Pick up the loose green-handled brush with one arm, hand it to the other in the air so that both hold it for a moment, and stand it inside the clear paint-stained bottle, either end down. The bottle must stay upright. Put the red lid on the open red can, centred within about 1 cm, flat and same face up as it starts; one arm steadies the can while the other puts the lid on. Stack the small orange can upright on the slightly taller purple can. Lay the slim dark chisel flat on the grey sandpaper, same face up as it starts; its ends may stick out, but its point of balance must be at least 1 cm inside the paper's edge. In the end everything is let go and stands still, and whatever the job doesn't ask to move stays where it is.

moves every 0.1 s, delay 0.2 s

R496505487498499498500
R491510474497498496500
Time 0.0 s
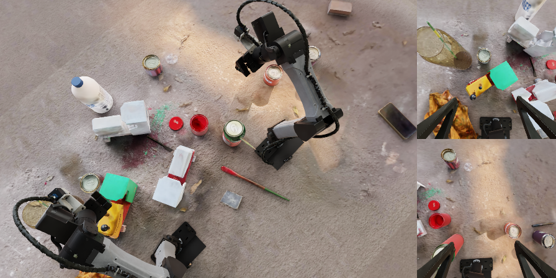C577 R531709366469588535572498569094 L403706240464587533570502572093

R487518454495497494500
R487520442494497493500
R490521437494499493500
R492522438495500494500
R493524440495501493460
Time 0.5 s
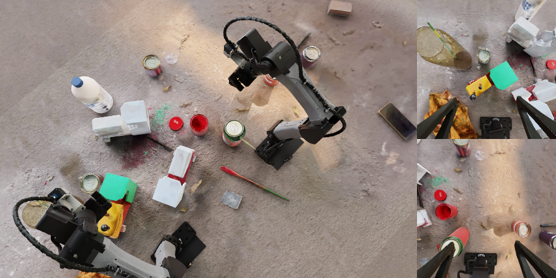C577 R523715349472592527564497577094 L403706240464587533570502572093

R492524441495502494460
R491523442495503494466
R491523443495503493486
R492523444496504492493
R491525444497504490500
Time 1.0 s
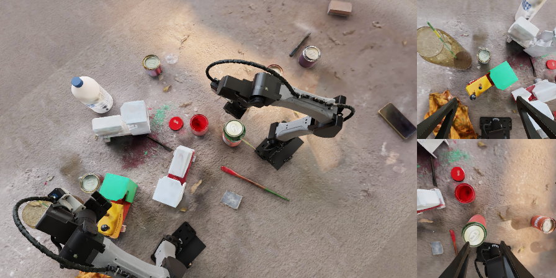C577 R517725322477596517555498584041 L403706240464587533570502572093

R494527443498504489500
R497527443499505489500
R502528444500505489500
R506529444500505490500
R513530445499504490500
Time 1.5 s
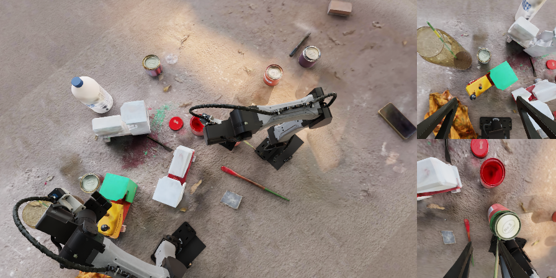C577 R512735296490599513550494587041 L403706240464587533570502572093

R521532446498504490500
R531533450496503491500
R539534453495503491500
R547534460493502492500
R550534465492501493500
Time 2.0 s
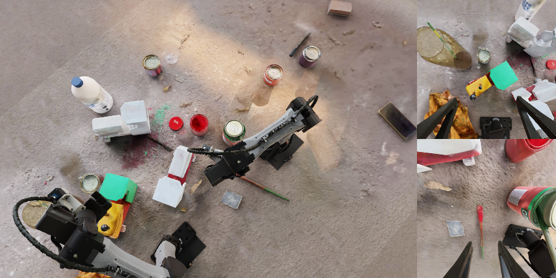C577 R520748274500599510546491588041 L403706240464587533570502572093

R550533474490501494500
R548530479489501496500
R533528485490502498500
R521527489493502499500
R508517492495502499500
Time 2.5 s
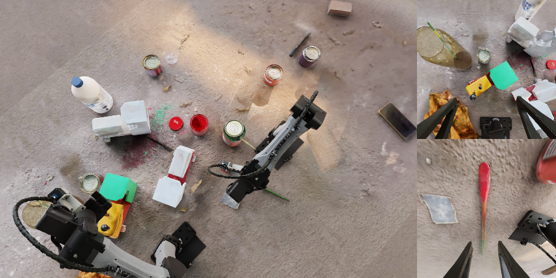C577 R538762265508600503542494591041 L403706240464587533570502572093

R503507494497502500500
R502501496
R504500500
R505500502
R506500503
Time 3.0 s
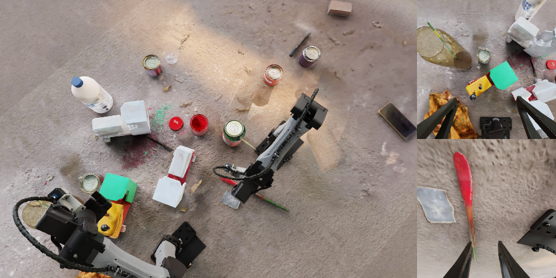C577 R540767262507600496544500590041 L403706240464587533570502572093

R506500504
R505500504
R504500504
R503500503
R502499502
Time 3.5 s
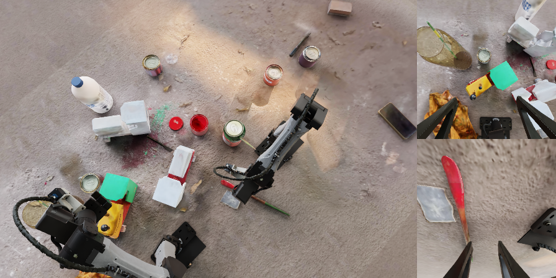C577 R541768262508600497544499590041 L403706240464587533570502572093

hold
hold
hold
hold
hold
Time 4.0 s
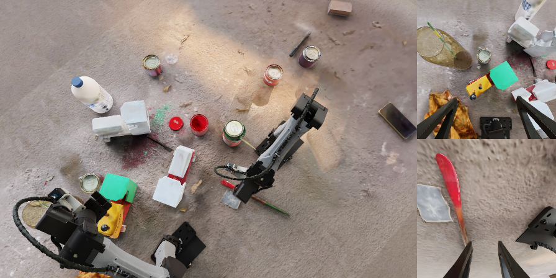C577 R541767263509600498544498590041 L403706240464587533570502572093

R499505487
R500510476
R499515464499502500500
R495516459498503501500
R492510466497504502500
R493510471497504502500
R493511476497504502500
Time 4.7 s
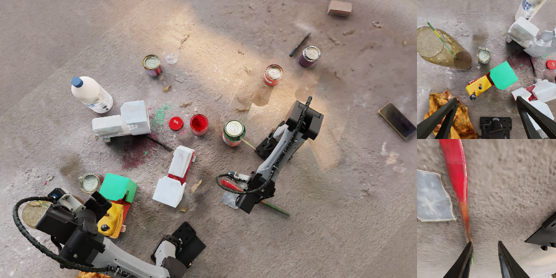C577 R543773254510599500543495590041 L403706240464587533570502572093

R495510481498502501500
R495512486498502501500
R495512489498501501500
R495513491
R497513494
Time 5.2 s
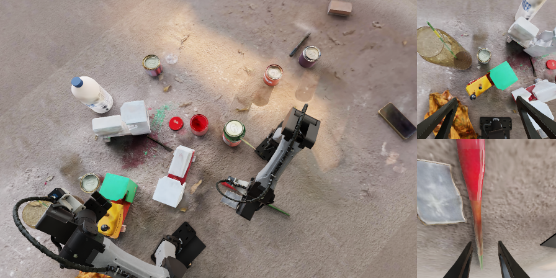C577 R542776249509600498546497589041 L403706240464587533570502572093

R498514497
R499514498
R499515498
R499515498
R499513497
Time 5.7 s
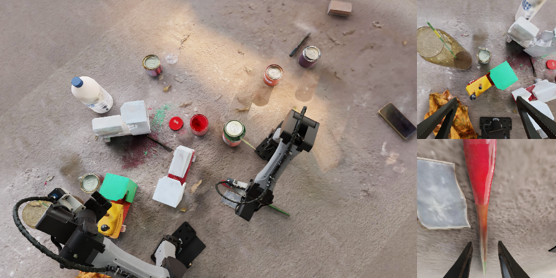C577 R542779249509600498546498589041 L403706240464587533570502572093

R499511497
R499508498
R500507499
R500507499
R500507500
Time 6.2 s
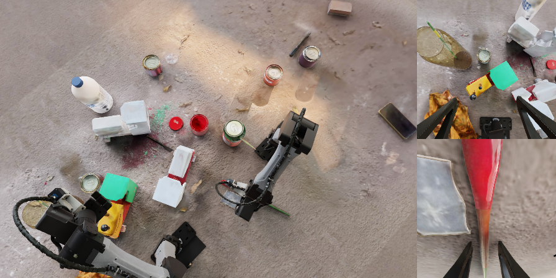C577 R542781248508600497546499589041 L403706240464587533570502572093

R500506500
R500504500500500500460
R500504500500500500460
R500504501501500500483
R501504502501500500488
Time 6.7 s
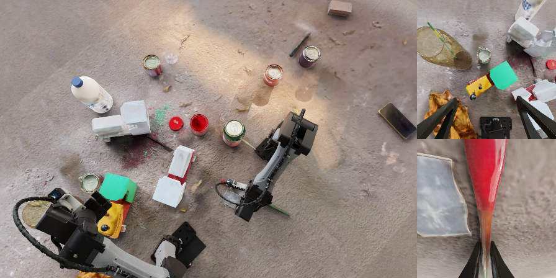C577 R542781248508600497546499589013 L403706240464587533570502572093

R501504502501500500488
R501504502501500500488
R501504502
R501504502
R501504502
R501504502
R501504502
R501504502
R501504502
R501504502
R501488502 L502499504504497501500
R500473502 L504497509509494501500
R487458506500504504490 L506493515515491502500
R472446506497508509490 L507486519521488503500
R457445514495513514490 L507482522525486504500
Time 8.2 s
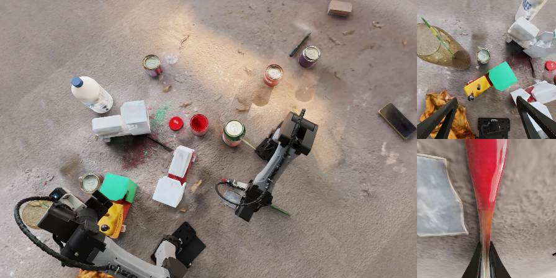C577 R542778248509600499546497589013 L404708242463586535567499574093

R447450522495517517490 L506480524527485503500
R446457528495518518490 L504479524528485502461
R447459527495518519490 L502478524529485502461
R448459525493518521490 L502478523529485502480
R448457524492518522490 L502477523530485502500
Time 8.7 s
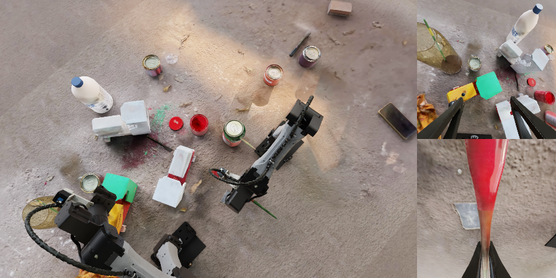C577 R527764254494599491561511579013 L408706248455575548556482581065

R448456524491518523490 L501475522530485502500
R448455523491518524490 L500474520530484503500
R447454522490518524490 L499474519530484503500
R447453521490518525490 L499475517530483503500
R445450521489518526490 L498475515530483503500
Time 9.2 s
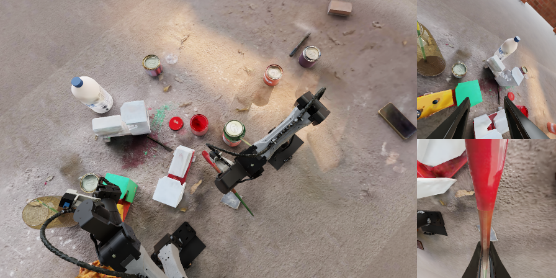C577 R509752265470594488574532559013 L412703257447557563543454578055

R443446520489518527490 L498474514531483503500
R440443521490518528490 L497473512531482504500
R438441522490519529490 L497473512532482504500
R435441524492519529490 L496472511532482503500
R433441525493520529490 L496472509533482503500
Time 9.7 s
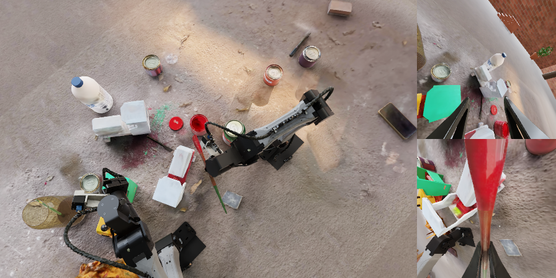C577 R492741274447584488576553538013 L416701264437538568533433567055

R428443527494521528490 L495471509533482503500
R427446530495522528490 L496471508534483503500
R426449534497522528490 L495470508534483502500
R427449537498523528490 L495471509534483501500
R428450539498523528490 L495474508532484501500
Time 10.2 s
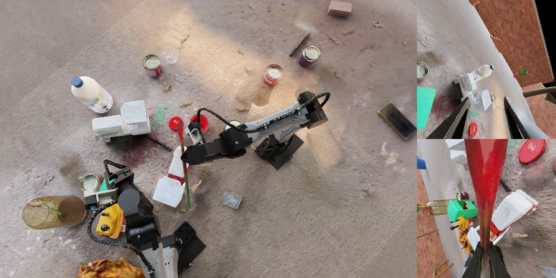C577 R468731283427568500567572517013 L417698271426515566525416548055

R429450541498524529490 L495476506530485500500
R433452543499524529490 L495478501526487500500
R437453544499524530490 L496480499522489500500
R443452543498523531490 L497484496516493500500
R448450542498522532490 L498488495511495500500
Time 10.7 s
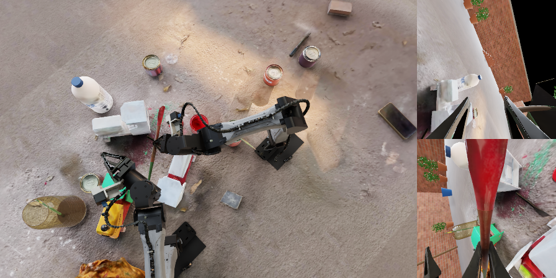C577 R446726295417553519555584503013 L417695276418499557521406528055

R456446538497520534490 L499491495507497500500
R462442534496518535490 L500494497505499500500
R472437527495515537490 L501497498503500499500
R479433522494512538490 L501498499
R488432516494509536490
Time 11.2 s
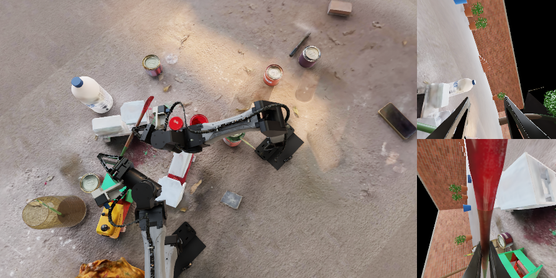C577 R427721307412529538528596492013 L416692275415493552519404519055

R493433513494507535490
R498441511494505530490
R500449509495504525490
R501461508497503518490
R502471508498503513490
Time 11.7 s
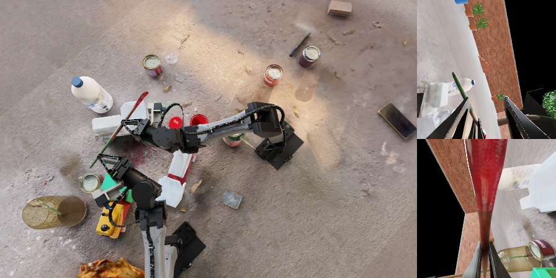C577 R423706309409503542497599485013 L416692275415493552519403518055

R501477508499503510490
R501481508499503508490
R501482507499502507490
R501483507499502507490
R501484507499502506490
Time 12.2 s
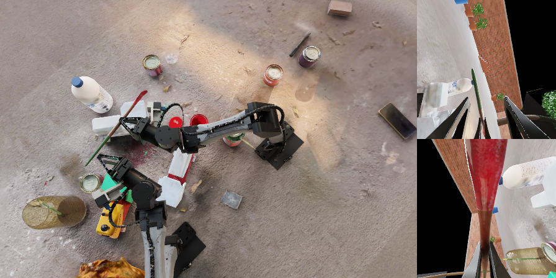C577 R424703309409498542491598484013 L416692275415493552519403518055

R501486506500502505490
R500490503500501503490
R500493501
R500497500
hold
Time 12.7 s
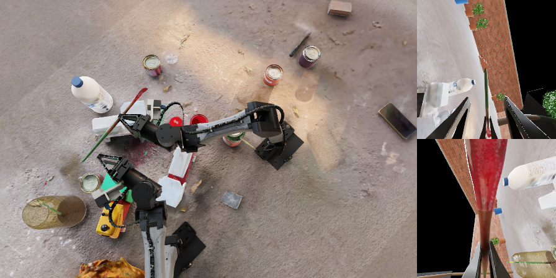C577 R424699311411493544484597483013 L416692275415493552519403518055

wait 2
L492497507
L485497512
L484497515
L483500515
L486499513
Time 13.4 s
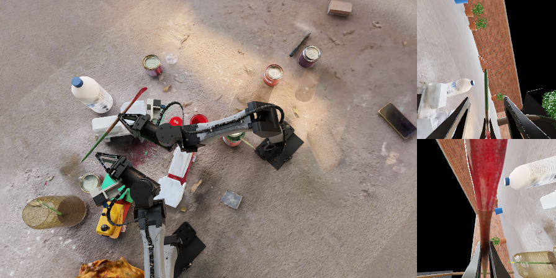C577 R424699311411493544484597483013 L414691276415493552519403518055

L487497511
L488497510
L491497508
L491498507
L491497507
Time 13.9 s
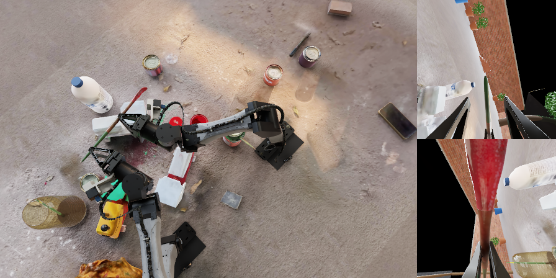C577 R424699311411494544485597483013 L409691280415494552518404519055

L490497507
L490497507
L492498505
L494498504
L496498503
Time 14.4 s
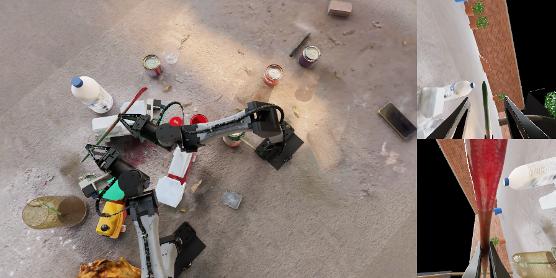C577 R424699311411494544485598483013 L407691282415494552518404519055

L496497502
L496497502502500501460
L496498502502500501460
L497498502502500501464
L499499501501500500484
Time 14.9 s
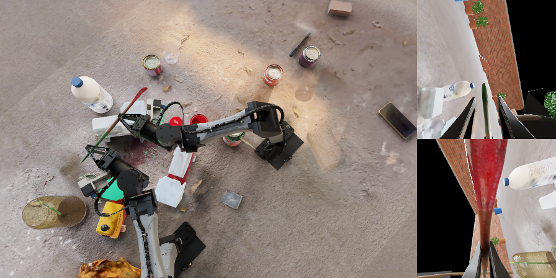C577 R424699311411494544485598483013 L406691282415494553519403518016

L500498500501500500492
L500498500501500500493
L500498500501500500493
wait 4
R500500499500500500528
R500500499500500500528
R500500499500500500522
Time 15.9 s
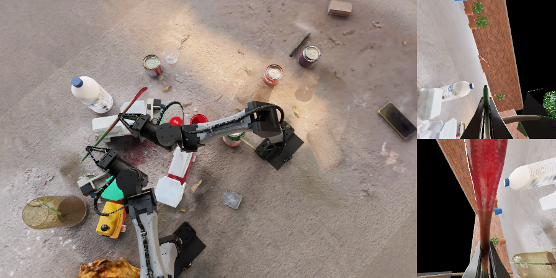C577 R424699312411494545485597484018 L406691283415493553519403518008

L500502500
L500504500
L500504500
R513501494 L500504500
R526502488 L500504500
R535504488504496499500 L488495495494499503493
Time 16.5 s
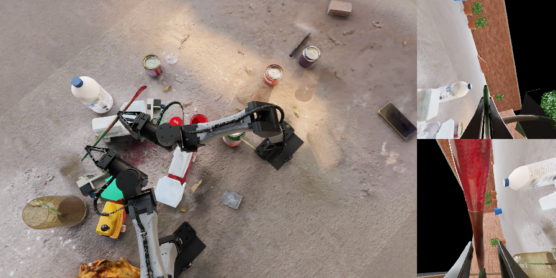C577 R424700312411494545485598484040 L406689283415492552519403516008

R537500489508493500500 L477486490490497505493
R531499497514489500500 L464474483483495508493
R525500501518486500500 L460467482478496510493
R520504502521484499500 L459468481473497510493
R518506505523483499500 L460475483469498508493
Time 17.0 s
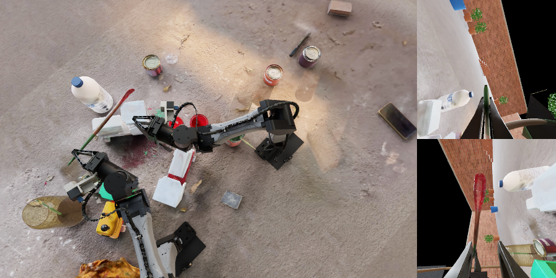C577 R437705309407495537492599493040 L395681277412490547523406525008

R518506503524482500500 L461480485466500506493
R519506501524481500500 L461481485465500504493
R520507500525481501540 L459481483465500504493
R521507499525480502540 L458481482466500505493
R522507499525480502534 L457482481467500506493
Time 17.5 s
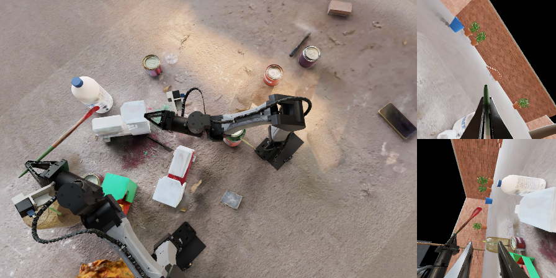C577 R444712316402495520499598518060 L375664266409494541529421554008

R523508499526480503514 L456482481467500507493
R524507499526479503507 L457481480468499509493
R525508499526478504500 L459480479469499510493
R525510499525478504500 L462482477469499509493
R525511498525478503500 L464482475469500509493
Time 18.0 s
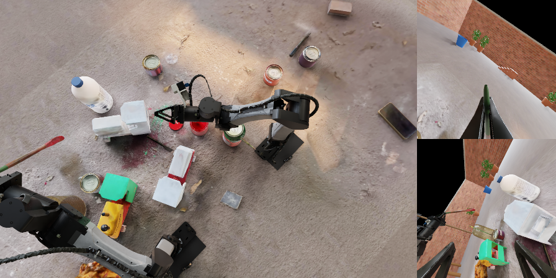C577 R451719321400496501497591542093 L357652255407496536532444576008

R525513497525477503500 L470488474469501506493
R526515498526477502500 L476494473469502502493
R526519498526477502500 L487505477471504497493
R526525498525477500500 L495514480473506493493
R527532498524477498500 L502524485477507490493
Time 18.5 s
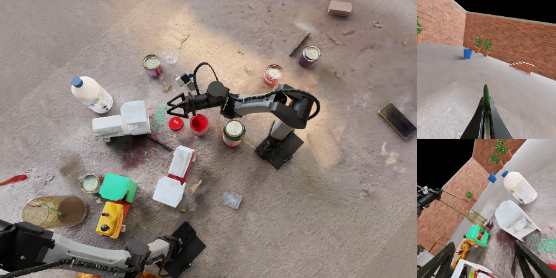C577 R461724328403499478484573566093 L342640240406495534534477591008

R527538499523477497500 L505528490481507488493
R528541500522477498500 L504528497486506489493
R529541501522477500500 L501524502491505491493
R530538501522478503500 L499521505494503493493
R532537500522478506500 L498516504496502495493
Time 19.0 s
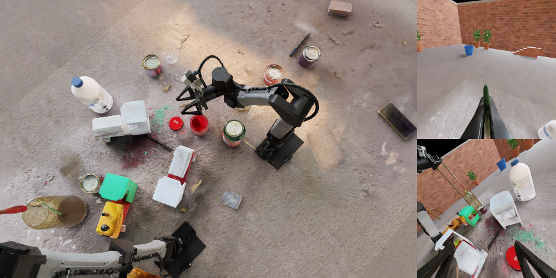C577 R470736332410511459470552580093 L343642234408508538538492592008

R535538497522479508500 L498511502496501497493
R537539495521480510500 L497509502497501498493
R539539490520482511500 L497507502
R541539486519483511500 L498504501
R539535480517484509500 L498503501
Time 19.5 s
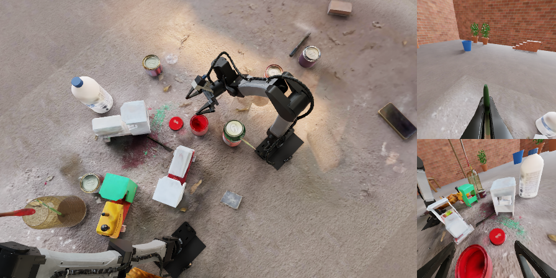C577 R482749337418520447451522584093 L343645235409513539539493592008

R536530477515485508500 L498503501
R526526476509488506500 L498503501
R517524477504492503500
R510517483500495501500
R508512488497497499500 L501496500
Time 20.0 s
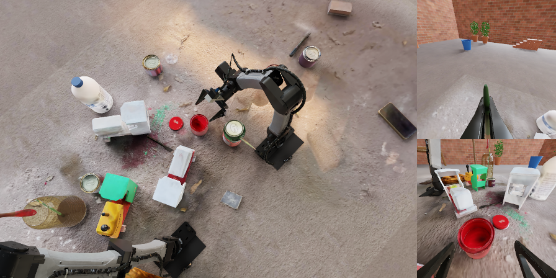C577 R491760333424525440438497578093 L342647235409515539539494592008

R505508491496498498500 L501496500
R504506492494499497500 L501496500
R504505492494499497500 L502496500
R504505492494499497500 L502496500
R504504492494499497500 L502496500
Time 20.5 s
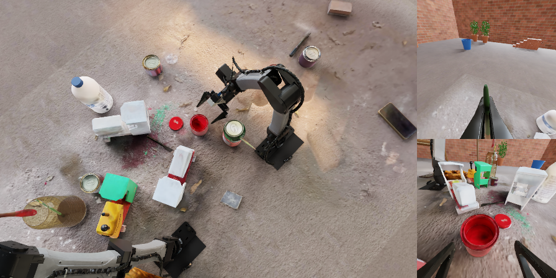C577 R492761332425526440436494577093 L342647235409515539539494592008

R504503493495500498500 L501496499
R503501495496500499500 L501497499
R501499497497500500500
R499497500 L499503500
R499497500 L499503501
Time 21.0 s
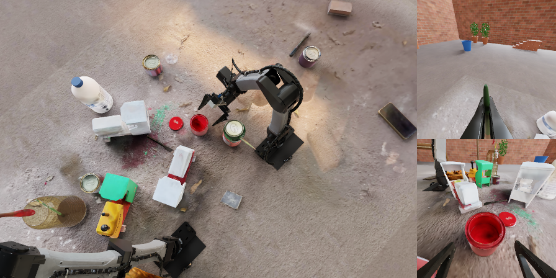C577 R494763330426526438436499577093 L343646235409513539539494592008

R499497501 L499503501
R499498501
R499499501
R499499501
L501498499
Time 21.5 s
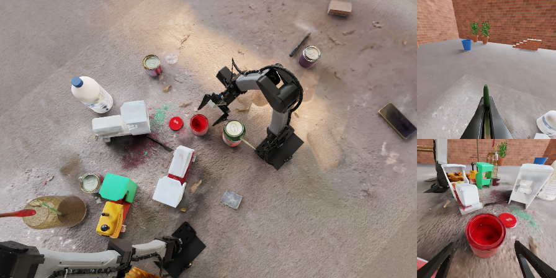C577 R494763329426524438436499577093 L342647235409514539539494592008

L502496499
L502496499
L502496499
L502496499
L503496500
L502498500
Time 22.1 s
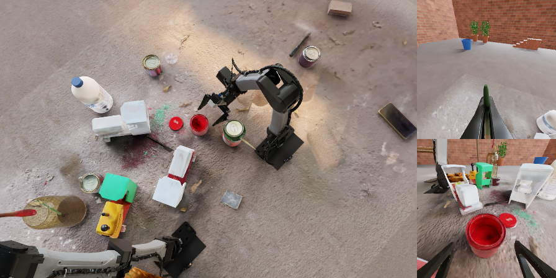C577 R493763329426524438436500577093 L342647235409514539539494592008

hold
hold
L505511498500500501493
L509521496500500503493
L516526495501500506493
L518510496502501513493
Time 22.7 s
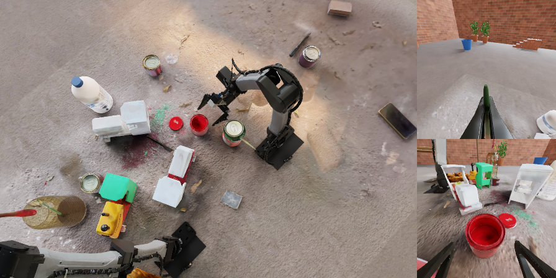C577 R493763330425524438436500577093 L343655235410521539539493592008

L516507497503501516493
L513513498503501516493
L508516499502501513493
L507518499502501513493
L508517499502500514493
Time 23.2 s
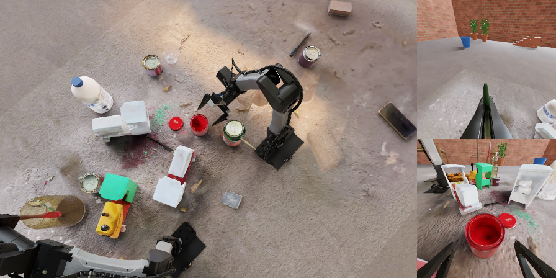C577 R493763330425524438436499577093 L352669233409514540540494592008

L510516498502500513493
L510516498502500513493
L509517498502500514493
L508519498502500513493
L506522498502500512493
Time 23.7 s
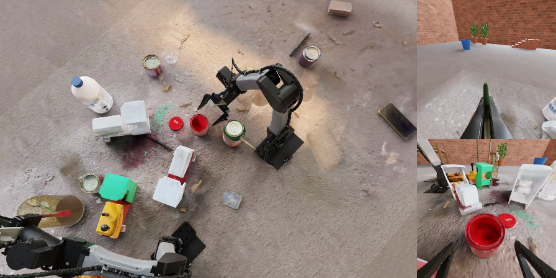C577 R493763330425524438436499577093 L355683233409506541540495591008

L505522499502500513493
L506520499502500512493
L505519499502500512493
L504514499502500512493
L503512499502500511493
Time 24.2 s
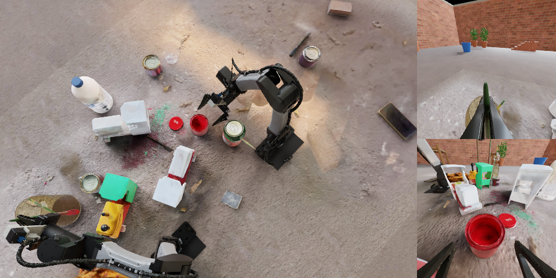C577 R493763330425524438436499577093 L357699232409500541541496591008

L501507500501500509493
L499507500501500508493
L499508500501500507493
L499511500500500505493
L499511500500500504493
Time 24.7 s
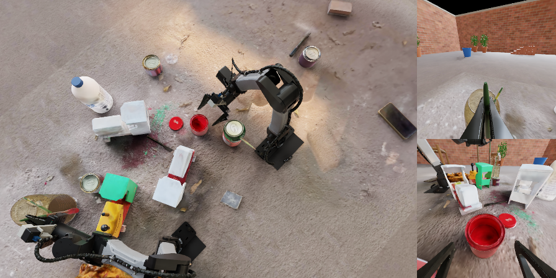C577 R493763330425524438436499577093 L358705232409491541541498591008

L499506500500500503493
L499506500
L499508500
L499512500500500502493
L498514500
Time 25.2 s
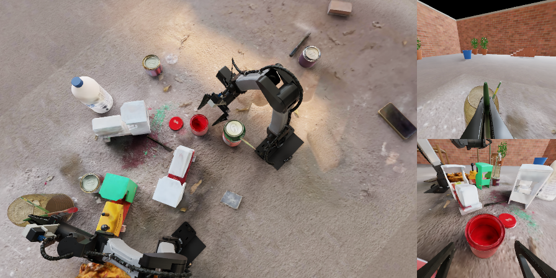C577 R493763330425524438436499577093 L358707232409488540541499591008

L498512500
L499507500
L500504500
L500504500
L499505500
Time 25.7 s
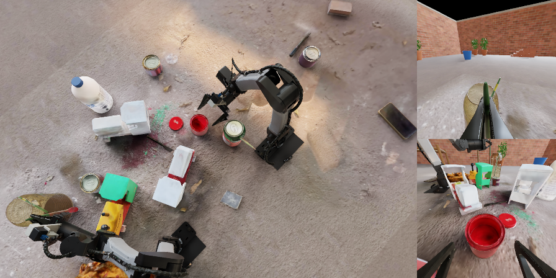C577 R493763330425524438436499577093 L358709232409487540541499591008

L499505500
L499505500
L500504500
L500503500
L500502500
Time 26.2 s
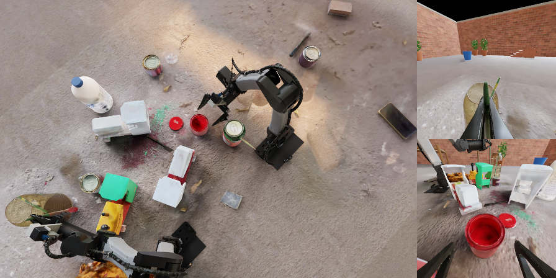C577 R493763330425524438436499577093 L358710232410486540541499591008

L499502500
L499502500
hold
hold
hold
hold
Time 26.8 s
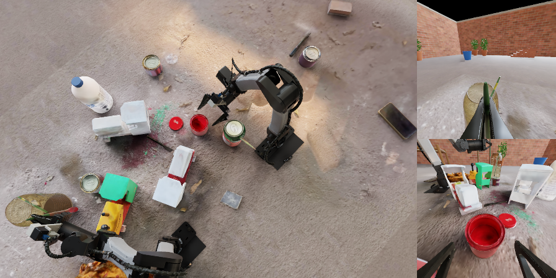C577 R493763330425524438436499577093 L358710232410486540541499591008

L507493499
L515486498
L519481498
L519480498
L514487500
L509492501500500496493
L508488503500500496493
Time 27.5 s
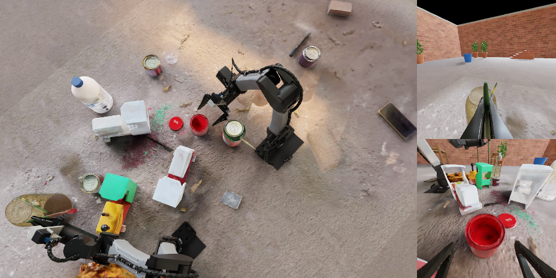C577 R493763330425524438436499577093 L363704231410484540541500591008

L508479506
L508464509502500499493
L508454510502499498493
L507444510502498497493
L506438510502497495493
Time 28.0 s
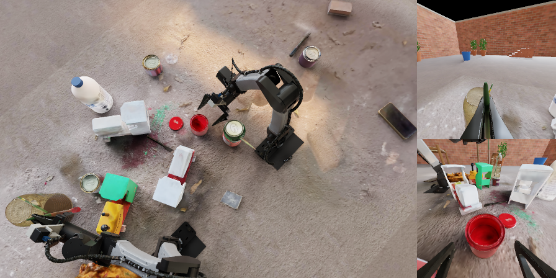C577 R493763330425524438436499577093 L366696234410487542543499590008

L504437507501496493493
L502440504500496492493
L498446499499496492493
L494454498497496492493
L490457495496496494493
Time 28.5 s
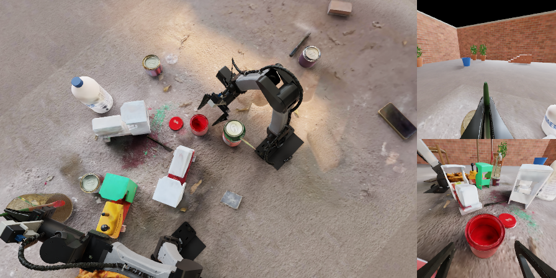C577 R493763330425524438436499577093 L368667238410483541542498591008

L489454493496496496493
L476458492496497500493
L464464490496498502493
L453488491496500501493
L450505496496502499493
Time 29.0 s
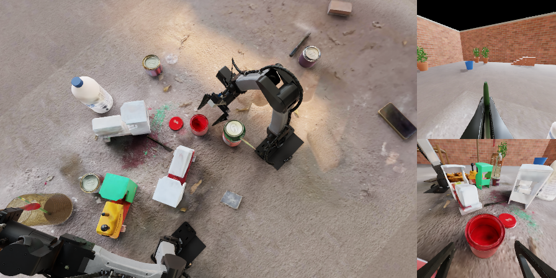C577 R493763330425524438436499577093 L360641236409480537537502593008

L461513500497504499493
L472506501498504502493
L490494500500504504493
L501483500501503506493
L507479500501502506493
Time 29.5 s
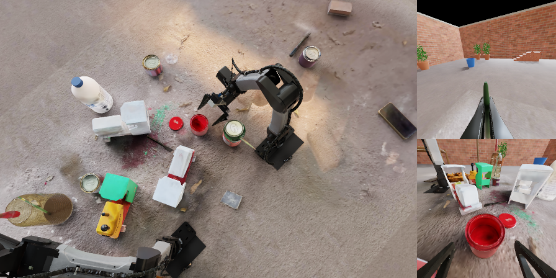C577 R493763330425524438436499577093 L341650235409488539538504592008

L507481500501501506493
L506486499501500504493
L505489499501500503493
L504490499
L504491499
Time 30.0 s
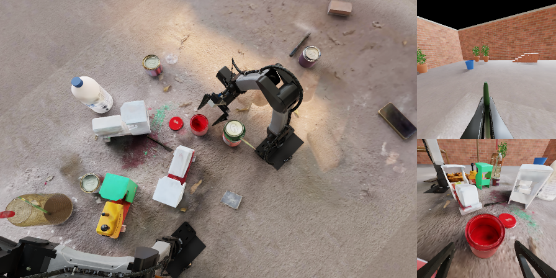C577 R493763330425524438436499577093 L342647235410484540540505592008

L503494499
L502498499
hold
hold
L500507499
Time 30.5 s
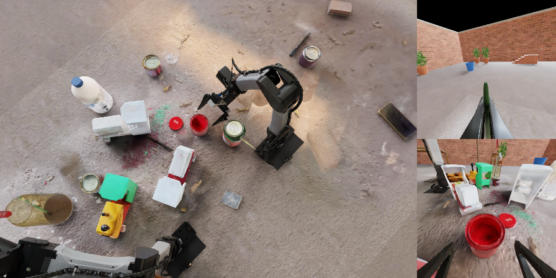C577 R493763330425524438436499577093 L342644235410482540539505592008

L499515499
L498522499500500498493
L498524499
L498521498500500498493
L500518498
L500519497500500499493
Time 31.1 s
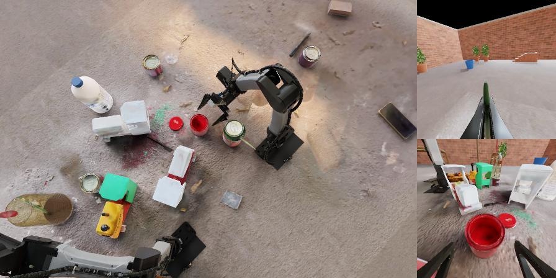C577 R493763330425524438436499577093 L341653235409486540540505592008

L499521497500500498493
L497527497500500496493
L495532497500500494493
L495537498500500492493
L495539499500500492493
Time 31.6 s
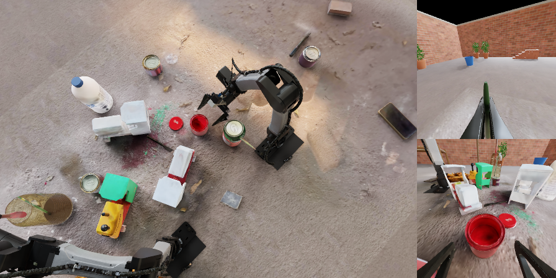C577 R493763330425524438436499577093 L338663234409491540540504592008

L495540499501500492493
L494541499502500492493
L495541499503500494493
L496542500503500495493
L497544501503500496493
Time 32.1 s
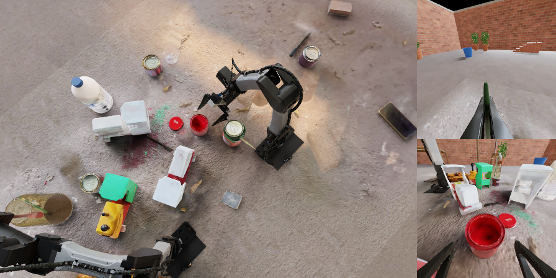C577 R493763330425524438436499577093 L336677234408500540540501592008

L497542502503500498493
L498537502
L499533502
L499527502
L498524502
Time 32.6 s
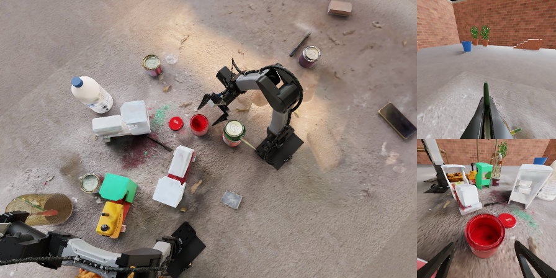C577 R493763330425524438436499577093 L336695234408504540540497592008

L498522502
L498522502
L498523502
L498522502502500497493
L498522502502500497493
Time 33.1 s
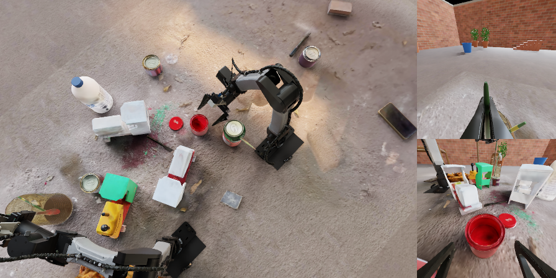C577 R493763330425524438436499577093 L336700234408501540540498592008

L498523502501500497493
L498524502501500497493
L498522502501500497493
L498519502501500497493
L498516502501500497493
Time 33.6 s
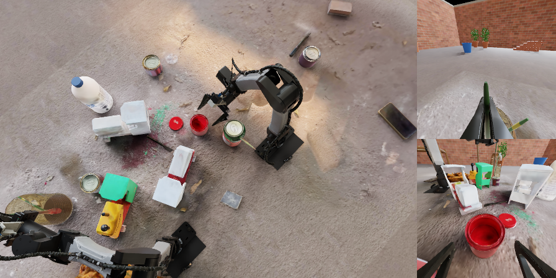C577 R493763330425524438436499577093 L336703234408500540540497592008

L498515502501500497493
L498516502500500496493
L499515502500500496493
L499510501
L500505500
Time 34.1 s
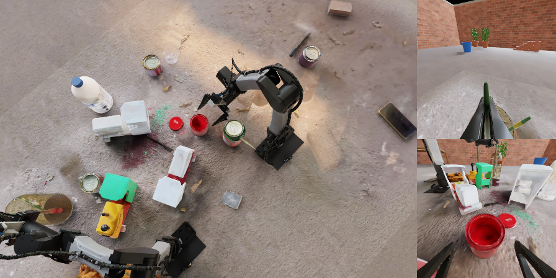C577 R493763330425524438436499577093 L336706234408501540540496592008

L500502500
hold
hold
hold
hold
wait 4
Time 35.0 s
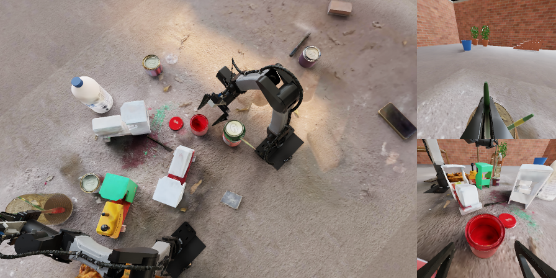C577 R493763330425524438436499577093 L336707234408503540540495592008

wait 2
L502501500500501498493
L503503500499501495493
L508502500499501496493
L513498500
L517493499
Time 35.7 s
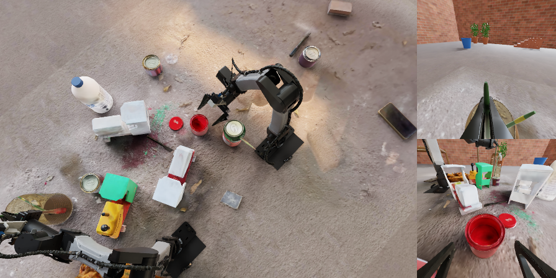C577 R493763330425524438436499577093 L336710234409507540540494592008

L519493498
L519494497
L518495497
L519496498
L519497498
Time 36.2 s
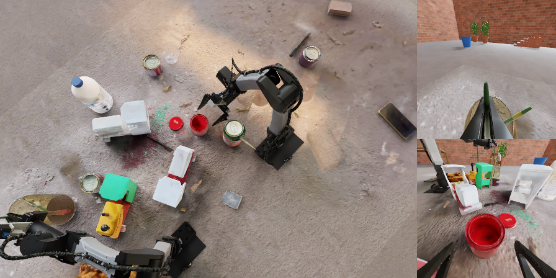C577 R493763330425524438436499577093 L341709233409507540540494592008

L518498498
L516498498
L513499499
L513499499
L513500499
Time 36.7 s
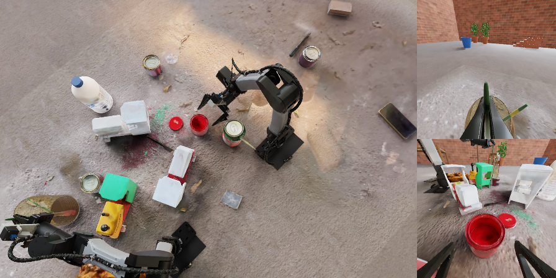C577 R493763330425524438436499577093 L346708232408506540540495592008

L514500499
L511500499
L508501500
L505501501
L505501501
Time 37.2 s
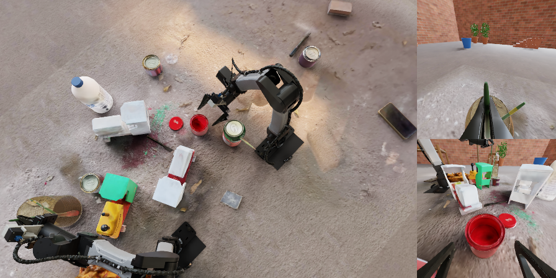C577 R493763330425524438436499577093 L349708231408505540540495592008

L505501501
L505501501
L504502501
L502501501
L501502500
hold
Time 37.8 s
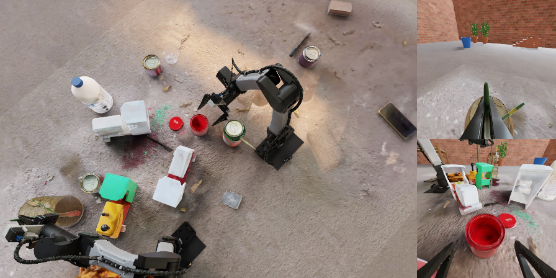C577 R493763330425524438436499577093 L350708231409506540540495592008

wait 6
L503500500
L507500500
L509499500501498503493
L508497501501497506493
L506496501501497508493
L504493500500496510493
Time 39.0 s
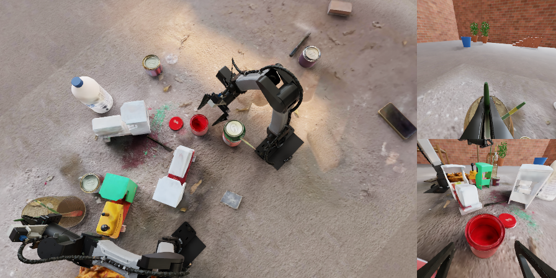C577 R493763330425524438436499577093 L353709231408506539539495592008

L504490499501496512493
L505488500501496513493
L504488499500495514493
L504490499500495514493
L504492499500494514493
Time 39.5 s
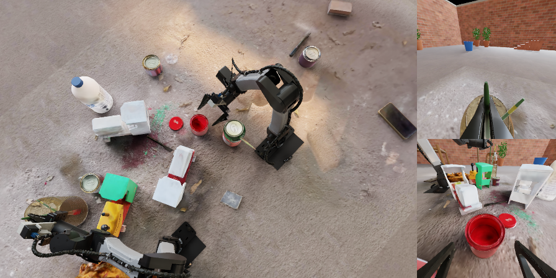C577 R493763330425524438436499577093 L356710233407498537537497593008

L503495498500494513493
L502497499500494513493
L501500498499494512493
L500501498499495509493
L498501498499496506493
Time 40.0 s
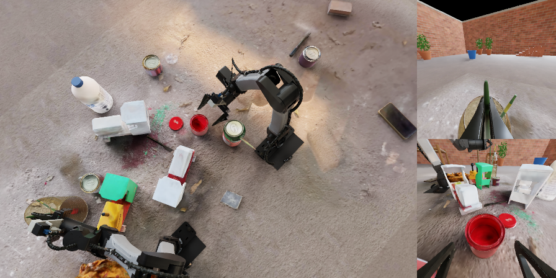C577 R493763330425524438436499577093 L359710233407486533533500594008

L497501497499497503493
L496502498499498502493
L497502498
L497502498
L497502499
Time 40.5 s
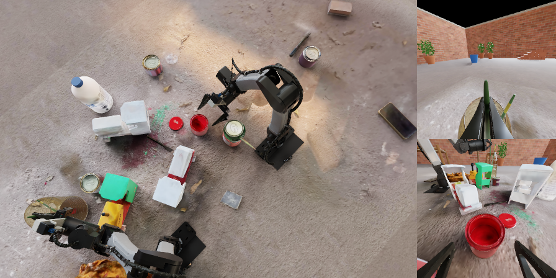C577 R493763330425524438436499577093 L359710233407481531531502595008

L498502499
L499502500
hold
hold
hold
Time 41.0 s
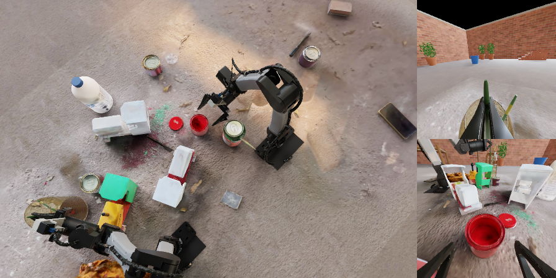C577 R493763330425524438436499577093 L359710233407480530530503595008

L499502500499500499523
L499502500499500499523
L500501500499500499517
L501495500
L502491500502500503500
L502490500502500503500
L502490500502500503500
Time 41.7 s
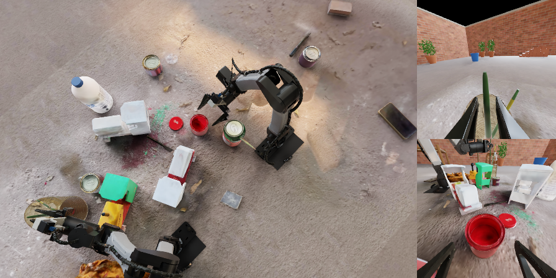C577 R493763330425524438436499577093 L358713233406484530530504595029

L502491499502500503500
L514489496502500503500
L527488492501500503500
L536490497500502501500
L537496505499504498500
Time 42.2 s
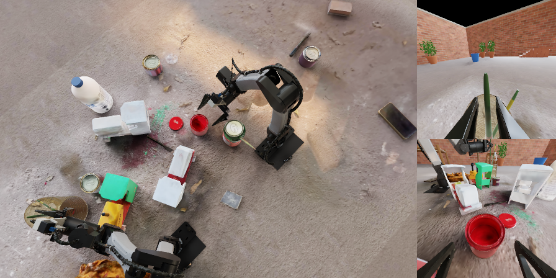C577 R493763330425524438436499577093 L361711232406481529529504596029

L535509525495509492500
L535522539490513488500
L536531549485515485500
L536537550482516484500
L536540548479516484532
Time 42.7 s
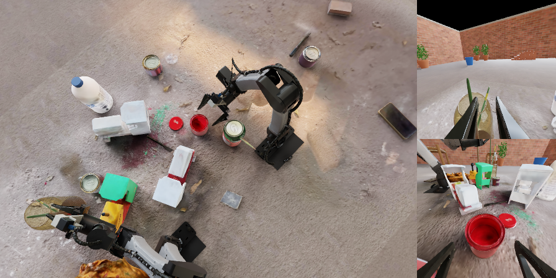C577 R493763330425524438436499577093 L378706242412482543543506590029

L535539546478516485531
L536535544478516487540
L537528544479516489526
L540526543480516490514
L542525542480516490500
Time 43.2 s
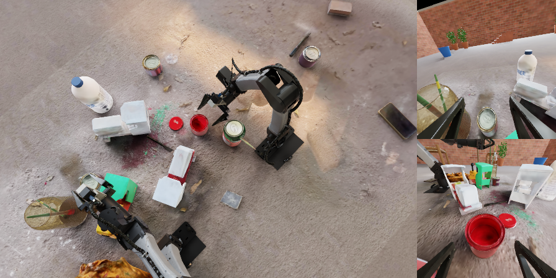C577 R493763330425524438436499577093 L393717260423506564564516575078

L544527543480516489500
L546529543480515489500
L549528541482514489500
L551527539483513489500
L552524537484513489500
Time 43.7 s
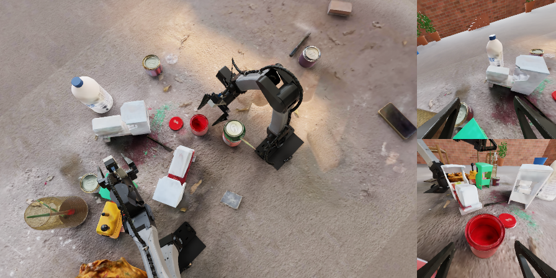C577 R493763330425524438436499577093 L416725282447532579585522548085

L552522536485512489500
L554522535485512489500
L555523534485513490500
L554525533484514490500
L552527532483515490500
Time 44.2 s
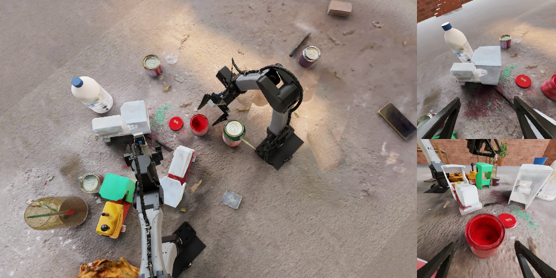C577 R493763330425524438436499577093 L439733299470552580595519524085

L547531533482517490500
L543535533482518490500
L533542533483519490500
L526547532483520490500
L517546527487518491500
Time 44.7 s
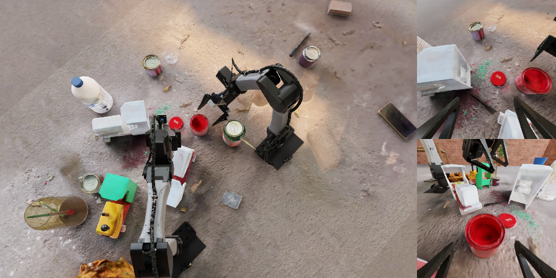C577 R493763330425524438436499577093 L456744314491569572599511501085

L510543522490516492500
L503536515494511494500
L501530514497509495500
L503524513500506497500
L503520513501504498500
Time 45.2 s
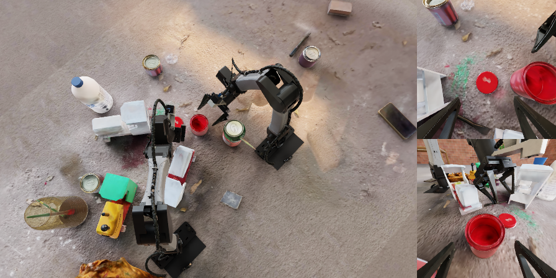C577 R493763330425524438436499577093 L459762322508578562599502484085

L502512511502503498500
L502507507501502498500
L502505504
L501505503
L501505502
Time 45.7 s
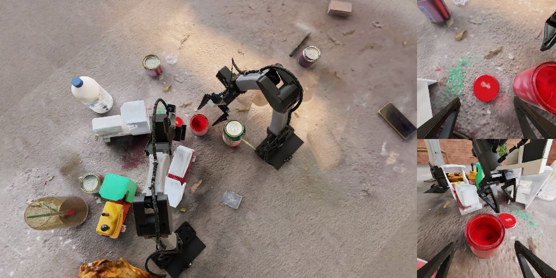C577 R493763330425524438436499577093 L460765325511577563598501482085

L501506501
L500505501
L499502501
L499500502
L499498501
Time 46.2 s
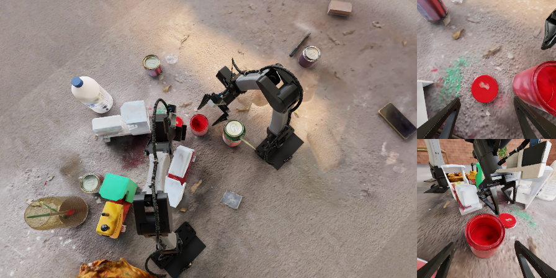C577 R493763330425524438436499577093 L460767325512578562598500481085

hold
hold
hold
R496510497 L499511502
R492518494 L498520504
R492521492 L498522505
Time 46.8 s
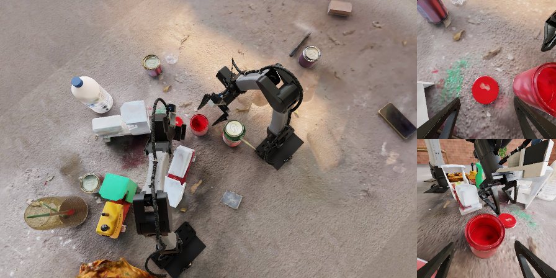C577 R493763330425524438436499577093 L460767325513577562598500481085

R491523494 L498520505
R491521498 L500515505
R492519499 L500512504
R493516500 L501512503
R495513500 L501511501
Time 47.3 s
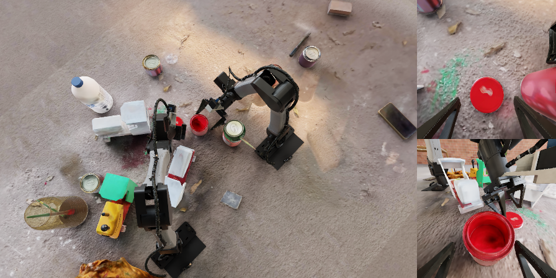C577 R491769326426524437435500576093 L460774327512578562598500481085

R496512499 L501511500
R496513498 L501512500
R497514497 L502513500
R497515497 L502514499
R498512498 L502511498
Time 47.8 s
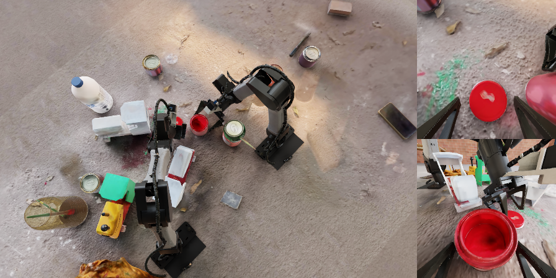C577 R489772326426524438436499576093 L460777329512577562598500481085

R499509499 L502507498
R500507500 L502506497
R500506500 L502506497
R501507499 L502506496
R501507499 L502506496
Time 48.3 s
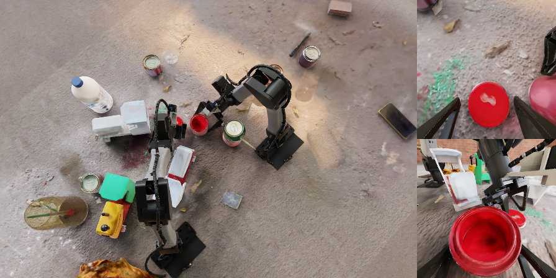C577 R488774325425524438436499577093 L459778329512577563598500481085

R501506499499500498476 L502506496499500500466
R501503499500500499476 L502505497499500500466
R500501500500500499488 L501503498499500500482
R500501500500500499495 L501503498499500500485
R500501500500500499495 L500503498499500500485
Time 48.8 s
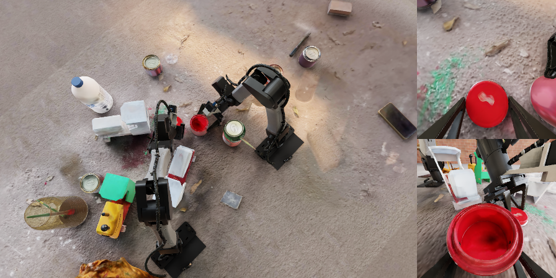C577 R488775325425524438436500577075 L460779329512577563598500481068

R500501500500500499495 L500503498499500500485
R500501500500500499505 L500503498
L500503498
L500503498
L500503498
L500503498
L500502498
L500502498
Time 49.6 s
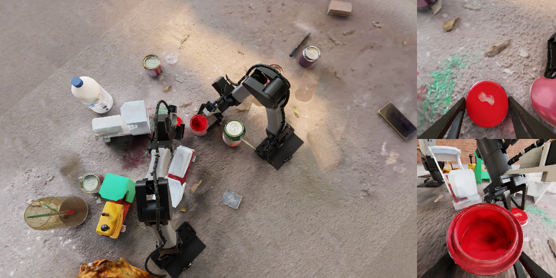C577 R488775325426524438436500577075 L460779329512577563598500481068

L500502498
L500502498
L500502498
L500502498
L500502498
L500502498
L500502498
L500502498
L500502498
L500502498
L500502498
L500502498
L500502498
L500502498
L500502498
L500502498
L500489498
L500475499
L500461500499495503490
L500447503500491506490
L500432504504489507490
L501417508510488507490
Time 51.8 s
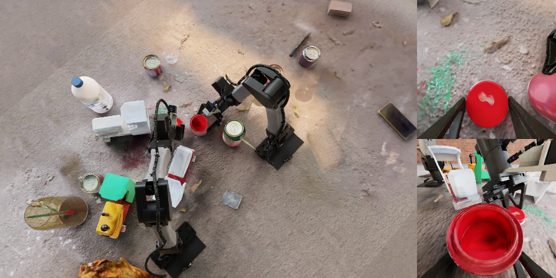C577 R488775325426524438436500577075 L459778326509582557599501483068

L509407505514491504490
L516404501516493502490
L533427497514498499490
L547450495511502496490
L551472497509503494490
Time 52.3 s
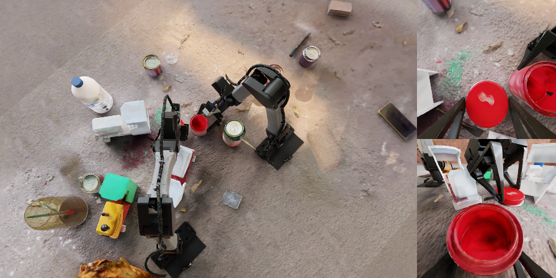C577 R488775325426524438436500577075 L466760321501582557599506489068

L549486498507503494490
L536485510509500494490
L527483519510499495490
L515483520510498496490
L507482520510497497490
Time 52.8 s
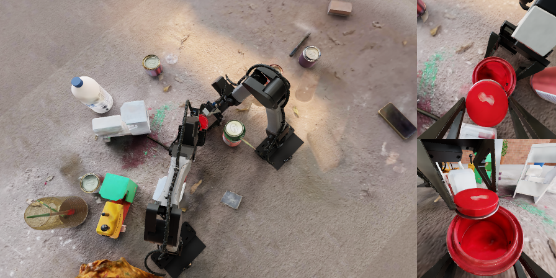C577 R488775325426524438436500577075 L483761316508583556598502483068

L504482517508498498490
L503482515508498498490
L503482515508499498490
L503481515508499498490
L503482514507499499490
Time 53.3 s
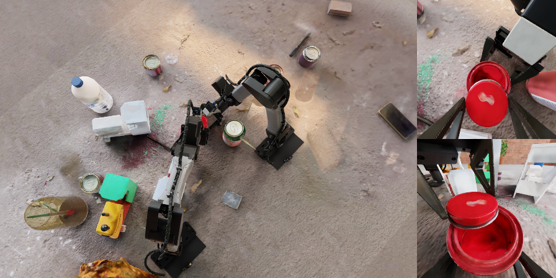C577 R488775325426524438436500577075 L485761318509581557599501484068

L503482513507499499490
L503483511506499499490
L502488507505500499490
L500492504503500499490
L500495501
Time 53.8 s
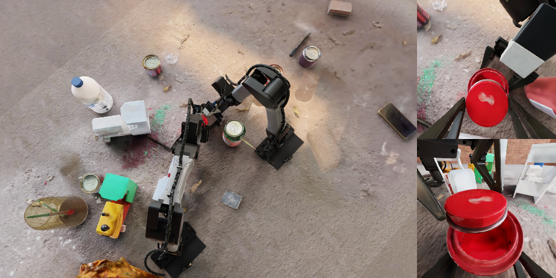C577 R488775325426524438436500577075 L486758321509579561599500485068

L500496500
L499497499
L499497499
L499497499
L500497499
L501497499
L501497499
L500497499
L500498499
hold
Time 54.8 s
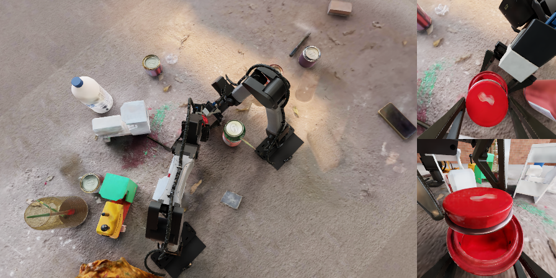C577 R488775325426524438436500577075 L486757322509578562599500485068

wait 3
L500503501
L501503504
L503506506
L503508508
L503509509
L503512509
L502517507
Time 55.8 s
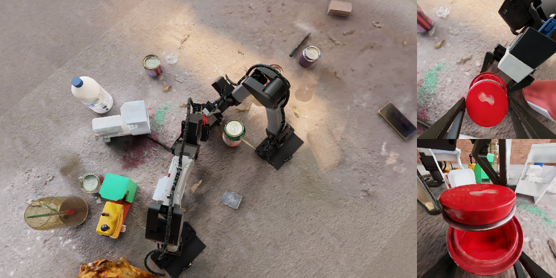C577 R488775325426524438436500577075 L486756322509577563599500485068

L502517506
L502518505
L502520504
L502520503
L501520501497500501490
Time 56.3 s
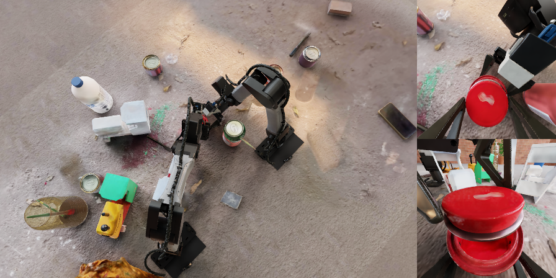C577 R488775325426524438436500577075 L486756324510576565599500485068

L501519500497500501490
L501519500496500501490
L501520499496500501490
L501520499496500501490
L501517499496500501490
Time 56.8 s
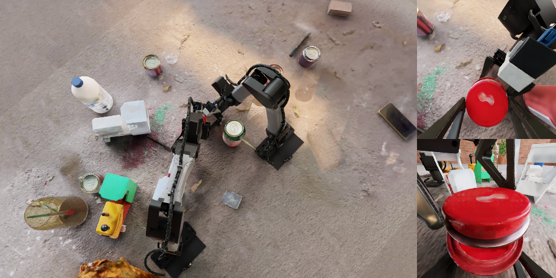C577 R488775325426524438436500577075 L486757324510576565599500485068

L501511499
L500504499
L500502499
L499502499
L500502499
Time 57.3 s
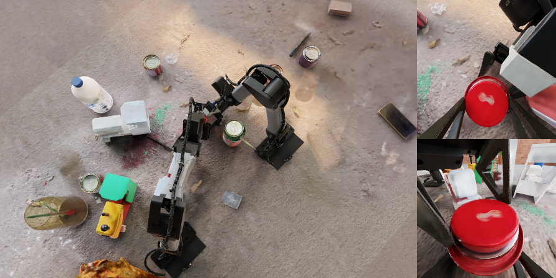C577 R488775325426524438436500577075 L487761324509577563599500485068

L499502499
hold
L499502499
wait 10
L500501499500500500515
L500501499500500500515
L500501499500500500512
L500497501
L501493503
L501493503
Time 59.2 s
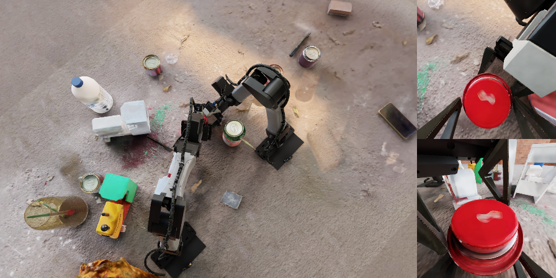C577 R488775325426524438436500577075 L487763323509579561599501485081

R500500500500500500519 L501493503
R500500499500500500519 L501493503
R500498499499500501512 L501494502
R500495498498499503500 L501494503
R500495498498499503500 L501494502
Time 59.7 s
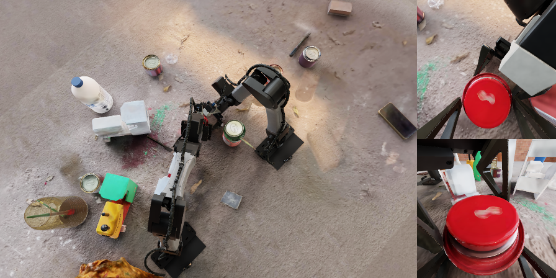C577 R488777326426527439437501578093 L487763323509579561599501485081

R500495498498498503500 L501494502
R505482502498498503500 L500483497
R510469506498498503500 L501472493
R513461512500500502500 L494467489500494498500
R514457517501501503500 L488465487500489497500
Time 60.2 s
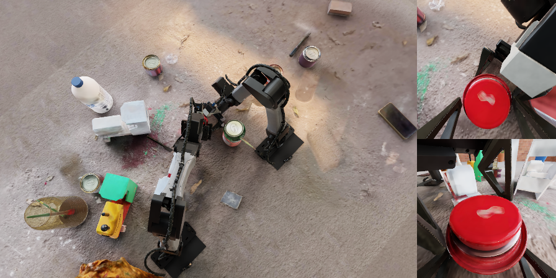C577 R490775325426526438436504577093 L486761323509578562599501485081

R518469519500504499500 L480471487499483496500
R521482521498507495500 L474478486497479496500
R527489525497511490500 L470484486496476495491
R529490531498514488500 L466486487495473495491
R531489534500515486500 L463488487496471495460
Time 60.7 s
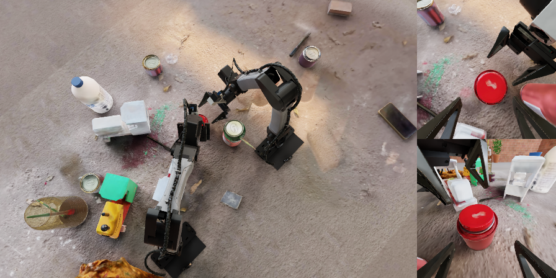C577 R494766335422527443442504581093 L483752319503578563600496499080

R533490533500516484500 L463489486496471495463
R535491529500516482500 L463492483495472495480
R537491525499516480500 L463493483495472495500
R537490523499517480500 L463495481495471495500
R537489521498518479500 L465496479495471495500
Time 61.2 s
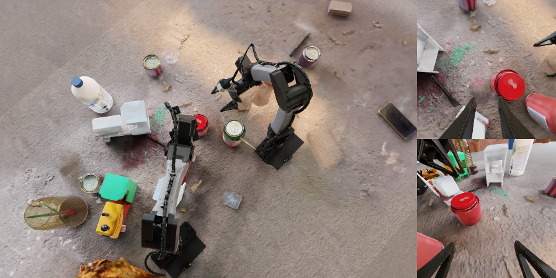C577 R508764350416541464466514593093 L470750315488582556593490535036

R537489519497518480500 L466497477495471495500
R537488518497519480500 L467497476495471496500
R537488518497520480500 L468497476495471496500
R538487516498521480500 L469498476495472496500
R539486517498521481500 L470501478494472496500
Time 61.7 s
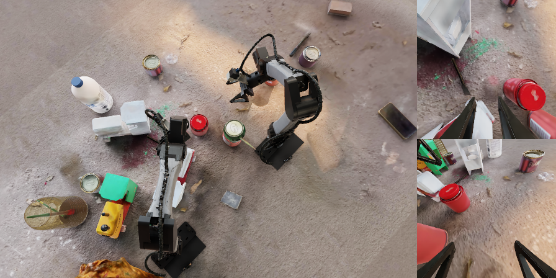C577 R522760358421558483494521598093 L459752309477586545575487565036

R540485518499522481500 L472504479493472496500
R542486519498522481500 L474510482492472496500
R543487518498521481500 L476520484489472495500
R545488518497521481500 L479534487487475495500
R546490517497521481500 L482541489486478495500
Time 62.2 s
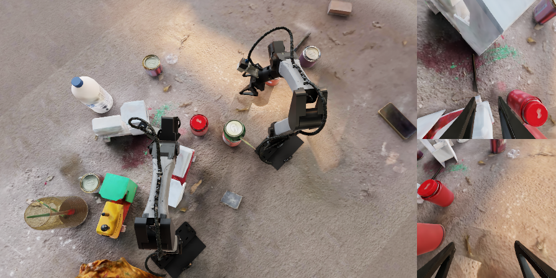C577 R536756367432574503525520595093 L451751305471589534549484585036

R546491516496521480500 L486542490489485497500
R547492516496521480500 L490539492491490498500
R547493516496521480500 L494527493494494499500
R548495516496521480500 L496520492495497499500
R546498515495521480500 L497515491494498499500
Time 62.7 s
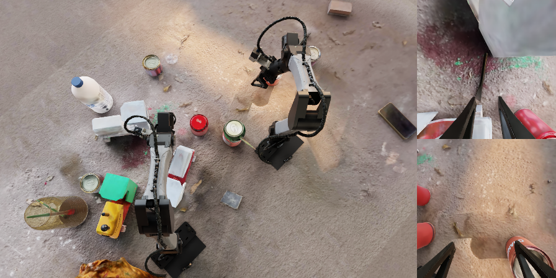C577 R552753374452586515553515583093 L446763306470593521532489594036

R546499515495522481500 L497513491494499499500
R543500516497522481500 L497512490494499500500
R541500516498522482500 L497512490494499500500
R531505514500517485500 L497511490494499500500
R524510513501513489500 L498509491495499500500
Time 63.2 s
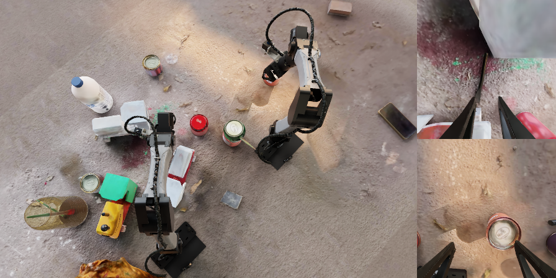C577 R566755379474595518574508566093 L446765305470593521531489594036

R517507510502508492500 L499505493496499500500
R512504506502505494500 L500502496
R510500503501503496500
R508499502501502496500
R507499501501502497500 L500498501
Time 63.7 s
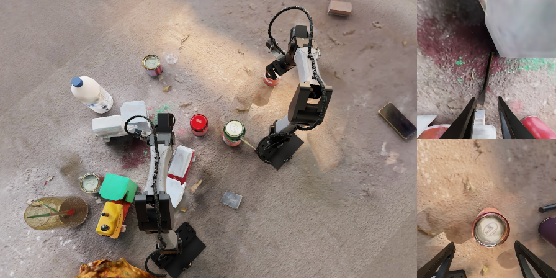C577 R571758382483597519581502559093 L445767303470594516530493595036

R507499501501502497500 L500498502
R505499501 L500498502
R504499500 L500498502
R502498500 L500498502
L500498502
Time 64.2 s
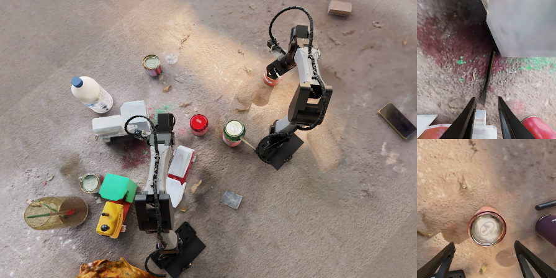C577 R572758382486597520582500557093 L445767303470594516530493595036

L500498502
L500498502
L500498502
L500499502
hold
hold
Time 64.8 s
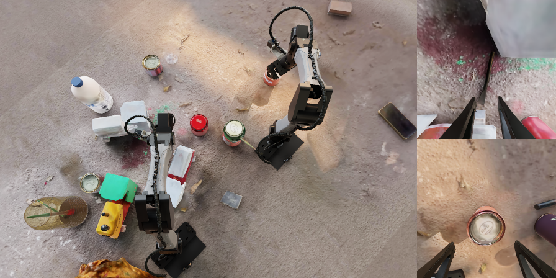C577 R573758382486597520582500557093 L445767304470594516530493595036

hold
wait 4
R500510502
R501519503
R501527504
R501529506
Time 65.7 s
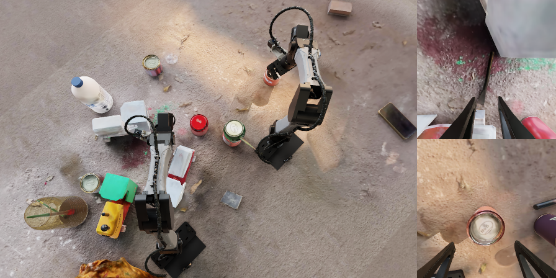C577 R573759382487597521582499557093 L445767304470594516530493595036

R500526508
R500523508
R499519507
R499517506
R499516504
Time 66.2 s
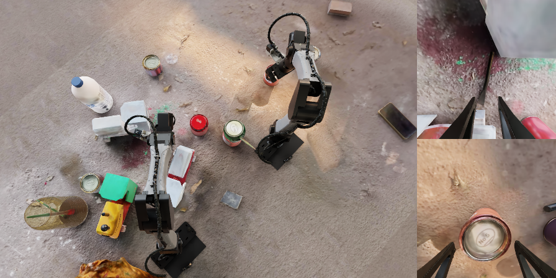C577 R573766383487597521582499557093 L445767304470594516530493595036

R498516503
R498516502
R498517502
R498515502
R498512502
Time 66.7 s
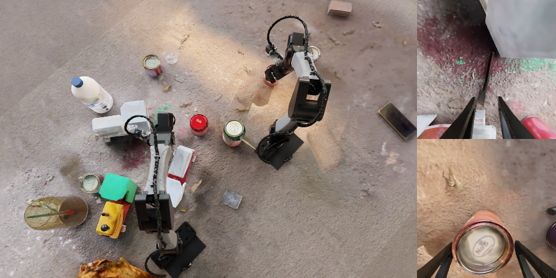C577 R573770384487597522582498557093 L445767304470594516530493595036

R498509502
R499508501
R499508500
R499508500498499500475
R498507499498499500475
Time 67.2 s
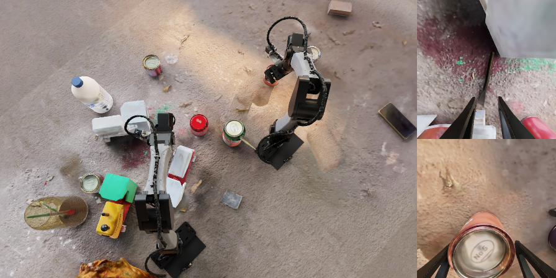C577 R573771384487597522582498557093 L445767304470594516530493595036

R499505499499500500487
R500504499499500500492
R500504499499500500492
R500504499499500500492
R500504499
R500504499
R500504499
R500504499
R500504499
R500504499
R500504499
R500504499
R500489499
R500474500
R513461506499504500490
R526450515501508499490
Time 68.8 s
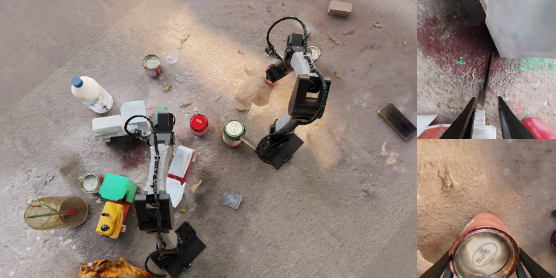C577 R573771384486597520582500557077 L445767304470594516530493595036

R539445525503513499490
R547447524502515499490
R549450522501515499490
R550452520501515499490
R552461521500515500490
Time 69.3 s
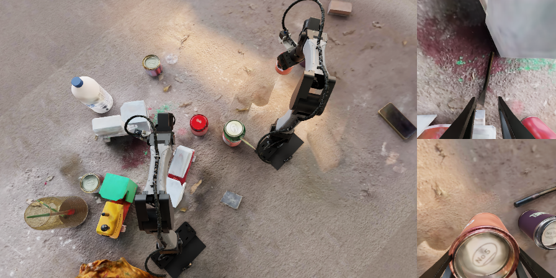C577 R588754394491597524590498543077 L445767304470594516530493595036

R555470523500515500490
R553485522499515501490
R549495521499514501490
R535503514499510501490
R524506511501507500490
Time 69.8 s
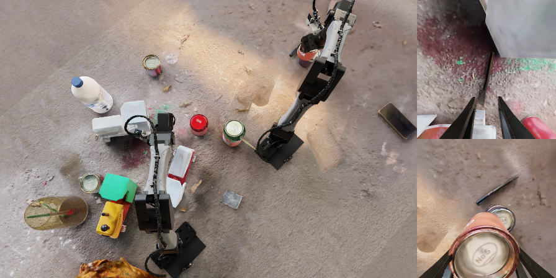C577 R610749404495597523597499524077 L445767304470594516530493595036

R512498506502504500490
R507490506504502499490
R505485506505501498490
R504484506505501498490
R503484506505501498490
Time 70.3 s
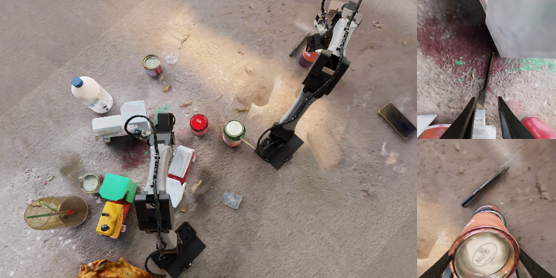C577 R615754406494598520598502518077 L445767304470594516530493595036

R503484505504501498490
R503485505504500498490
R502487504504500498490
R500492501
R500494499
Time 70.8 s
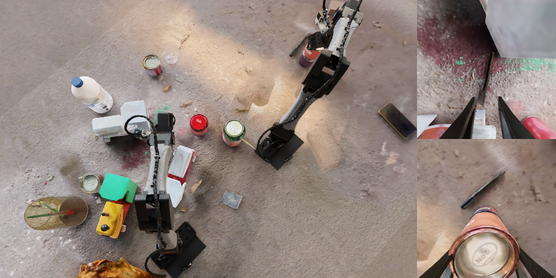C577 R616752407496597523598500517077 L445767304470594516530493595036

R500494499
R500494499
R500495499
R500496499
hold
hold
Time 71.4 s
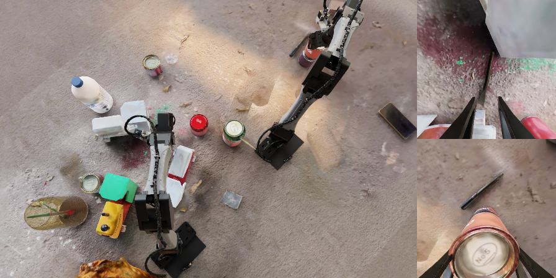C577 R616750407497597524598499517077 L445767304470594516530493595036

R500503499
R500503499
R500503499
R499503499
R499502500
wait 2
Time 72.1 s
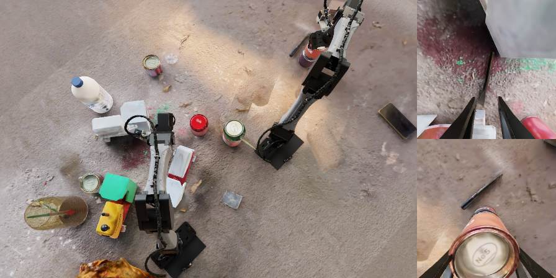C577 R616750407497597524598499517077 L445767304470594516530493595036

hold
R501505501
R501508501
R501509500
R501509500
R501509501
R502507501
R501507501
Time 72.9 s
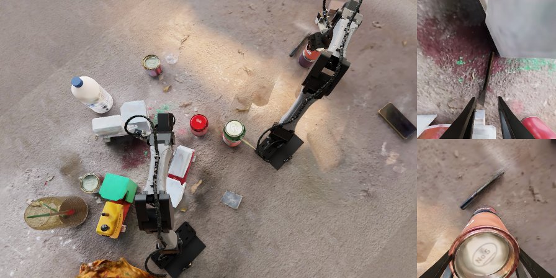C577 R616753407496597524599499517077 L445767304470594516530493595036

R501507501
R501506501
R501504501
R501502500
R500502499
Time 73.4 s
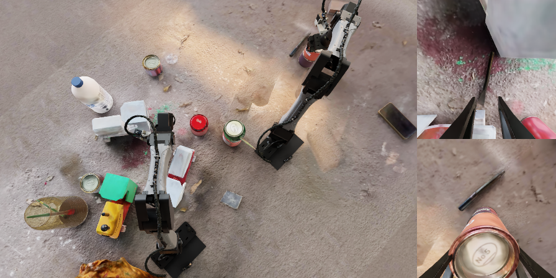C577 R616755407497597525599499517077 L445767304470594516530493595036

R500502499
R500502499
R500502499
R500502499
R500502499
R500502499
R500502499
R500502499
R500502499
R500502499
R500502499
R500502499
R500502499
R500502499
R500502499
R500502499
R500502499
hold
R500502499
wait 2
R500502499499500500517
R500502499499500500517
R500501499499500500513
hold
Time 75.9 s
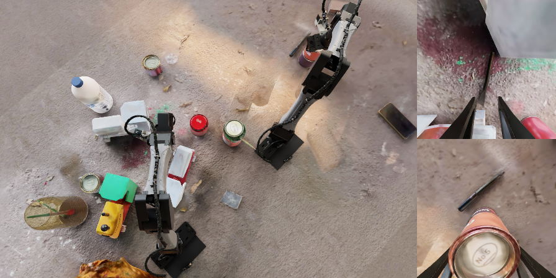C577 R616756407496597524599499517093 L445767304470594516530493595036

R501498501
R500498502
R501485500 L498512499
R501472499 L497524499
R501463499 L496533499
R500464496 L495537499
R498479493 L495525501
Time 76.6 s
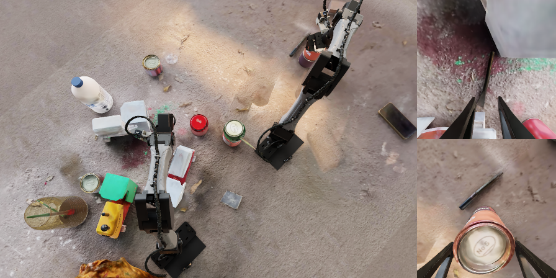C577 R617749408498597526599498517093 L445771303470594516530494595036

R497484492498500502500 L496517502
R497487492499500501500 L497512502
R498483494 L497513500
R498483497 L497514498
R498482498503500499500 L497511497
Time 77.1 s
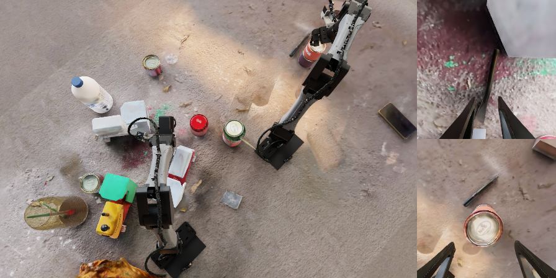C577 R617741406497597525599498517093 L445778304470594517529492595036

R498483498 L497508497
R498483498 L497506496
R498480498503500499500 L497506496
R499478498504501499500 L497506495
R499480498504501499500 L497506495
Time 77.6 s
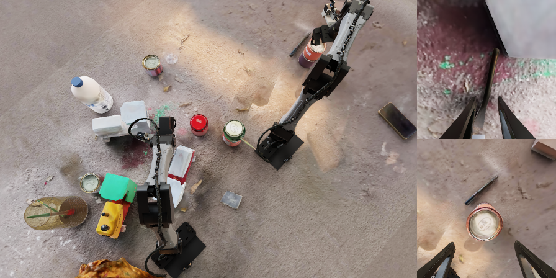C577 R617738405498597526599498517093 L444779305469594517529492595036

R499483498503500499500 L498506495
R498484499504500499500 L498506495
R498486499504500499500 L498506495
R498488499503500499500 L498506495
R498488499503500499500 L498506495
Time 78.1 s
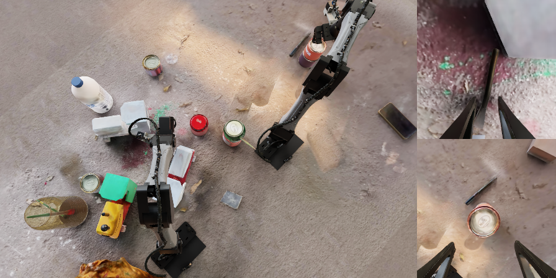C577 R617736405498597526599498516093 L444779305469594517530492595036

R498488499503500499500 L498506495498499500464
R498489500503500499500 L498506495499499500464
R499491500 L499505497499499499486
R499495501 L500505497499500499491
L500505497499500499491
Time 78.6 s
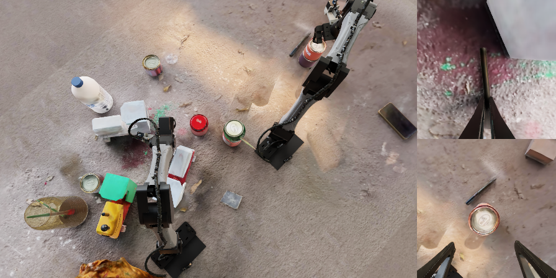C577 R617733404499596528599496516093 L444780304469594517530493595010

L500504497499500499491
R499502501 L500505497
R499502501 L500505497
R499502501 L500505497
L500505497
L500505497
L500505497
L500505497
L500505497
L500505497
L500505497
L500505497
L500505497
L500505497
L497492498
L494480498
L492470498499499499491
L492459500501499499491
L495450502504499499491
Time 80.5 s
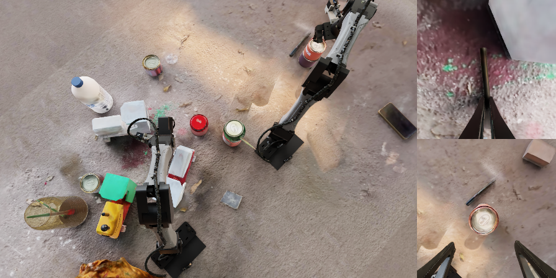C577 R617733404499596529599496516093 L442779303469594514529495596010

L498444500506499498491
L500434497508499498491
L501429495508499498491
L511422493509502497491
L520418490509505496491
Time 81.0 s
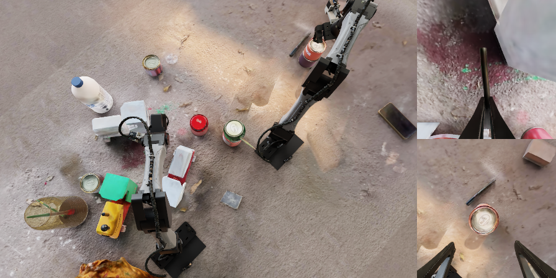C577 R617733404499596529599496516093 L440767302470594515526494596010

L538424489508512496491
L552431490506519496491
L567450493504525497491
L570464494502527498491
L568478491501527499491
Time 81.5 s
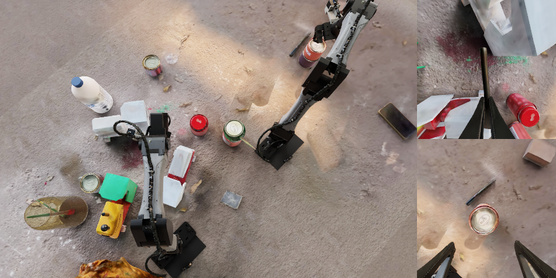C577 R617733404499596529599496516093 L449744300475594524536486592010

L566483491501527500491
L566488487502527500491
L566492482502527500491
L563499472502526500491
L560502468503526500491
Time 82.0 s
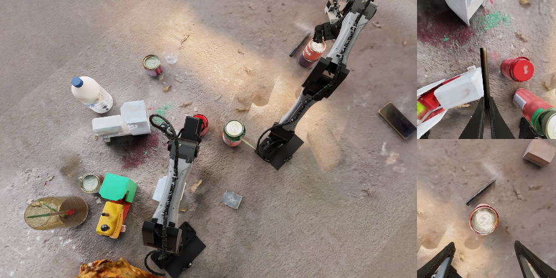C577 R617733404499596529599496516093 L479744295484595527569491572010

L554504461504525500491
L549505458505523499491
L543506454506522498491
L539507453507522498491
L536509453508523497491
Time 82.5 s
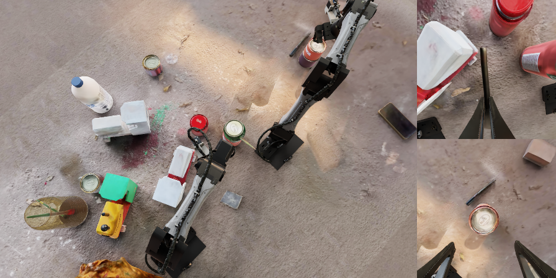C577 R617733404499596529599496516093 L499753276490596526589497545010

L536511455508524496491
L536513459508524496491
L537513462507524495491
L537513468507524494491
L536513471507523494491
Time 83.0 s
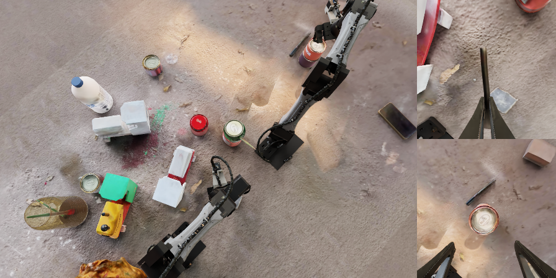C577 R617733404499596529599496516093 L511765253497596528599499513010

L532512481506519493491
L528512489506514493491
L521504498505508493491
L516498502504505494491
L513493504503503495491
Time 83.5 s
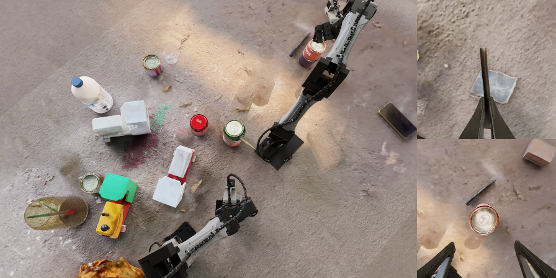C577 R617733404499596529599496516093 L518774242505595530600497491010

L511492502503502496491
L509493501502502496491
L509493501502502497491
L508493501502501497491
L506494501
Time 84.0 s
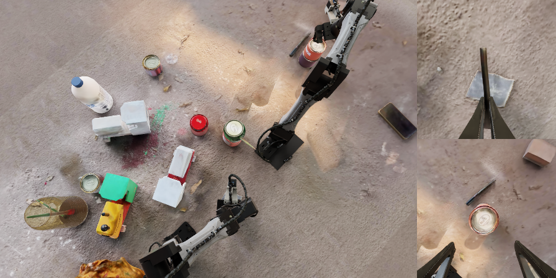C577 R617733404499596529599496516093 L520774243508595531599495489010

L505494502
L504494502
L503494502
L503495502
L502496502
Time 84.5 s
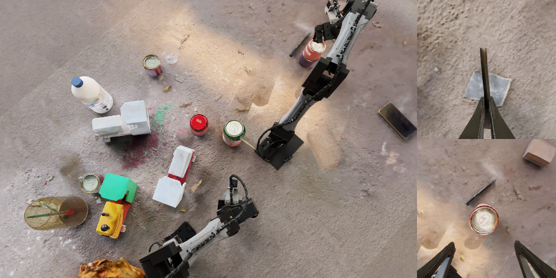C577 R617733404499596529599496516093 L521774243509594532599494488010

L501498501
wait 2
L499505500
L499509500
L499510500
L497513499
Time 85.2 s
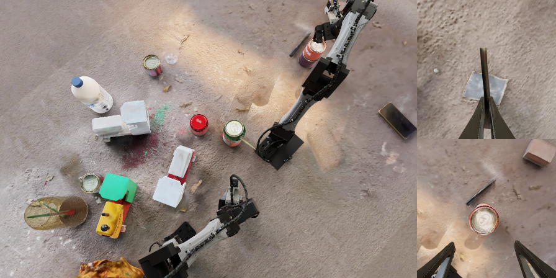C577 R617733404499596529599496516093 L522773243512594533599492488010

L494517498
L493520497498500503491
L493521497498500504491
L493522497498500504491
L493520497498500504491
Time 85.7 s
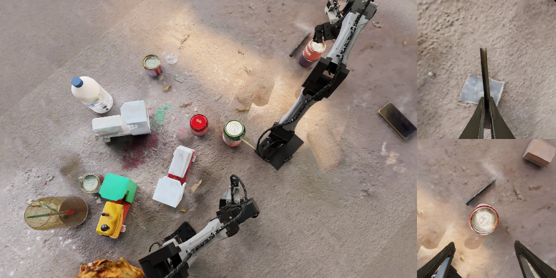C577 R617733404499596529599496516093 L523774244514593534599490488010

L492517496498500504491
L492514496498500504491
L492513496498500504491
L491514496498500504491
L491514496498500504491
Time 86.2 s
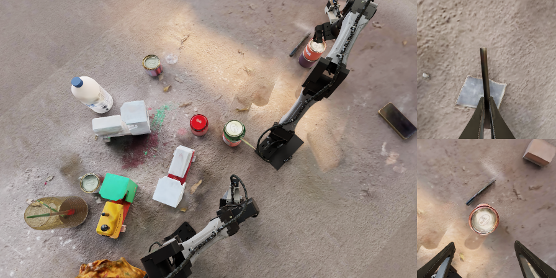C577 R617733404499596529599496516093 L523776244514593534599490488010

L492512497498500504491
L496506498
L499502500
hold
hold
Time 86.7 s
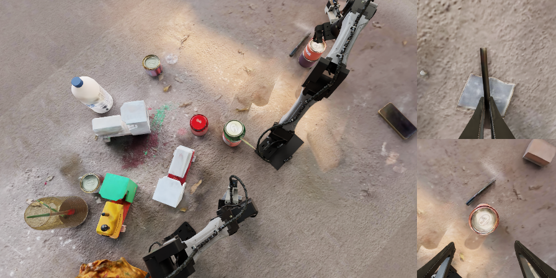C577 R617733404499596529599496516093 L521779243511594532599493488010

L499500500500500500521
L500500500500500500521
L499500500500500500516
hold
hold
hold
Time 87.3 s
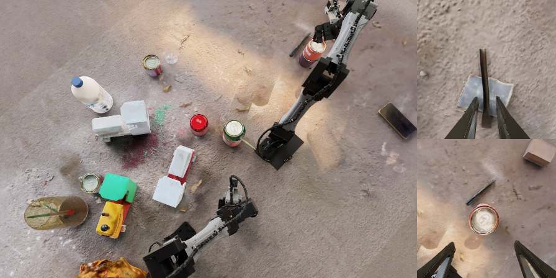C577 R617733404499596529599496516093 L521779243511594533599493488029

L498488497
L498474495
L499457494
L503443495
L501440494
L496445492
L492456491499499503500
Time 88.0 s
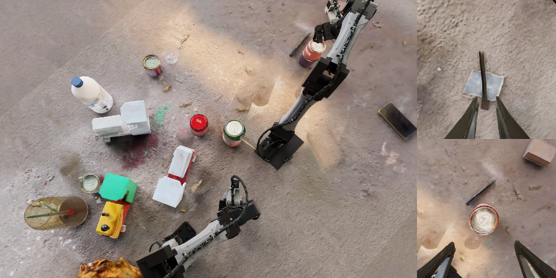C577 R617733404499596529599496516093 L523765242513593534599491486029

L491464491499499503500
L492477493499499503500
L493485495
L496490497
L499491498
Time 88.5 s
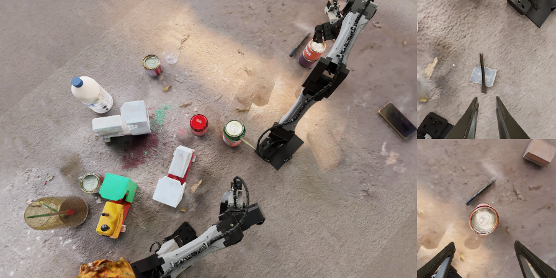C577 R617733404499596529599496516093 L521754240510594533599495485029

L501490499501498497500
L503490500501498497500
L503491501501498497500
L502493501
L500497500
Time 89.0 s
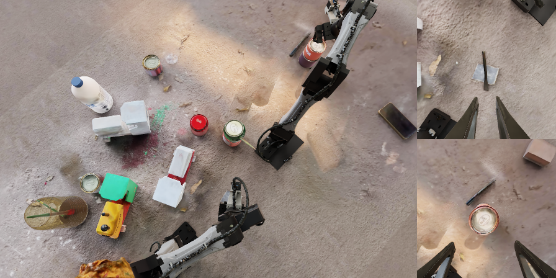C577 R617733404499596529599496516093 L521752240509594533599495487029

hold
hold
hold
hold
hold
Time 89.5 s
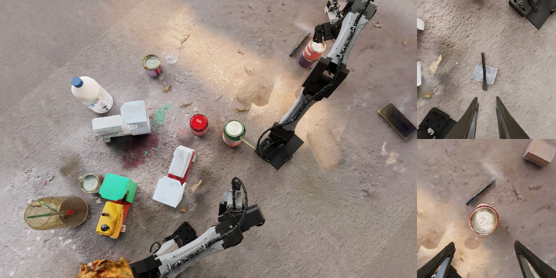C577 R617733404499596529599496516093 L521751240510594533599494488029

hold
hold
hold
hold
hold
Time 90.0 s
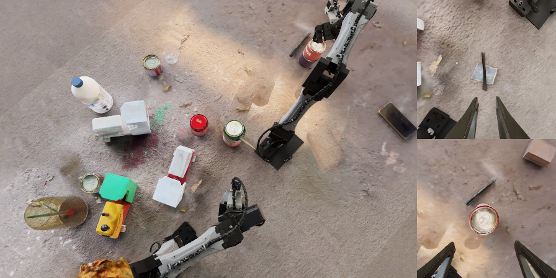C577 R617733404499596529599496516093 L521751240510594533599494488029

hold
hold
hold
hold
hold
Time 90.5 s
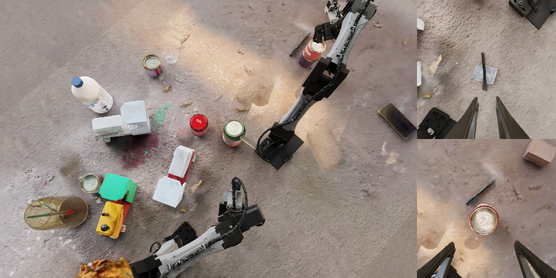C577 R617733404499596529599496516093 L521751240510594533599494488029

done
